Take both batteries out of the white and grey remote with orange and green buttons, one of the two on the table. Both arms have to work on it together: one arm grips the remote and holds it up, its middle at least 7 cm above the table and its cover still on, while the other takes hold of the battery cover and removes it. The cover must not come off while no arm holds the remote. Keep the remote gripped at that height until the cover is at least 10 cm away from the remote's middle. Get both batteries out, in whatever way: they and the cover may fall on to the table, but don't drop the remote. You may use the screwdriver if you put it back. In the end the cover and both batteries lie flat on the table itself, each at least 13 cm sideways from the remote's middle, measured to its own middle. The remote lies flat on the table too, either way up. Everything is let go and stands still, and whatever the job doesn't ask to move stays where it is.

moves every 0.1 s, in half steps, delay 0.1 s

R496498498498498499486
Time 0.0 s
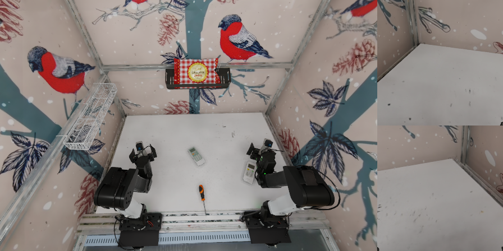C549 R601695375528522593595505470094 L425691370466514593594502534093

R492496498498496499486
R473482492490486497492
R453464486487476495500
R419444477479464493500
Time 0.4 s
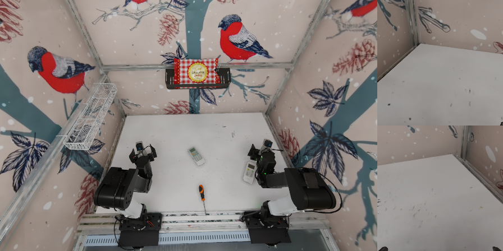C549 R601694373527525593596504472080 L425691370466514593594502534093

R390444472469454490500
R369456465458448489500
R364474454449446486500
R364490445443448483500
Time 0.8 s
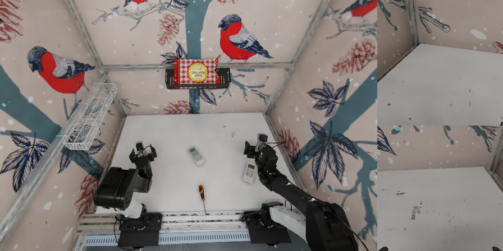C549 R580678370502531595600499498080 L425691370466514593594502534093

R368492438442448480500
R370486434447450480500
R372478433450450482500
R371476435451452481500
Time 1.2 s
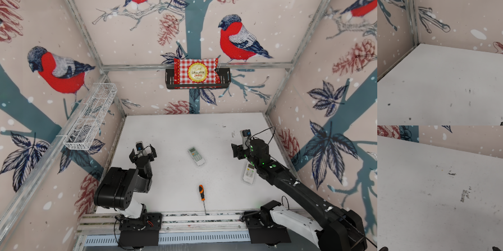C549 R559672364481550585597494525080 L425691370466514593594502534093

R373474436453452482500
R379470437455452482500
R387470436456452485500
R407474441459458487500
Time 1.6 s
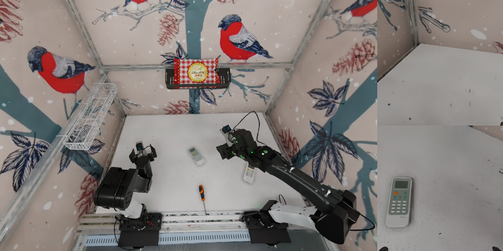C549 R534665357464569563584495554080 L425691370466514593594502534093

R425480446464460487500
R457490454472472489500
R479496464480480491500
R493500471487488495500
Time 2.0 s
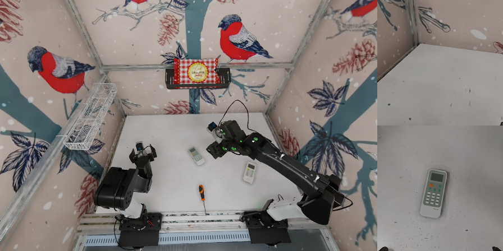C549 R524662352459579547575500566080 L425691370466514593594502534093

R496498478492492498500
R494494486496494500500
R494490490
R493490492
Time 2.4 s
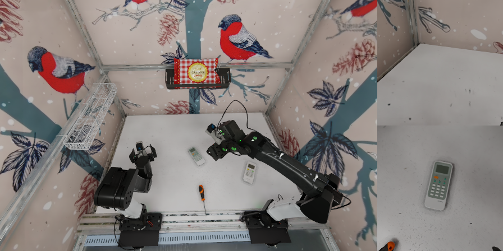C549 R525663351460581544574500567080 L425691370466514593594502534093

R493490492
R494490494
R496494495
hold
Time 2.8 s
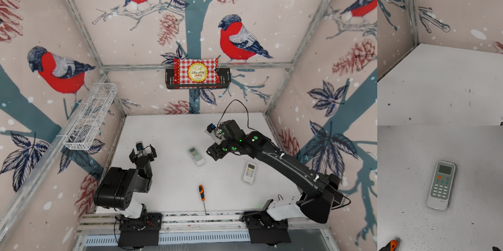C549 R524662350459580543573501568080 L425691370466514593594502534093

hold
hold
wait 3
R497504505499502497500
R493510508497502496500
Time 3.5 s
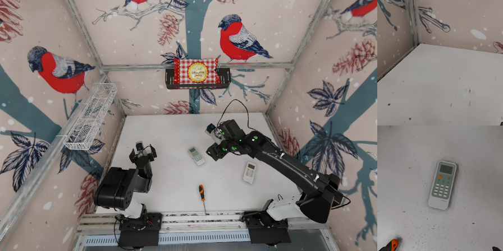C549 R524662350459581542573501569080 L425691370466514593594502534093

R481536522490506490500
R473560533483512484500
R466586543476516480500
R466602545474520477500
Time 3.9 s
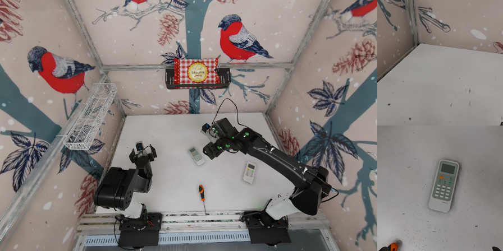C549 R518670354464586536573502568080 L425691370466514593594502534093

R469606545474522477500
R471604546474524477500
R473604542474524477500
R476608540475524475500
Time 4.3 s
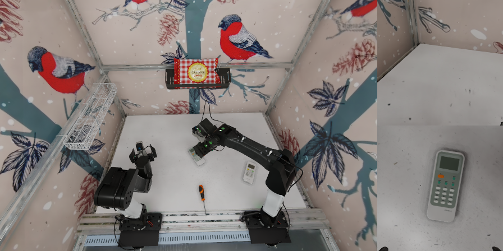C549 R510687362477594525579503562080 L425691370466514593594502534093

R483604532473522474500
R491598525474522472500
R502570513480518478500
R515546501484516483500
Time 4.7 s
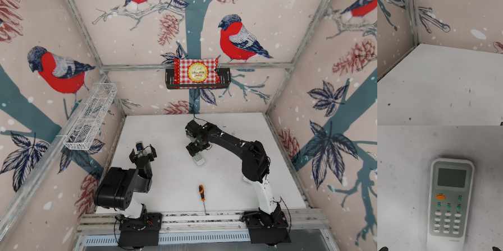C549 R504703369488598515583502555080 L425691370466514593594502534093

R523520492490512485500
R522506494494510490500
R522506494496508491500
R522512494496506491500
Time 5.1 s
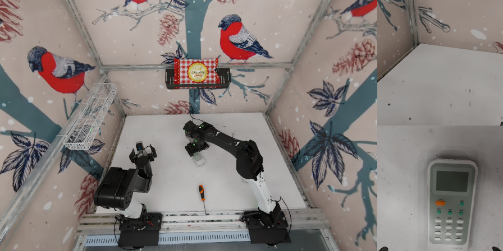C549 R504704368490599512585502553080 L425691370466514593594502534093

R522512494496506491500
R522512494496506491500
R519512494496506491500
R516510495497504494500
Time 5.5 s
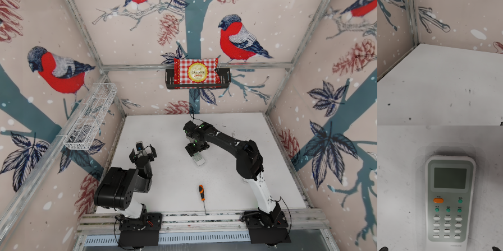C549 R505705368492599512585500552080 L425691370466514593594502534093

R511510497498502495500
R507510499
R505508498
R503506499
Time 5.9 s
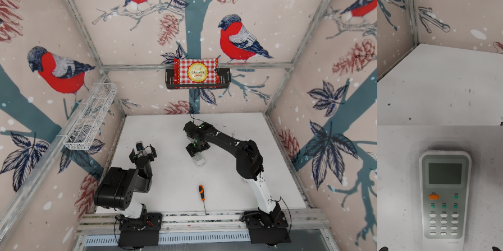C549 R506705368494599512586499551080 L425691370466514593594502534093

R501506498
hold
hold
hold
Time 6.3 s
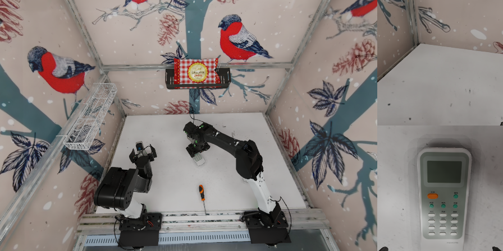C549 R507706367495599511586499551080 L425691370466514593594502534093

hold
R502510501
R502520501
R504538502
R500548504503502504500
R496550507504502505500
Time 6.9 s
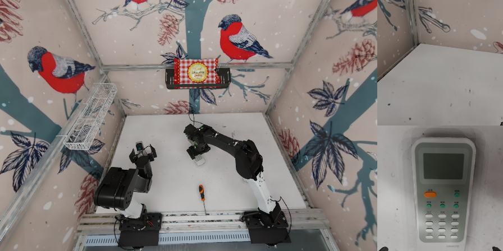C549 R509712365497600509586498551080 L425691370466514593594502534093

R492544511505502507500
R487536516507500508500
R487536516505500507500
R488532514504500505500
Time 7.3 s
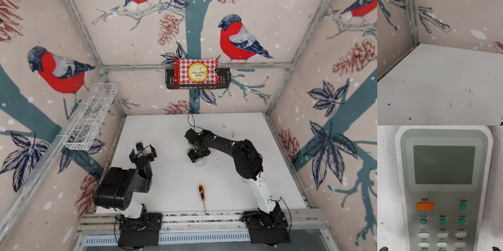C549 R509720365497600509586498551080 L425691370466514593594502534093

R489526512504500505500
R490514510504500505500
R492514511504500505500
R492514511504500505500
R492514511504500505500
R492514511504500505460
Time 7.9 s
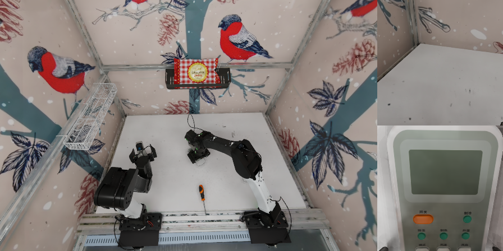C549 R509721365497600509586498551080 L425691370466514593594502534093

R492514511504500505460
R496514507504500502460
R497512505502500501460
R497512505502500501460
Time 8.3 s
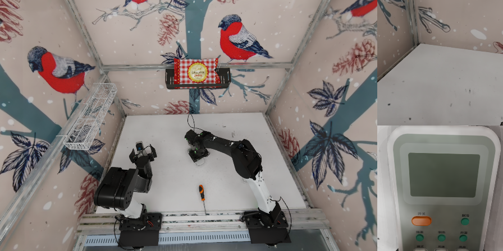C549 R508721366495599510586499551056 L425691370466514593594502534093

R497512505502500501460
R497504505
R497496505
R497490505
R497484505
R497470505503504504490
R497458505503506506490
R497440505508518518490 L500498500499502497479
R499422506513530527490 L500496500498504492479
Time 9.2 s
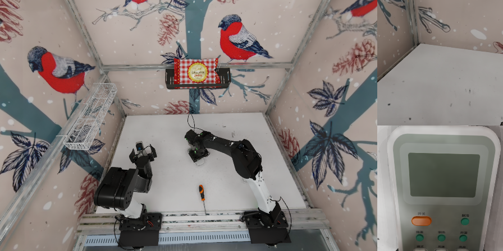C549 R508721366495599510587499549056 L425691370466514593594502534084

R499404506517544543490 L514488499494512474488
R490386515521554557490 L523480499489518458500
R479374523526560571490 L552482501481528435500
R470370529528562579490 L575498500470536420500
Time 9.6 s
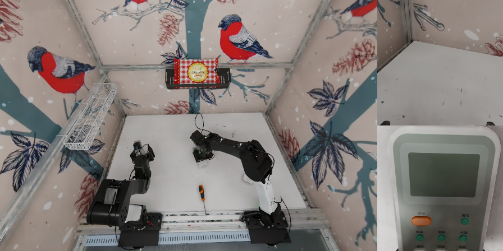C549 R513715364485597517596510527056 L428685369475517595595488527072

R469374531525562584490 L603528494458542409500
R471376532523560588490 L617546486451546405500
R474374536521556591490 L626546482450546403500
R477368538521552596490 L630532482456546401500
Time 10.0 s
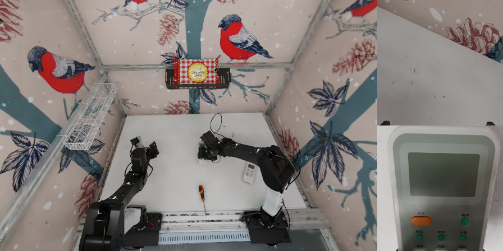C549 R516707363465588532593538497056 L442687369507538592586451514072

R484364539522548598490 L636514485461544399500
R490364540523544601490 L638504488464544399500
R491378545523538605490 L638496488467544398500
R493392551523534608490 L635480494474544397500
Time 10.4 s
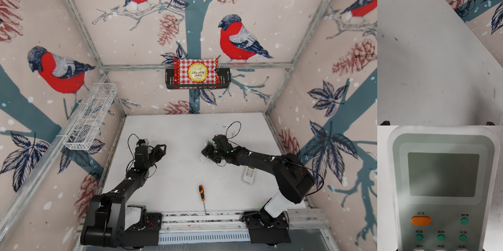C549 R520702365447571547569568475056 L460694366543545578557419515072

R478408554523528608490 L637466499480542398500
R460410553526522607490 L634456500483542400500
R447404551528512599490 L632452501491536416500
R448400542531506590490 L625448499497528430500
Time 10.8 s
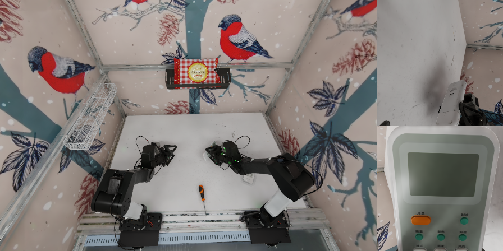C549 R522707369435549558532587462056 L480697366573531562519405525072

R457384534534502571490 L614442503506518451500
R464378528536500556490 L601440511511510467500
R472384522533498540490 L573442521514502478500
R478402515529496530490 L552456526512496486500
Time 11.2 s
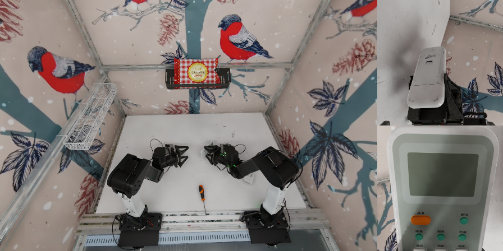C549 R519704372429533562511593464056 L496695364583519553505404527072

R483422511525494520490 L528474524509494491500
R485432508521494516490 L516482520507494495500
R486438506520494513490 L507484517506494497500
R486442506518494512490 L504482514506496497500
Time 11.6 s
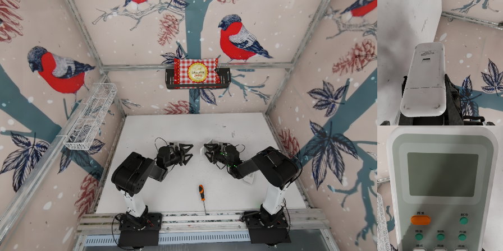C549 R518699373427526563506595468056 L501693365583516554502403525072

R489448508518496510490 L505482512506498497500
R492456507514498508490 L506482510506498497500
R493464508511500506490 L506482510506498497500
R496474507509500505490 L505484507506498497500
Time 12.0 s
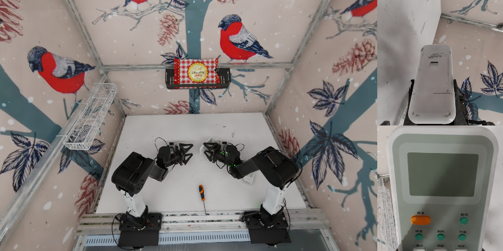C549 R516695373425520563503596473056 L501692366582515555501403524072

R500482504505500503490 L503490506
R501490503 L501494503
R500496500
hold
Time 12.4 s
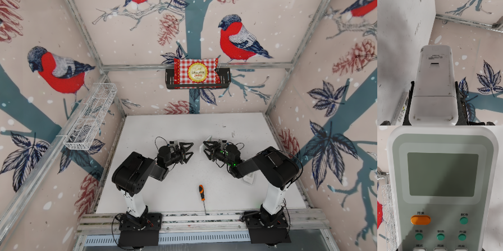C549 R516693374425517563501597476056 L501690367582513556500402522072

hold
R502504501
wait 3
L509506505500504500500
L517510511
L532512517501508498500
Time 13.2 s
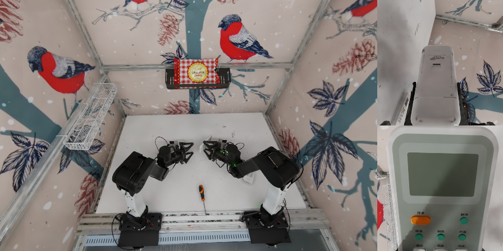C549 R516693374425517563501597476056 L502691368582513555500403523072

L541510520503510499500
L538504514503508499500
L532498504503506499500
L524496493
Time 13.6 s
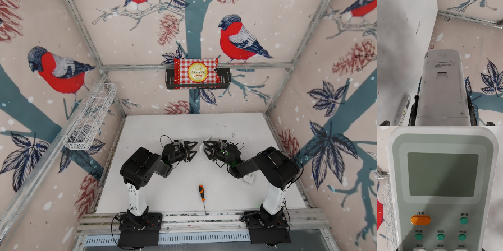C549 R516693374425517563501597475056 L508693370585512552501402522072

L524496490
L518498492
L514498496
L506496501
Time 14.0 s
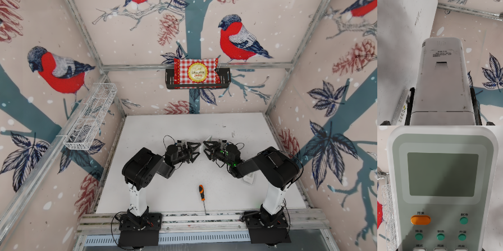C549 R516693374425517563501597475056 L512693368586512550501402522072

L501496503
L498496504503498499495
L498496504503500499495
L499496502501500498491
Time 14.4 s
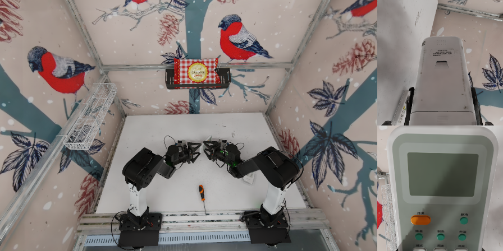C549 R516693374425517563502597475056 L513693368585512551501402521068

L499498502500500500491
L498498504500500500491
L499498502500500500491
L499500502500500500491
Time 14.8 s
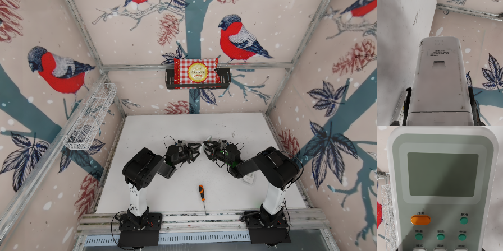C549 R516693374425518563502597475056 L513692368585512551501402521056

L500502500500500500491
L500502500500500500495
L500502500500500500495
L500502500500500500495
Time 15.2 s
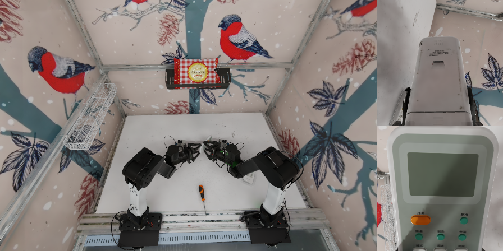C549 R516693374425518563502597476056 L513692368585512551501402521055

L500502500500500500506
hold
hold
L496500498
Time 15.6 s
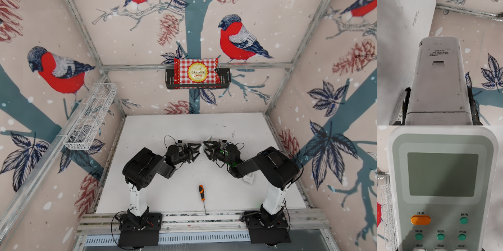C549 R516693374425518563502597476056 L513692368585511551501402521055

L496500495
L492500489
L488498484
L483498477
L479496471
L477494467
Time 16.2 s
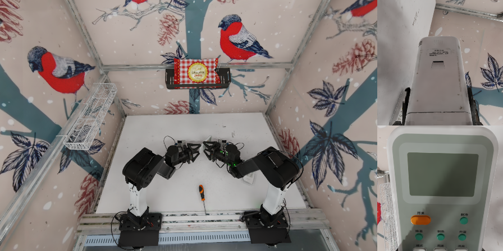C549 R515693373423518562503597475056 L512692367585511551500402521055

R504498505 L478492465
R509498509 L473492465
R513498514500508500490 L468490462
R517498518500512500490 L458492468504504505500
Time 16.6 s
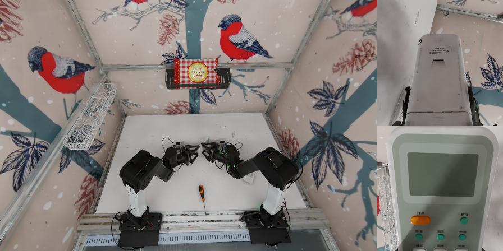C549 R512693370420517557503597475056 L509692364584512552500402522055

R522500523501514498490 L451492473507506508500
R530502528501518498490 L447500485521516532500
R537510532499520497490 L441512495534522555500
R543520534497524494490 L437530507552530585500
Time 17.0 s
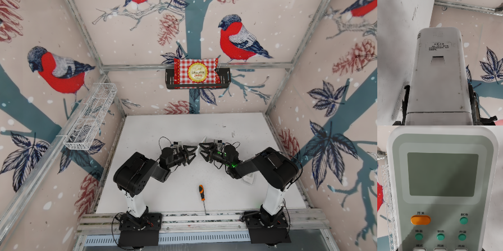C549 R509689368417512554500598480056 L506688363587513547508401513055

R549532536491524491490 L433550514564534605500
R522532510491510491490 L454560500560544612506
R492528482493496492490 L470564484556550615500
R481522472494488494490 L465578477557550617506
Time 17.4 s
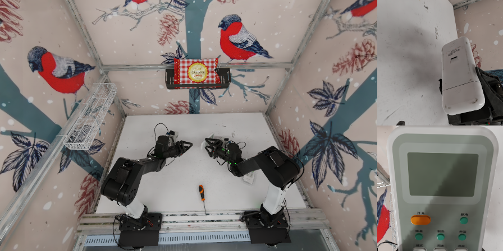C549 R518691377428515567499597477056 L497690370580537546552418476048

R483514477497490496490 L500500500500500500506
R491506488499492497490 L500500500500500500500
R495500493503494499490 L503492499494498490506
R496498495 L499502493
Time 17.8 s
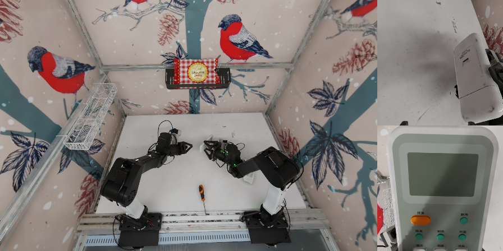C549 R517693375426518565501597474056 L496692371577544547561427468044

R496496495 L499502493499504502506
R498496499 L499502493
L499502493
L499502493
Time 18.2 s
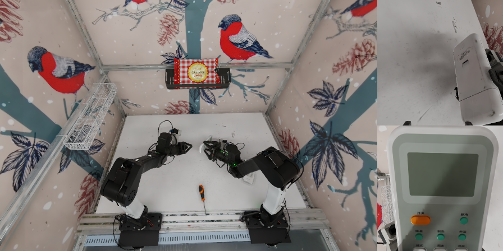C549 R516693374425518564502597475056 L496692371577544547561428467040

L499502493497504501514
L501500494
L500498496500502500493
L501496498500500500491
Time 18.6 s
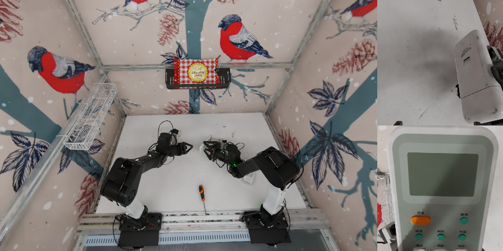C549 R516693374425518563502597475056 L496693370577545546561428468051

L500496500500500500492
L500496500
L502494501
L502494501
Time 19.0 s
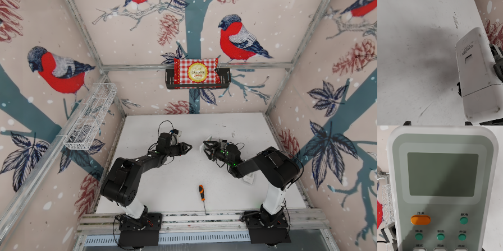C549 R516693374425517564502597476056 L496693370577545545561428468040

L500494500
L500496500
L503496499493496487532
L503494499484492475532
L505494498466484450517
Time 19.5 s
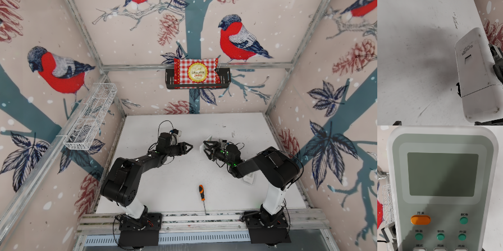C549 R516693374425517564502597476056 L497692370578543545559425470071

L506500494449476430500
L507510490435472415500
L512506491430472407500
L514488496443474417500
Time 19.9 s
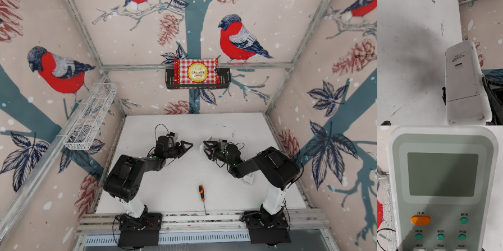C549 R516693374425517564502597476056 L497695370584529546532405501071

L515474497458478427500
L518468496476486451500
L523476494488492468500
L520488497493494483500
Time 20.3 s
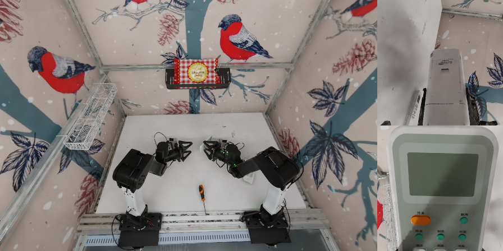C549 R516693374425517564502597476056 L500691370586514549505402519071

L517502498496494491500
L509512500496492495500
L504512502495492497500
L498512504496494498500
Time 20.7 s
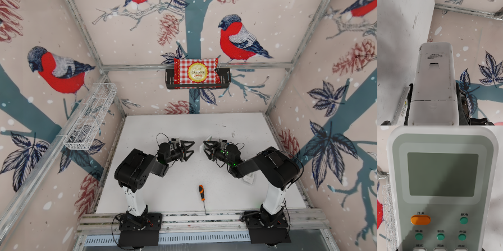C549 R516693374425517564502597476056 L503690369586511549502402520071

L498512504496494498500
L499512502
L499512502
L500510500
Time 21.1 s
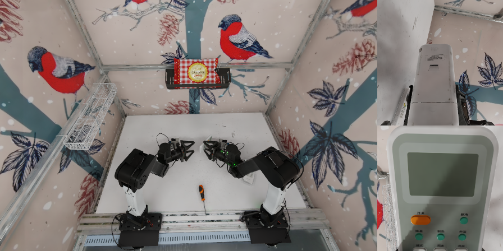C549 R516693374425517564502597476056 L503690370586511550501402520071

L498508499
L497506496
L497506496
L497506496
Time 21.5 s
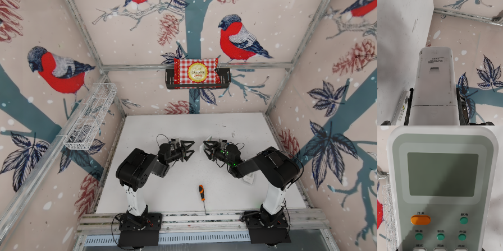C549 R516693374425517564502597476056 L503691370585511551500402521071

L499504497
L499504497
hold
hold
hold
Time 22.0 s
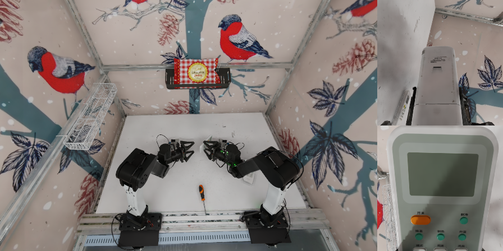C549 R516693374425517564502597476056 L503691369585511551500402521071

hold
L508502502
L515504506
L528504511
L537498515503502499500
L536488517505500498500
L531484514506500497500
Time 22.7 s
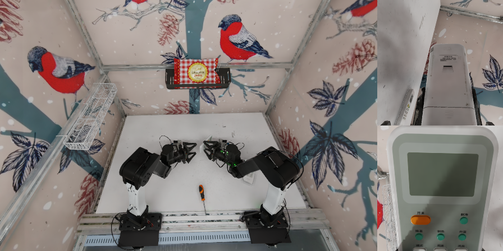C549 R516693374425517564502597476056 L507694369586513549502403523071

L526484507505498498500
L525484504
L520482504504498497500
L517482507504498497500
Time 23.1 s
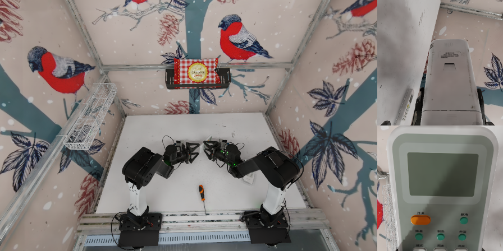C549 R516693374425517564501597476056 L510694368585513550502403522071

L514480508
L512480507505500496500
L512480507505502496493
L511480506506502497493
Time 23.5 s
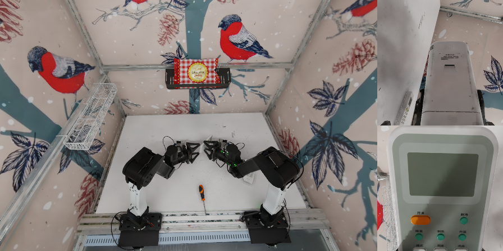C549 R516693374425517564501597476056 L511694369585513551501403522069

L511482506505502498487
L512486504504502497487
L510490503503502499487
L507494499500502500487
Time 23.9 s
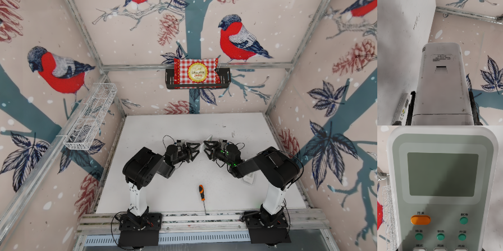C549 R517693374425517564501597476056 L511692370585511552500402520051

R496500498 L506498497500502500489
R496500495 L506502494499504502494
R496498498 L504504493
R496496498 L504504493
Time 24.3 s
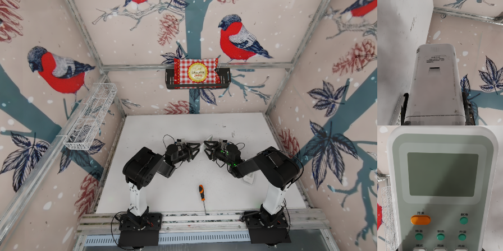C549 R517693374426518564502597475056 L512692370584510553500402520041

R496496498 L504504493
R496496498 L504504493
R496496498 L504504493
R496496498 L504504493
R496496498 L504502493
R496496498 L504502493
R496494498 L503500495
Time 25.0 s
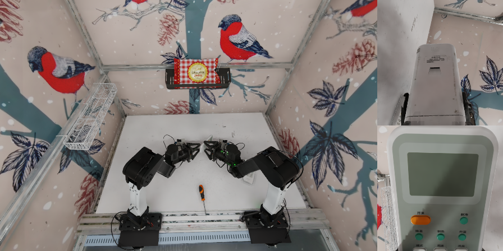C549 R517694374426518564502597475056 L512692370584511552500402520041

R496494498 L503500495
R496492498 L503500495
R496494498 L503500495
R496494498 L503500495
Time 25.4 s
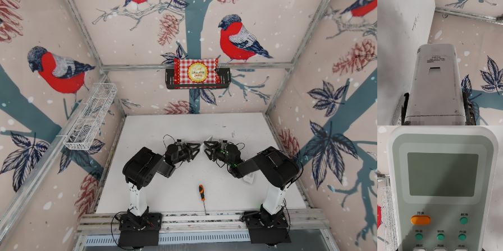C549 R517694374426518564502597475056 L512692370585511552501402520041

R496492498 L503498495
R496494498 L503498495
R498494499 L503498495
R498494499 L502498496
R498494499 L502498496
R498494499 L502498496
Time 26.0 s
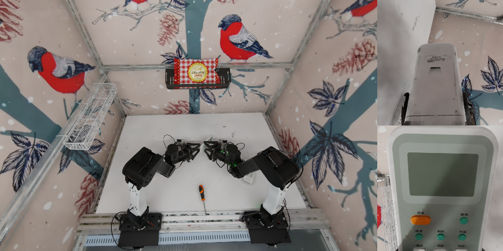C549 R517694374425518564502597475056 L512692370585512552501402521041

R497494501 L502498496501502498527
R498494499 L502500496501500498527
L504496497501500498515
R502506501 L498492504
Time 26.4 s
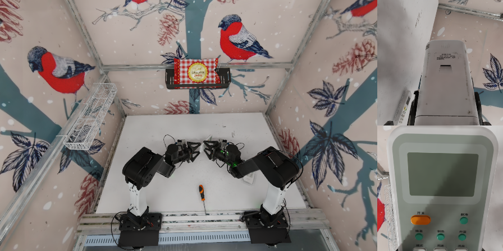C549 R516692374425516564501597477056 L512693369586513550502402522067

R504508502 L497494505
R504508502 L497494505
R504506502 L500496504
R508506507 L490500515503490499500
R512506511497506496490 L482502524503484499500
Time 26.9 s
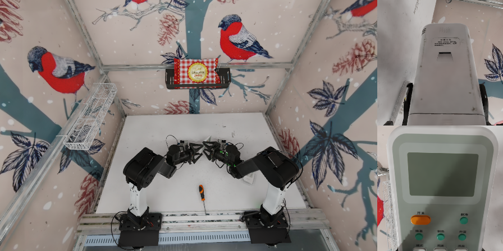C549 R515692373423516562501597477056 L516692366589512544502402521067

R510506510497506496490 L481502526503482499500
R510504510496506498490 L481502526503482499500
R507502508 L477504531502482501500
R506500506 L473506533500480500500
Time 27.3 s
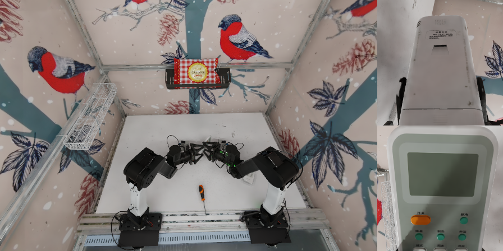C549 R515693373424518562502597475056 L517692364590511543502402521067

R504496505 L472506535500480500500
R504496505 L472506535500480500500
R503496504 L477506531500482500500
L480508525500484500500
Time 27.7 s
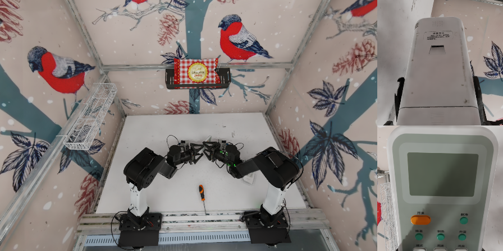C549 R515693373424518563502597475056 L516692366588511546501402520067

L486508517499488502500
L491506509497494501500
L496502503
hold
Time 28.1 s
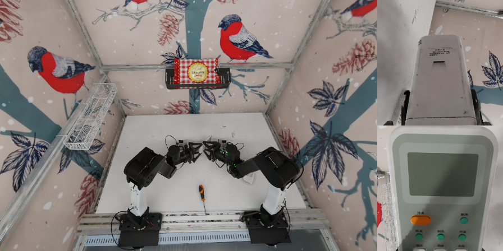C549 R515693373424518563502597475056 L514692368586511550501402520067

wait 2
L499500497
L495500497
L491498495
L490496497
L495492497
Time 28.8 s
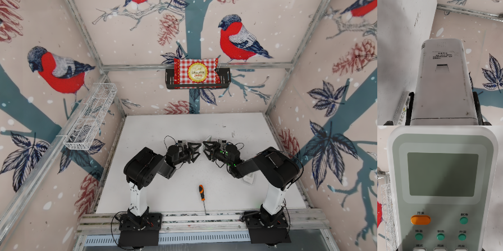C549 R516693373424518563502597475056 L512694369585512551501402521067

L497490496
L499490497
L500488496
L500488496
L500490496
L500490496
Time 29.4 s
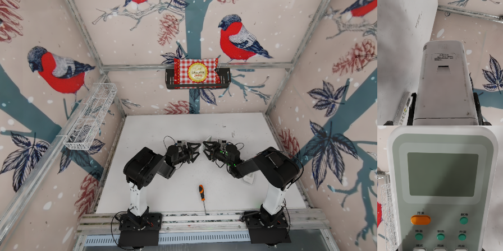C549 R516693373424518563502597475056 L512694369585512551501402521067

L502490496
L502492496
L501496498
hold
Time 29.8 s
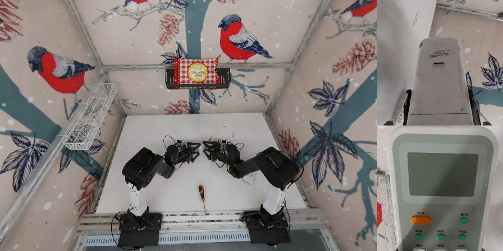C549 R516693373424518563502597475056 L512692368586511550501402521067

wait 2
L502500501502500501492
L502500501502500501492
L502500501502500501484
L502500501503500499484
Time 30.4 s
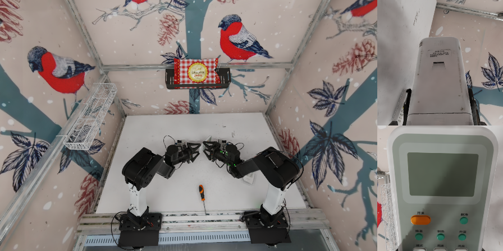C549 R516693373424518563502597475056 L512692368586511550501402521056

L502502501500500500485
L500502500500500500486
L500500500500500500492
L500502500500500500492
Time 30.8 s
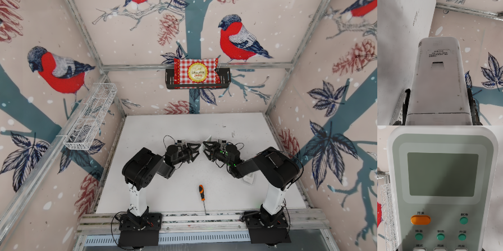C549 R516693373424518563502597475056 L512692368586511550501402521055

L502502501500500500492
L500502500
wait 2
L497500496
L495500493
L490498485
L485496478
L483496477
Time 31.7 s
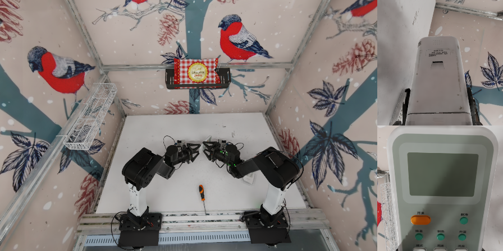C549 R515693373423518562502597475056 L511692367586511551501402520055

R504500505 L483496477
R506500506 L490498485
R505500503 L494500490
R504502502 L497502494
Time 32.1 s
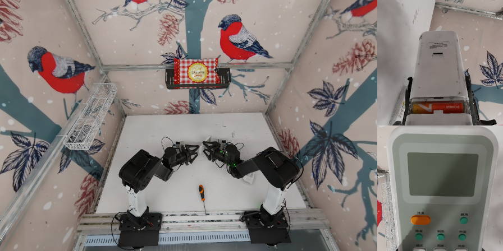C549 R515693373424517563502597475056 L510691365585511551500402520055

L497502494
L497502494
L497502494
L496504495
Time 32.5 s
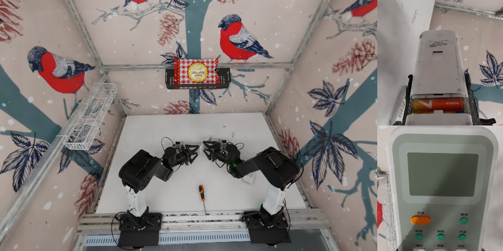C549 R516693374425517563502597475056 L509691365585511551500402520055

L497504496
L499504497
L499504497
L500504500
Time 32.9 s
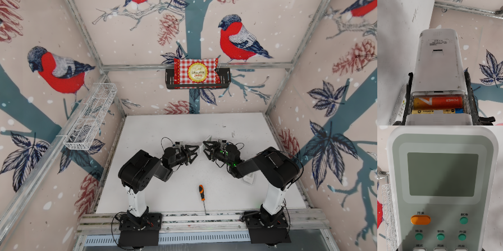C549 R516693374425517563501597475056 L509691364586511550500402520055

L500504500
L500504500
L500504500
L500504500
L500504500
L500504500
L498504495500500500505
L494502490
L488500484
L484498480
L475494484
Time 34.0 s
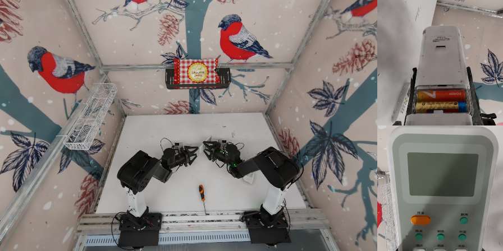C549 R516693374424517563502597475056 L508692362586513550502402522055

L470480493506498497500
R499504497 L465474506522506514500
R499504497 L466476513536514531500
R499504497 L466488520555528562500
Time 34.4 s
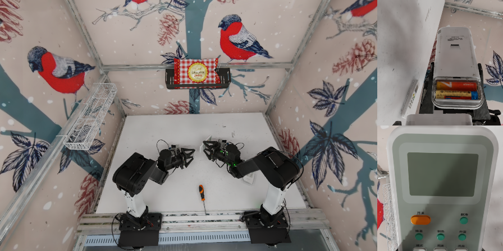C549 R516692374424517563501597476056 L501693361585518549508403521055

R499504497 L472498526568540584500
R500504500 L477512526576546600500
R500504500 L474532518574548608500
L471558507572550616500
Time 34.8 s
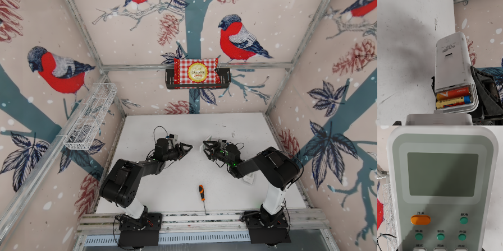C549 R516692374424517563501597476056 L497691366583536543547413483055

R500504500 L464572508571548620500
L462574511576546621500
L464572517580546618500
R501504498 L470566522567538595500
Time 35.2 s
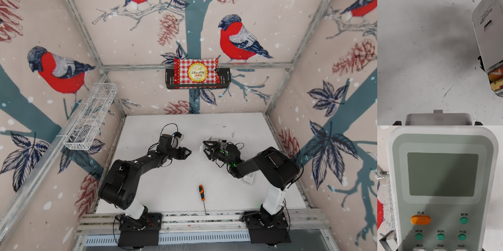C549 R516692374424517563501597476056 L493702365565564542574460446055

R501504498 L472558530555528575500
L478558532538514548500
L486554526525506529500
L494540524519502515500
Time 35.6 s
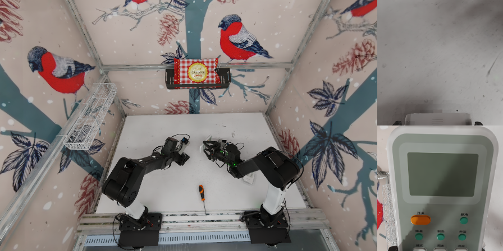C549 R516693374425517563501597475056 L489712365550574546573492432055

L501524528517500507500
L507506529517500502514
L508498527515498501511
L507494524513498500507
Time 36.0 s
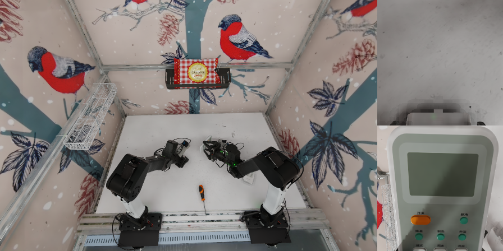C549 R516693374425517563501597475056 L488716366549574546573495432063

L506496522513498500500
L506496519511498501500
L506498519511498501500
L506484514509498500500
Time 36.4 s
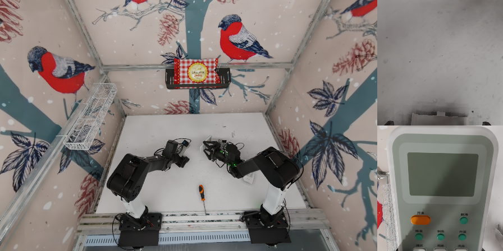C549 R516693374425517563501597475056 L489715367548573549573497432066

L502470513507500499500
L502452508503498495500
L502436508499496490500
L507420508482486465500
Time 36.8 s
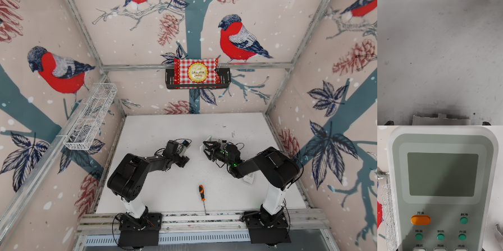C549 R516693374425518563502597475056 L489714367548573549573498432066

L512412507467478439500
L511420501445466413500
L515426492432462395500
L525428486428462389495
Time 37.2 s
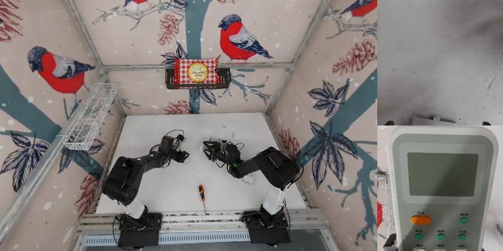C549 R516693374425518563502597475056 L488706369559566546577469445066

L532428483430464385495
L536436476428464381490
L537436477428462377490
L538438480432464382490
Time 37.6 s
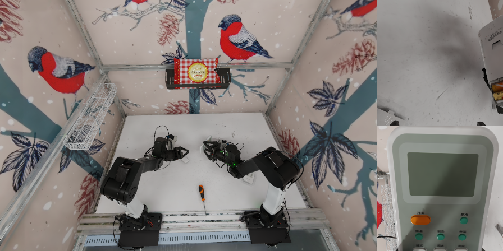C549 R516693374425518563502597475056 L491701365580542543551415488054

L537432486440466388490
L539420496462476411493
L538412505481484435500
L533416518497488460500
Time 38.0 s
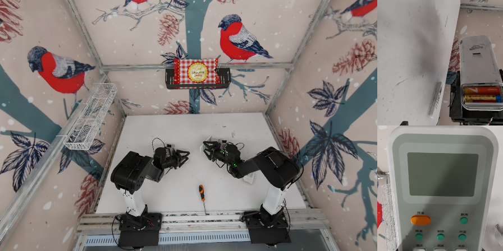C549 R516693374425518563502597475056 L497699362586520548511403521045

L529434522502492476500
L524452522501494485500
L522456526505496491500
L514464521507496492500
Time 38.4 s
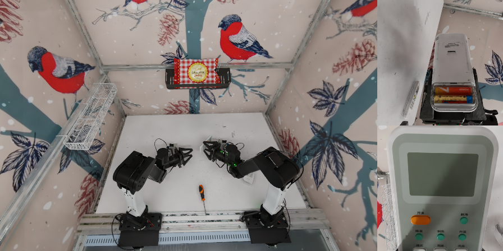C549 R516693374425518563502597475056 L501694363586514549503403522045

L508470518506498494500
L504476514503498495500
L504476514505498496500
L503476511505498496500
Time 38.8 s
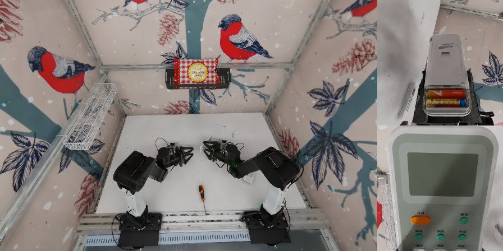C549 R516693374425518563502597475056 L501693363586513550502403522045

L505476512505500496500
L504478509
L502484505
L500490500
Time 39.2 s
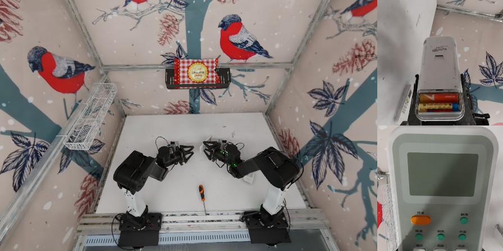C549 R516693374425518563502597475056 L502691365586511550501402521045

L498494499
L498494499
hold
hold
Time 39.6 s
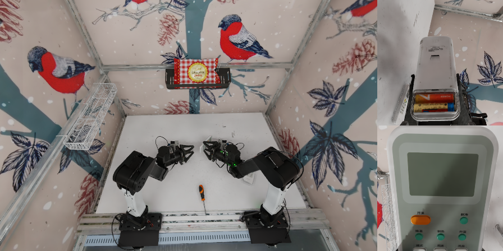C549 R516693374425518563502597475056 L502690365586511551500402520045

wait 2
L506504506
L510506510
L520508522499498502500
L528514529
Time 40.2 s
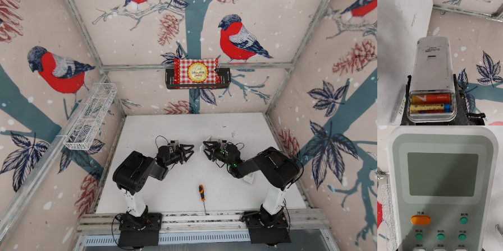C549 R516693374425518563502597475056 L503689366586509551500402519045

L530524528495498504500
L524532522493496505500
L516532513493496505500
L511528506493498505500
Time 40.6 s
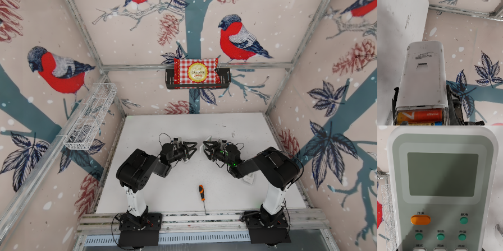C549 R516693374425518563502597475056 L507688369586509551500402517045

L508526502493498505500
L507524499494498503500
L511522497494498503500
L514518494
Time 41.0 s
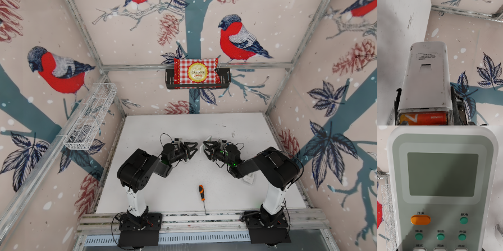C549 R516693374425518563502597475056 L508689369585510551500402518045

L519518490
L523516487
L521514486
L518512487
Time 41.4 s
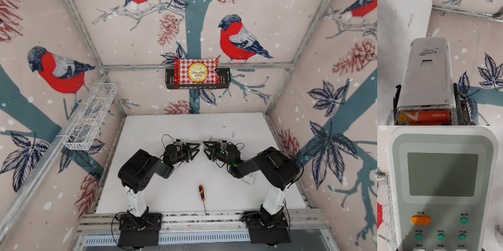C549 R516693374425518564502597475056 L511689368584511553501402519045

L515514485
R497498501 L513516484
R496496500 L512522482497506501500
R496498500 L513528480497506501500
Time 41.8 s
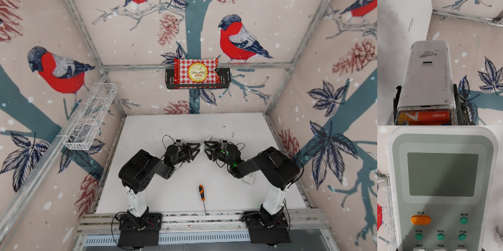C549 R517693374426518564501597475056 L511689369583511555501402519045

R496496500 L511534479497508501500
R496498500 L512540477497508501500
R494496499 L512544474495508502500
R494494499 L512542474495508502500
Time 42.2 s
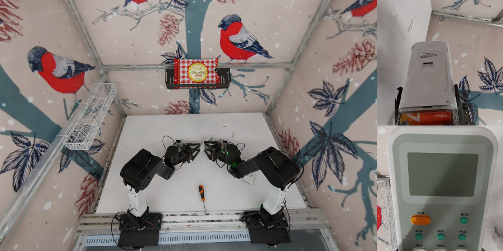C549 R517694374426519565502597474056 L511691368583510555500402518045

R496494500 L511536476495508502500
R496494500 L512532477495508502500
R496494500 L512530477495508502500
R496494500 L512530477493508501500
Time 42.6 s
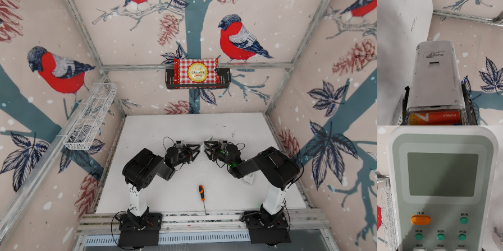C549 R517694374426519565502597474056 L511692368583510555500402518045

R496494500 L512528477491508500500
R496494500 L512530477492508498500
R496494500 L515526476492508498500
R496494500 L515520476493510501500
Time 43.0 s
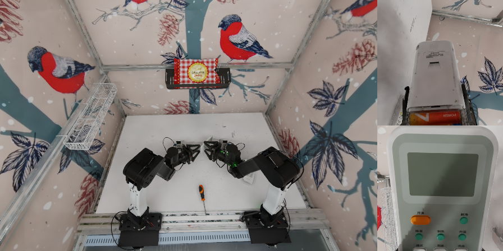C549 R517694374426519564502596474056 L511693368583508555498402518045

R496490500 L517508477493514501500
R496490500 L519500478493516501500
R496490500 L520498476493516501500
R496490500 L521494477493518501500
R496490500 L521494477495518502500
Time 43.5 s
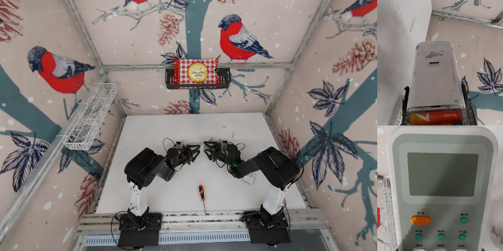C549 R517694374426520564502596473056 L511693368583509556498402519045

R496490500 L521494477495518502500
R497490501 L521494477496518500495
R497492501 L521496477496518500495
R497492501 L523496478496518500500
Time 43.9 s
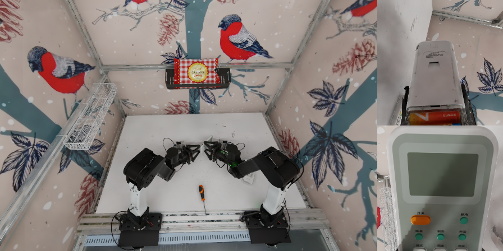C549 R517694374426519564502596474056 L511692368583509556498402520041

R497492501 L524498477495518502500
R497492501 L523498478495518502500
R497494501 L521498477496518500500
R497494501 L521500477496518500500
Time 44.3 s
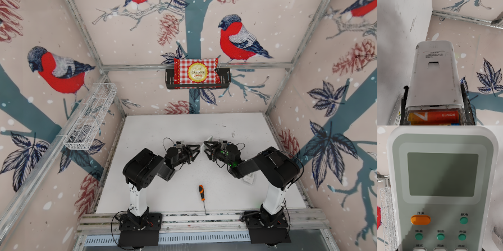C549 R517694374426519564502597474056 L511692368583509556498402520041

R497494501 L523500478496518500500
R497494501 L524500477497518501500
R497494501 L521500477497518501500
R497494501 L521500477497518501500
R497494501 L521500477497518501500
R497494501 L523500478497518501500
R497494501 L524500477497518501500
R497496501 L523500478497518501500
R497496501 L518500480497518501500
R497494501 L514500483497518501500
R497496501 L506502489496518500500
L498506495496516500500
L492510498495514502500
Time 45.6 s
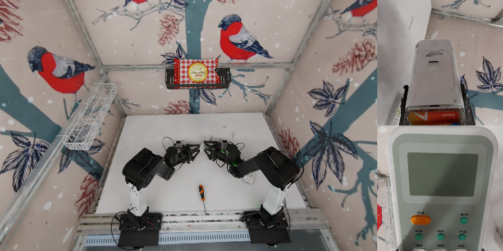C549 R516693374425517564501597475056 L511691368584508553497402520040

R501506498 L487512502495512502500
R505512498 L482514504495508504514
R507514499 L475516505495504504514
R511520501494504494490 L468514505497498505508
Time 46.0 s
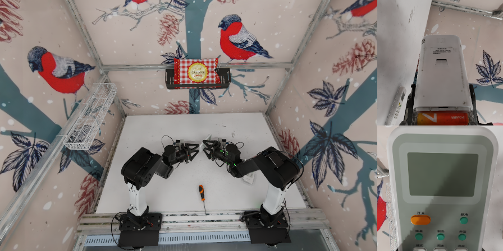C549 R515690374423513563499598479056 L509691368587509548498402521053

R513528500490504493490 L462510502500494504500
R515530501490506493490 L460508503502490505500
R515530501490506493490 L461502504503490506500
R514528503492506493490 L475488512507490504495
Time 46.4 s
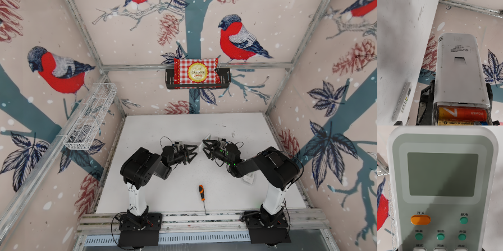C549 R515690374423513563499598479056 L507694366588512547500403524053

R512526502492504493490 L484482517508490502495
R512520499494504494490 L492486519506490501492
R508518498496502495490 L495486522505490503495
R505510498 L494484524506490501500
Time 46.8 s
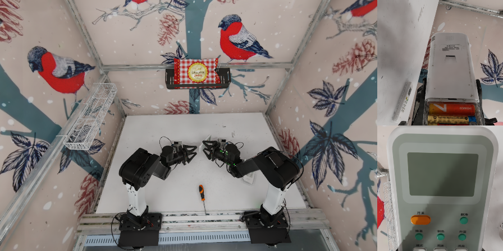C549 R515693373424517562502597475056 L507694365588512547501403524045

L491482525506490501500
R501496503 L487482525508488502500
L487482525508488502500
L487480525509488500500
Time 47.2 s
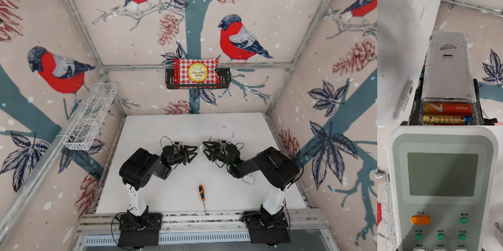C549 R515693373424518563502597475056 L507694365588513546501403525045

L487480525509488500500
L488480523509490500500
L491486516507494499500
L493494510
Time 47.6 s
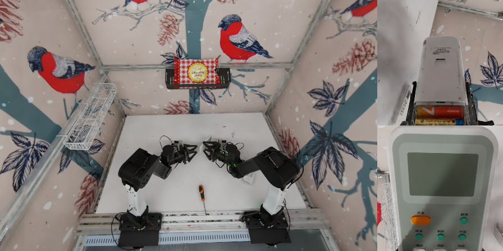C549 R516693373424518563502597475056 L507691367586511549500402522045

L493500505
L495502504
hold
hold
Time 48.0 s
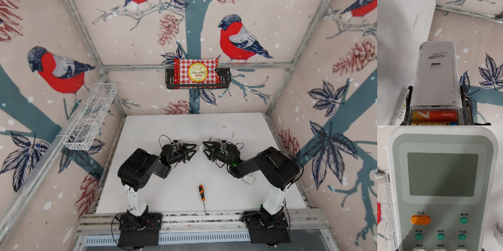C549 R516693373424518563502597475056 L506691368586511550500402521045

hold
L504502502
L504504505
L508506511502500501500
L512512516
L513516514
L510518510
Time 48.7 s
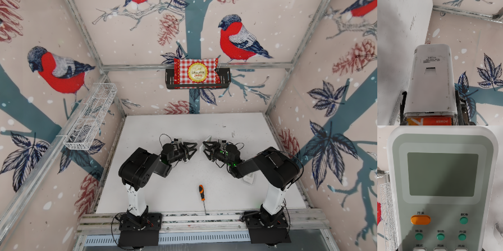C549 R516693373424518563502597475056 L507691371586510551500402520045

L508514502
L507512499
L509512496
L511512492
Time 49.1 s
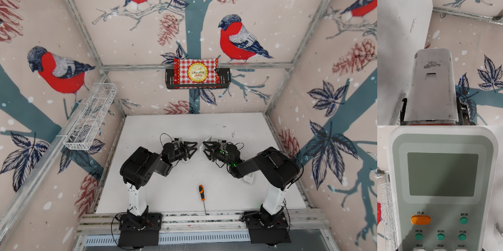C549 R516693373424518563502597475056 L507691371585510551500402519045

L515512490
L519510485
L523510483
L528508478
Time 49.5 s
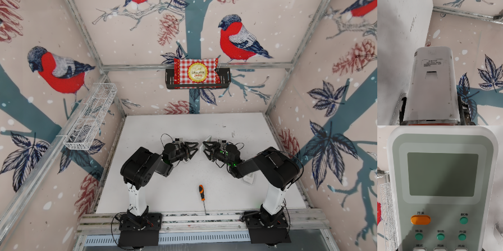C549 R516693373424518563502597475056 L509691371585510551500402519045

L527508480
L521506482
L513508484
L511510483
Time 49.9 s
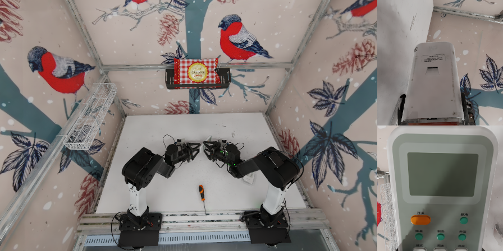C549 R516693374424518563502597475056 L512691370584511553500402519045

L510516481
L510520481
L511526479
L511532476496504500500
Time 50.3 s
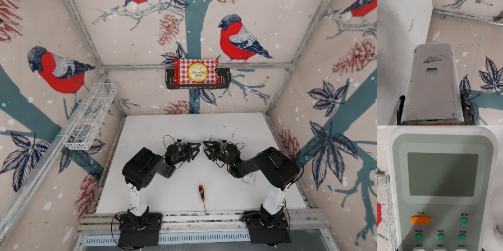C549 R516693374424518563502597475056 L512691370584510554500402518045

L511536476495504502500
L510538473494506503500
L510536473492506502500
L510536473492506502500
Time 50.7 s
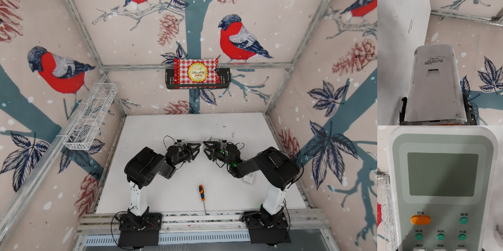C549 R516693374425518563502597475056 L512692370583508555499401516045

L510536473490506501500
L510536473487506502500
L510536473486508501500
L511536472486508501500
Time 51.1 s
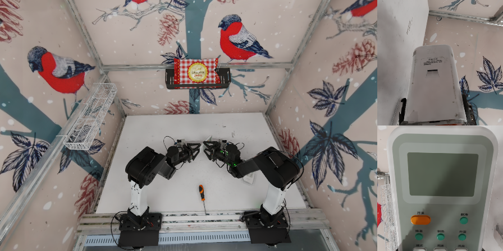C549 R516693374425518563502597475056 L512692370583507555498401516045

L511530472487510500500
R500496500 L514524474488512501500
R501490503 L515514476490514501500
R503490504 L520506476490516501500
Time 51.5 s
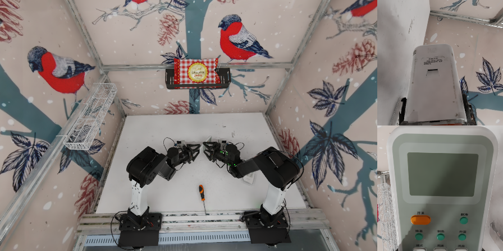C549 R516694373424520562504596474056 L512693370583507555497402517045

R501490503 L520504476490516501500
R501490503 L520500476492518502500
R501490503 L520500476492518502500
R501492503 L521498477493518501500
R501494503 L521496477495516502500
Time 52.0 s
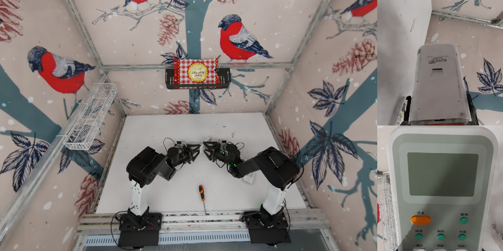C549 R516694373424519562503597474056 L512693369583508555497402519045

R501496503 L520498476495516502500
L520498476496516503500
L520500476496516503500
L520502476496516503500
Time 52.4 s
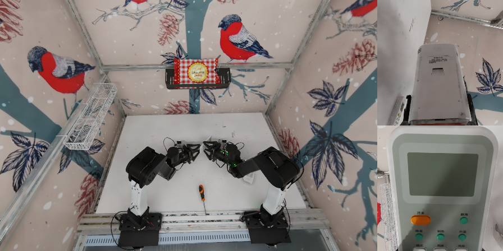C549 R516693374424518563503597475056 L512693369583508555496402520045

L519504478496516503500
L519504478496516503500
L517504477497516501500
L515504476499516502500
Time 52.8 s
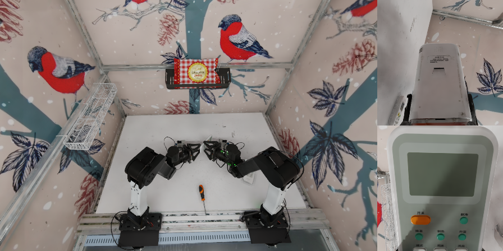C549 R516693374425518563502597476056 L512693370583509555497402521045

L515504476500514500500
L515504476500514500500
L515504476500514500500
L509504480499514502500
L505502482499512502500
L496500486501510503500
L486500492502508505500
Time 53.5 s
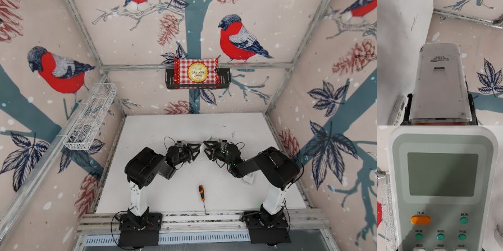C549 R516693374424517563502597476056 L512693370584510554498402522045

L479498498503506506500
R500504500 L473498504503502506500
R502506501 L474500506504500505500
R502508501 L476502510504496505500
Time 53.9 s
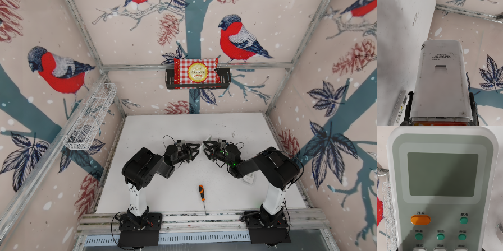C549 R515692373423516562502597477056 L511692369586511550500402522045

R504508502 L479502509504494502500
R504508502 L482502508504492502500
R504508502 L492500502504492502500
R504508502 L499498497504492502500
R504508502 L506498494504492502500
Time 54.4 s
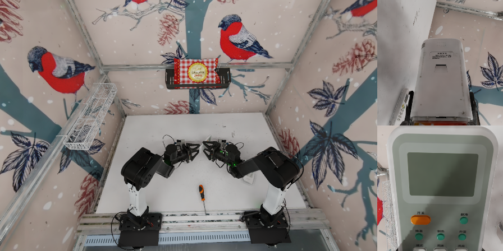C549 R515692373423516562502597477056 L511692369586512550501402522045

R502508501 L510498490504494502500
R502506501 L508500489
R499506497 L507502488
R499506497 L506506485
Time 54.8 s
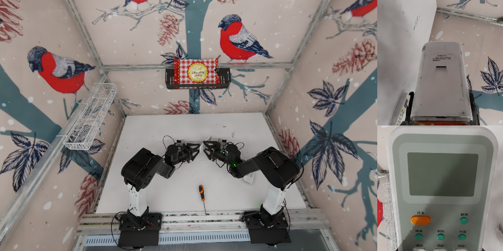C549 R516692374424517563502597476056 L511692369584513553501402522045

R499506497 L507510483
R499504497 L505516482
R499502497 L506520481
R498502499 L506524481
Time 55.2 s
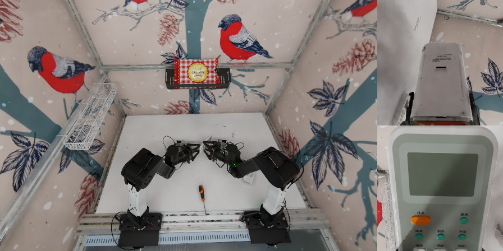C549 R516693373424518563502597476056 L511693369583513554501402522045

L506526481
L506522481
R498494499 L506520481
R498492499 L506518481
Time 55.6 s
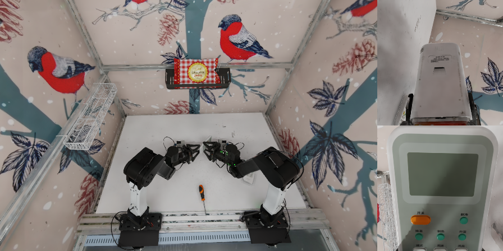C549 R516694373424519562503597474056 L511694369583511554500402521045

R499492502 L506518481500504500500
R499492502 L509518480499504497500
R499492502 L509518480
R499492502 L509514480497506496500
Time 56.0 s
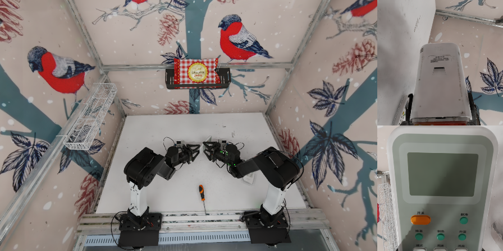C549 R516694373424519562503597474056 L511694369583511554499402521045

R499492502 L511510479498508499500
R499492502 L513504480498510499500
R499492502 L514498478499512497500
R501492503 L516496479499512497500
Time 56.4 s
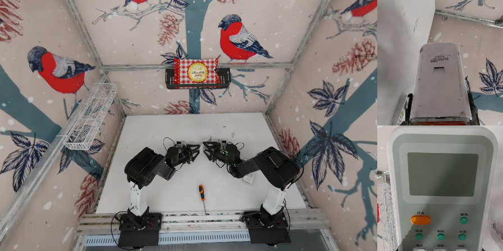C549 R516694373424519562503597474056 L511694369583510554498402521045

R499492502 L517492477499514497500
R499492502 L517492477501514498500
R499492502 L517492477501514498500
R499492502 L517494477501514498495
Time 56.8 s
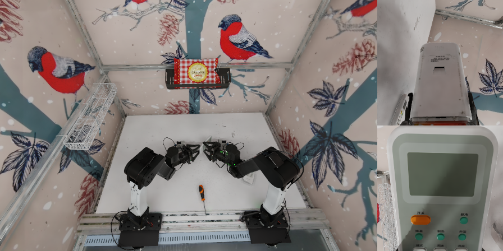C549 R516694373424519562503597474056 L511694369583511554498403522045

R500494500 L519494478503514499495
R500494500 L517496477503514499500
R500494500 L517496477503514499500
R500494500 L517496477503514499500
R500494500 L517496477503514499506
R500494500 L517496477503514499500
R500494500 L517496477503514499500
R500494500 L517496477503514499500
R500494500 L517496477503514499500
R500494500 L517496477503514499500
R500494500 L517496477503514499500
R500494500 L517496477503514499500
R500494500 L517496477503514499500
R500494500 L517496477503514499500
R500494500 L513496484502510501500
R500496500 L507498490502506501500
R500494500 L498498499502504501500
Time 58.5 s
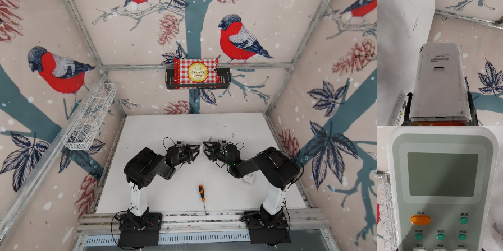C549 R516694373424519563503597474056 L511693369583511554498403523043

R500496500 L491498509502500501500
R500496500 L484500512
L478502515
L474504518
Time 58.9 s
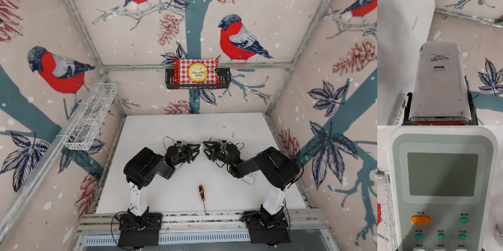C549 R516693373424518563502597475056 L511693369585510552498402522043

L468508521
L463510526501492503500
R500506500 L458512527500490504500
R502506501 L446512523498488504500
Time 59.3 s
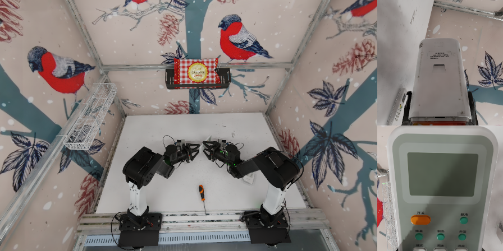C549 R515692373423517562502597476056 L511692369587509548499402521043

R504506502 L439512517498486504500
R505506503 L433512507505488512500
R510506507 L430512499512488520500
R516506513499510497490 L429518489530498546500
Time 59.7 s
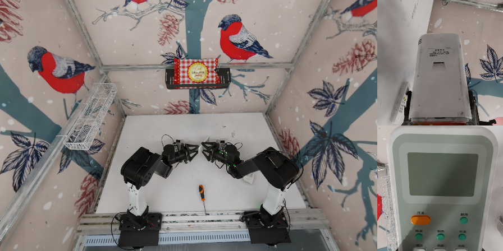C549 R513692371420516558502597476056 L507692367588511546502402519043

R521506520499512497490 L435522474546510566500
R497514494 L442516478569520583500
R478518474493488496490 L442522482580524596500
R475518471493486496490 L442544489579524602500
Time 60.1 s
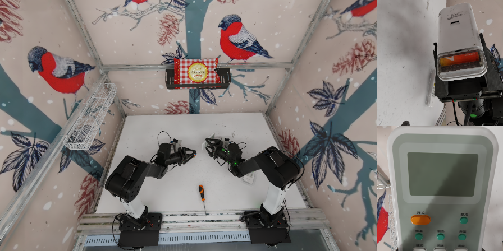C549 R519691377429514568499598478056 L502692357589528536534406491043

R479518475493488496490 L444554499578524604500
R489516483493490496490 L442564507583526608500
R497514489495494497490 L440568511587526613500
R499510493 L439566517586526610500
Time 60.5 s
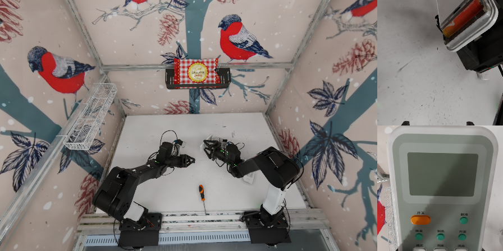C549 R516692375425517565501597476056 L500700349579554530561438451043

R500506496 L437560528586522606500
R501504498 L437552541573510583500
R503504499 L439546549559500564500
R503504499 L442546553542488541500
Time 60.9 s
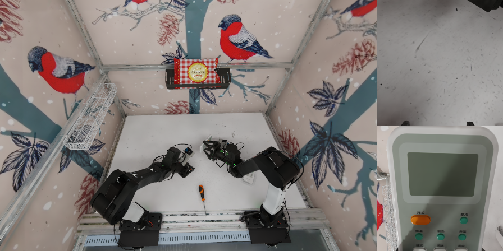C549 R516693374425517564501597476056 L497709345562570534563481425043

L452544556531484526500
L461536556527480517500
L466524559526480512500
L469504561525478509500
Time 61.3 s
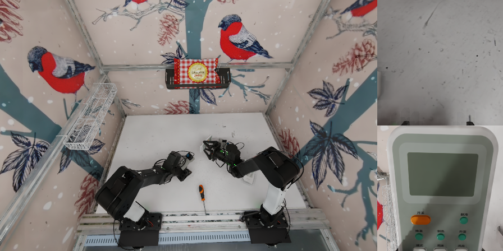C549 R516693374425517564502597475056 L495717344557574536562489422043

L472494560524478506500
L471492557521478507515
L471494555521478507515
L470496552520478509510
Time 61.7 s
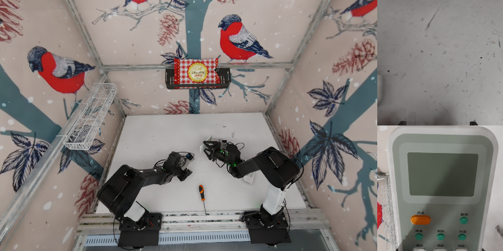C549 R516693374425518564502597475056 L495717345558573537562491422057

L468496551519478508500
L469498545516480509500
L474498536512484507500
L479484527511488506509
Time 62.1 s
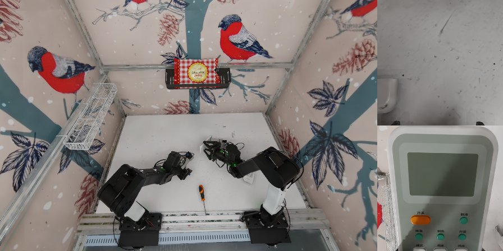C549 R516693374425518564502597475056 L493716350554572544566496425057

L487472516507492504509
L493456508501494498500
L497440505497494494500
L501430507479484468500
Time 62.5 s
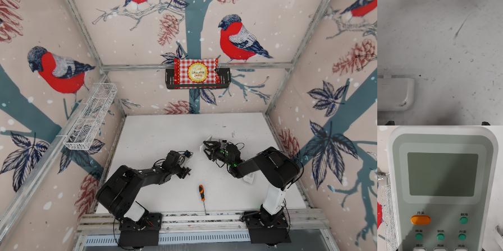C549 R516693374425518564502597475056 L491713351552571547569498427065

L505428507460474444500
L508432502438464417500
L518434496425460398500
L527432496424460388495
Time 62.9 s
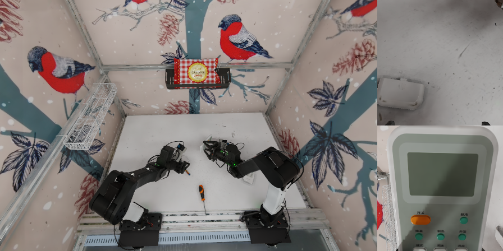C549 R516693374425517564502597476056 L489706354561565545575469442065

L531434497427462388495
L533444506424464384491
L532446522424462379491
L530442537429462382491
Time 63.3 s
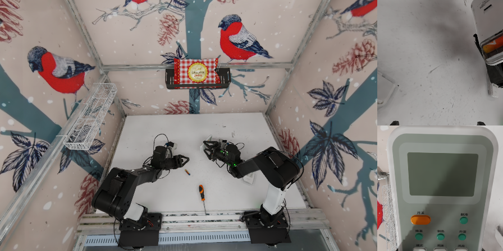C549 R516693374425517564502597476056 L491702355579544543555419481056

L530428546440462388491
L530414546462472414493
L527410538481482435500
L532420529494490460500
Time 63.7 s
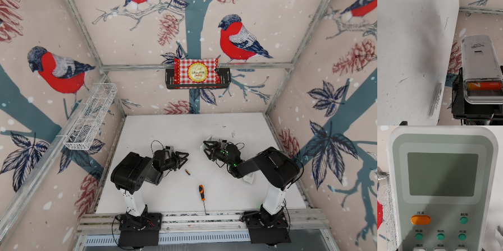C549 R516693374425517564502597476056 L495699360584520551510403521045

L536438526499494477500
L535456523500496487500
L527464521500498491500
L518474517501498494500
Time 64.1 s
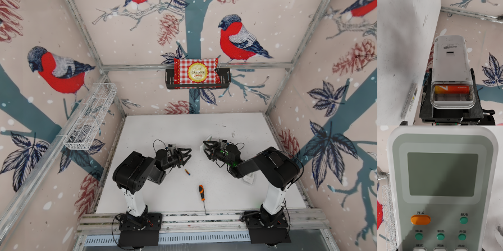C549 R516693374425517564502597476056 L499693362585513551502402522045

L510480515
L509484509
L509484509
L509484509
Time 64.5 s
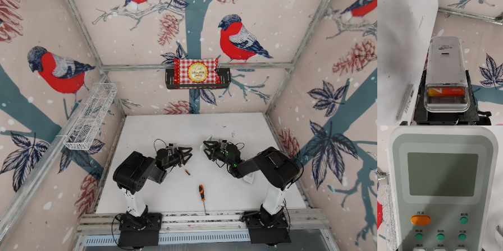C549 R516693374425517564502597476056 L500693363585512552501402522045

L509484509
L508488507
L504494502
hold
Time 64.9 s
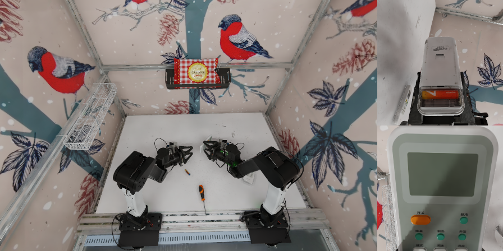C549 R516693374425517564502597476056 L501691364585511552500402521045

hold
L500494500
L500494500
L500494500
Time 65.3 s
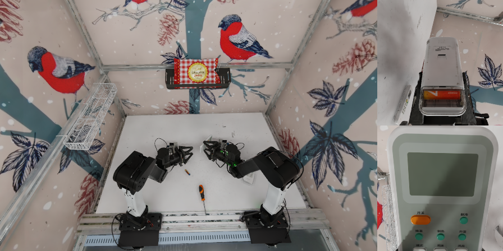C549 R516693374425517564502597476056 L501692364585512552500402522045

L500494500
hold
hold
hold
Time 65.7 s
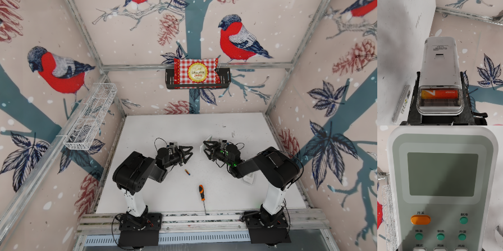C549 R516693374425517564502597476056 L501691364585511552500402521045

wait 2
L509502509
L517504518502502501500
L531508535502504501500
L542522545498506504500
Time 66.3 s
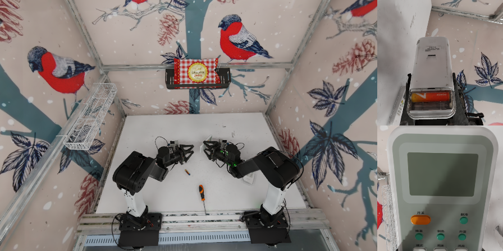C549 R516693374425517564502597476056 L503688367585508552498402518045

L540534540494506506500
L534536530494506506500
L521534511494504506500
L511532501494502506500
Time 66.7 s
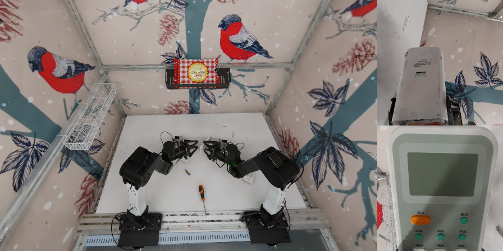C549 R516693374425517564502597476056 L509688373587508549499402517045

L506530494494500506500
L506528494494500506500
L507526490495500504500
L510524490
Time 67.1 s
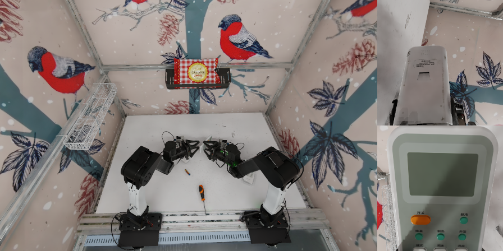C549 R516693374425517564502597476056 L511689372587509548500402519045

L515520485
L518520483
L516518483
L517518482
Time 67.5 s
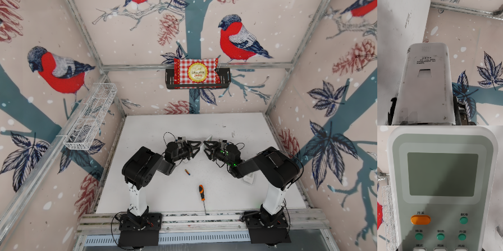C549 R517693374425517564502597476056 L513689372586509550500402519045

L514520478
L511522476496506503500
R496498498 L510526473496508503500
R496498498 L509530471496508503500
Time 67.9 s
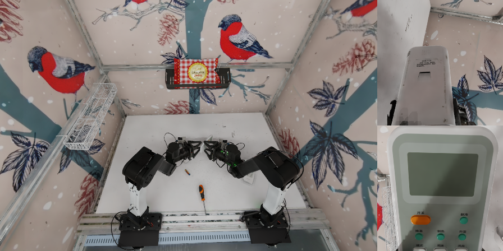C549 R517693374426518565502597475056 L513689372585510552500402518045

R496498498 L508536468496508503500
R496498498 L507542465496508503500
L507546465496510503500
L507548465494510503500
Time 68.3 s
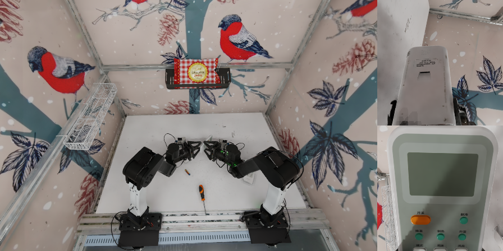C549 R517693374425518564502597475056 L513690371584509553499402518045

L509542466494510503500
L508534468495510502500
L509532471495510502500
L511532472494510499500
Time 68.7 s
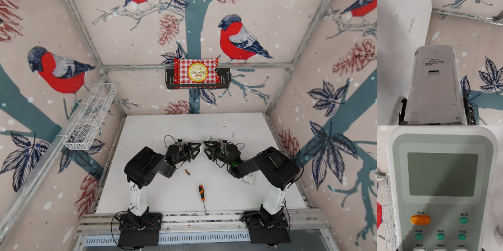C549 R516693374425518564502597475056 L513692371584509553499402518045

L511532472494510499500
L512532470492510498500
L513524471491512500500
R499494502 L513512475493514501500
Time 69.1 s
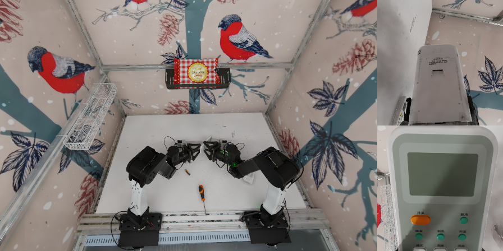C549 R516694373425519563502597475056 L512694370584508553497402519045

R501492503 L517502477495516502500
R501492503 L520496476497518501500
R501492503 L520492476497518501500
R501492503 L521490477497520501500
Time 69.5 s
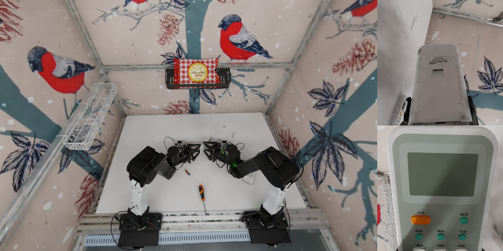C549 R516694373425519563503597475056 L512694370584508553497402520045

R501492503 L521490477497520501500
R501492503 L521490477497520501500
R501492503 L521490477499518502495
R501492503 L521490477499518502495
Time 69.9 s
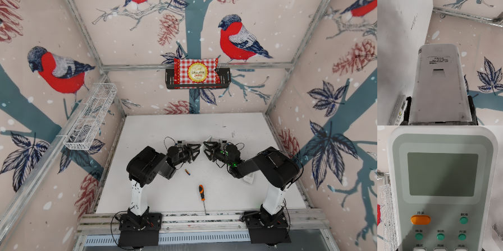C549 R516694374425519563502597475056 L513694370584508553497402521044

R499492502 L522490476499518502495
R499492502 L520490476499518502500
R499492502 L520492476502518501500
R499494502 L520492476503518499506
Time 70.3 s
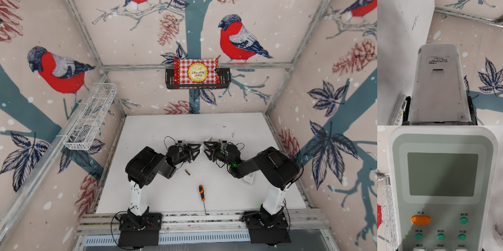C549 R516694374425518563501596474056 L513693370584510553498402522043

R499494502 L520494476503518499500
R497494501 L518494476501518498500
R497494501 L518494476501518498500
R497494501 L519494474501516498500
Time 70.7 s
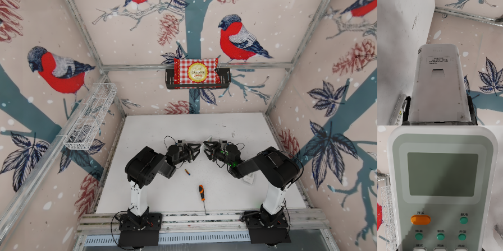C549 R516694374425518564501597474056 L513693370584510552498402522043

R497494501 L518494476501516498500
R497494501 L518494476501516498500
R497494501 L518494476501516498500
R497496501 L518494476501516498500
R497494501 L518494476501516498500
R497494501 L514494483503514499500
R497494501 L508496489502510501500
R497496501 L501498498502506501500
R497496501 L492500507502502501500
R497494501 L485502510
R497496501 L482502513
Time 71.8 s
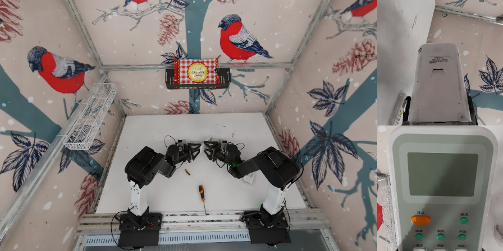C549 R516693374425518564501597474056 L513693370585510551499402522043

L477504517
L472506522
L469508524
R504502502 L465510527499492502500
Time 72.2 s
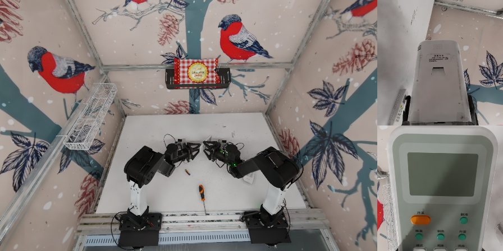C549 R515693374424517563501597475056 L512692370588509547499402521043

R505504503 L454512523497490501500
R507504504 L445512518497488501500
R505504503 L433512511503490511500
R507506504 L419512506508488518500
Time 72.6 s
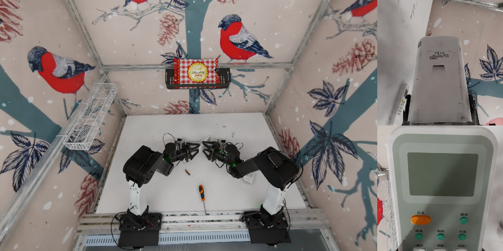C549 R514692372422516561502597476056 L510692369590509542501402520042

R513506509498506499490 L404518501526496544500
R523506517496510498490 L394524498542502566500
R514506508494508499490 L400530491558514586500
R491506486490496497490 L405544487567520600500
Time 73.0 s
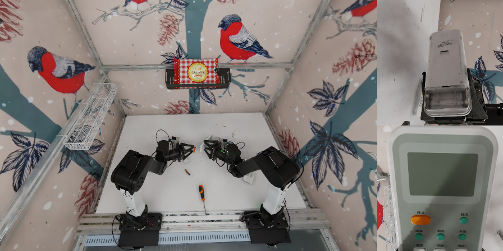C549 R518692376427516566502598478056 L500691366590519540519402505042

R488502475482494488490 L411562493567522607500
R494498474476496478490 L413574496565520610500
R506496476467500464490 L411586500567520616500
R516504475459502453490 L407590504571520620500
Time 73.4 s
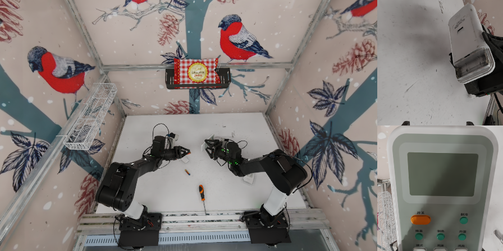C549 R519690375429524567507596473056 L493693361583542536554423466042

R530534473448502440490 L408586510572518619500
R543564466440502434490 L412580516572518614500
R547596464434498428490 L417576519557508592500
R549610463433498425490 L418576522543498571500
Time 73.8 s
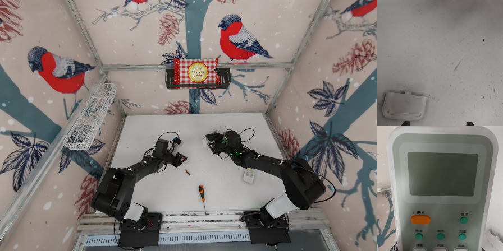C549 R522684377442551563529586457056 L487704358563565542570475433042

R545614463433494425490 L428570527528490549500
R540620465433492425490 L442560537521484532500
R540624460433490425490 L451550540517482523500
R542618457435490426490 L457542538516480517500
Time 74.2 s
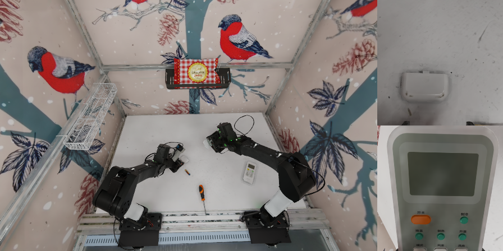C549 R526693379463579548553561441056 L483713356555571544569490429042

R539608453436486429490 L458526536515480515500
R535600448436484429490 L460516535513480514500
R532598445438484435490 L460512533511480513516
R534594441440484438490 L459514530509480514516
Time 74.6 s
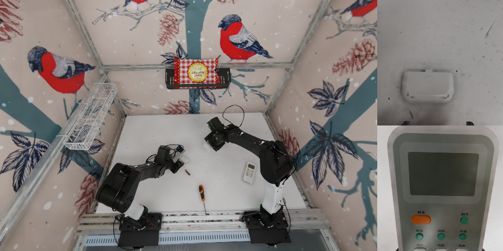C549 R527703381486595529570530435056 L483714357555570546569492428048

R537588436448488449490 L454506527509480514510
R536580438456492460490 L451498524508480515500
R531564439465496472490 L449474515506482514500
R524554447472498480490 L442450510505482512500
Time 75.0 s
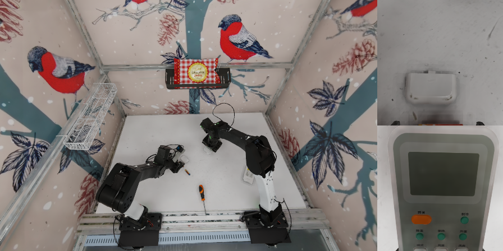C549 R530712379502599515577508436056 L482713357554570547570494429057

R517546452478500486490 L436426504505482512500
R515544456480500487490 L436414502503484511500
R515554456479500489490 L438410496501486512500
R514562453477500488490 L438414489496488512500
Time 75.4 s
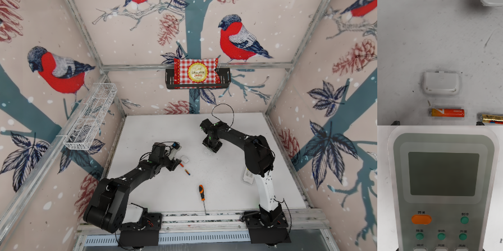C549 R530713379502599515577508436056 L477698357553567552572497430057

R515568451477500488490 L442428485493488512500
R515568451477500488490 L444438481492488511500
R516566449477500488490 L451458485490490510500
R515562451477502488490 L456472490493490510500
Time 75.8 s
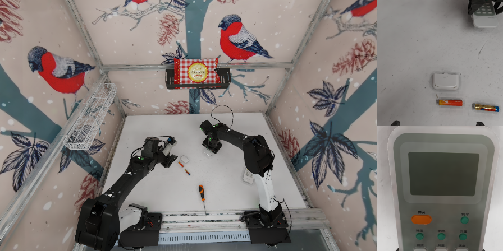C549 R530716379503599515577507437056 L473685354552568552572498431057

R515556451477502488490 L463488496493490510500
R515552451477502488490 L468498501495488509500
R516548449477502488490 L471496507500488509500
R516548449477502488490 L472494514502488508500
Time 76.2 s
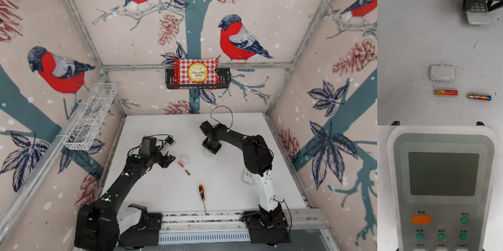C549 R530718379503599515577507437056 L471685352552570549571495430057

R517542452479502489521 L473492517504488509500
R514526466484502491521 L473492517505488507500
R512516473487502495519 L475492516505488507500
R512516477488502496500 L480496512503490506500
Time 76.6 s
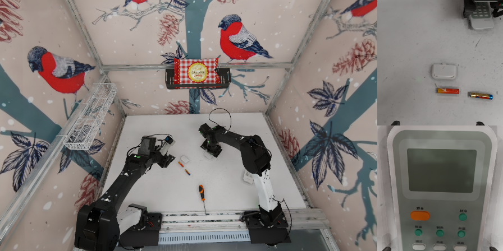C549 R530721376506599511578502437075 L470684353550571550573497432057

R510514481490502497500 L486496509502494505500
R510514481490502497500 L493498505
R510514482490502497500 L496500503
R510514482490502497500
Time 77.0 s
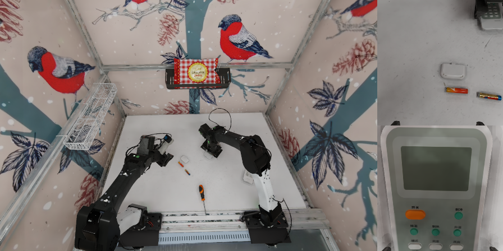C549 R530721376506599510577502437075 L468683354547571552575499434057

R510502482490502497500
R510490482490502497500
R506462485492500498500
R501432494
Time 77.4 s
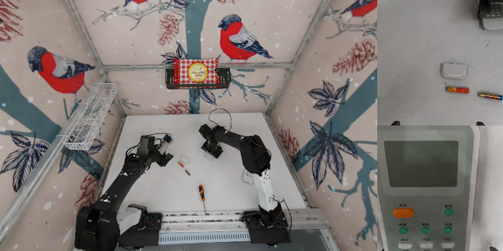C549 R532721374508599506577498436076 L468683354547571553575500434057

R497408501
R491388513506500506500
R489396517510500507500
R491406513510500507500
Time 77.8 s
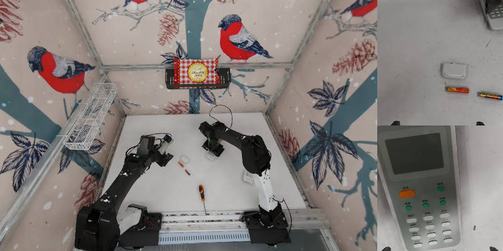C549 R533712372511599502577492436076 L468683354547571553575500434057

R492426511510500507500
R490438515511498508500
R486446517512498511500
R484450521514498512500
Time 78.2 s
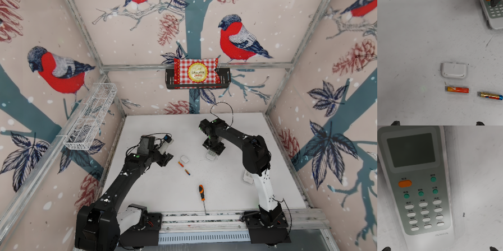C549 R534709371513599499576489436076 L468683354547571552575499434057

R482450524516498513500
R482450524516498513500
R485454524517498511500
R489460517513498509500
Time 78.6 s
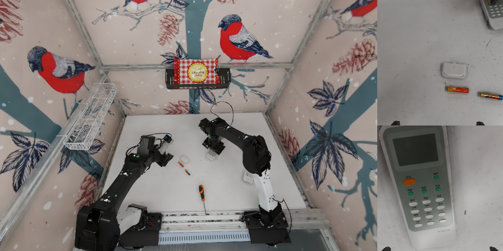C549 R532707372511599501577493436076 L468683354547571552575499434057

R491472513510498507500
R494488511505500503500
R497502505
R500508500
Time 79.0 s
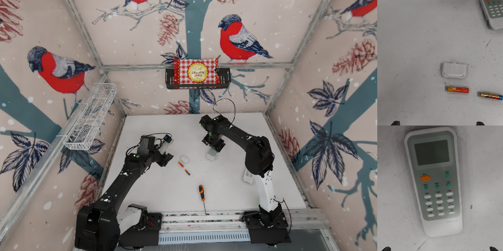C549 R531702374507600506577498436076 L468683354547571552575499434057

R500508500
R500508500
R503508499
R501508498
R501508498
R501508498
R503508499
R503508499
R501508498
R503508499
R503508499
R501508498
R501506498
R503506499
R501504498
hold
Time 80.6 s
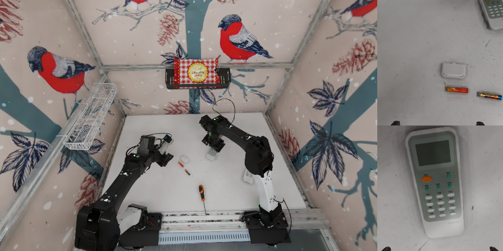C549 R531703374508600506577498436076 L468683354547571552575499434057

hold
hold
hold
hold
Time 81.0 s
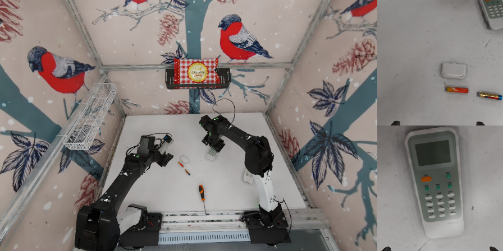C549 R531703374508600506577498436076 L468683354547571552575499434057

done
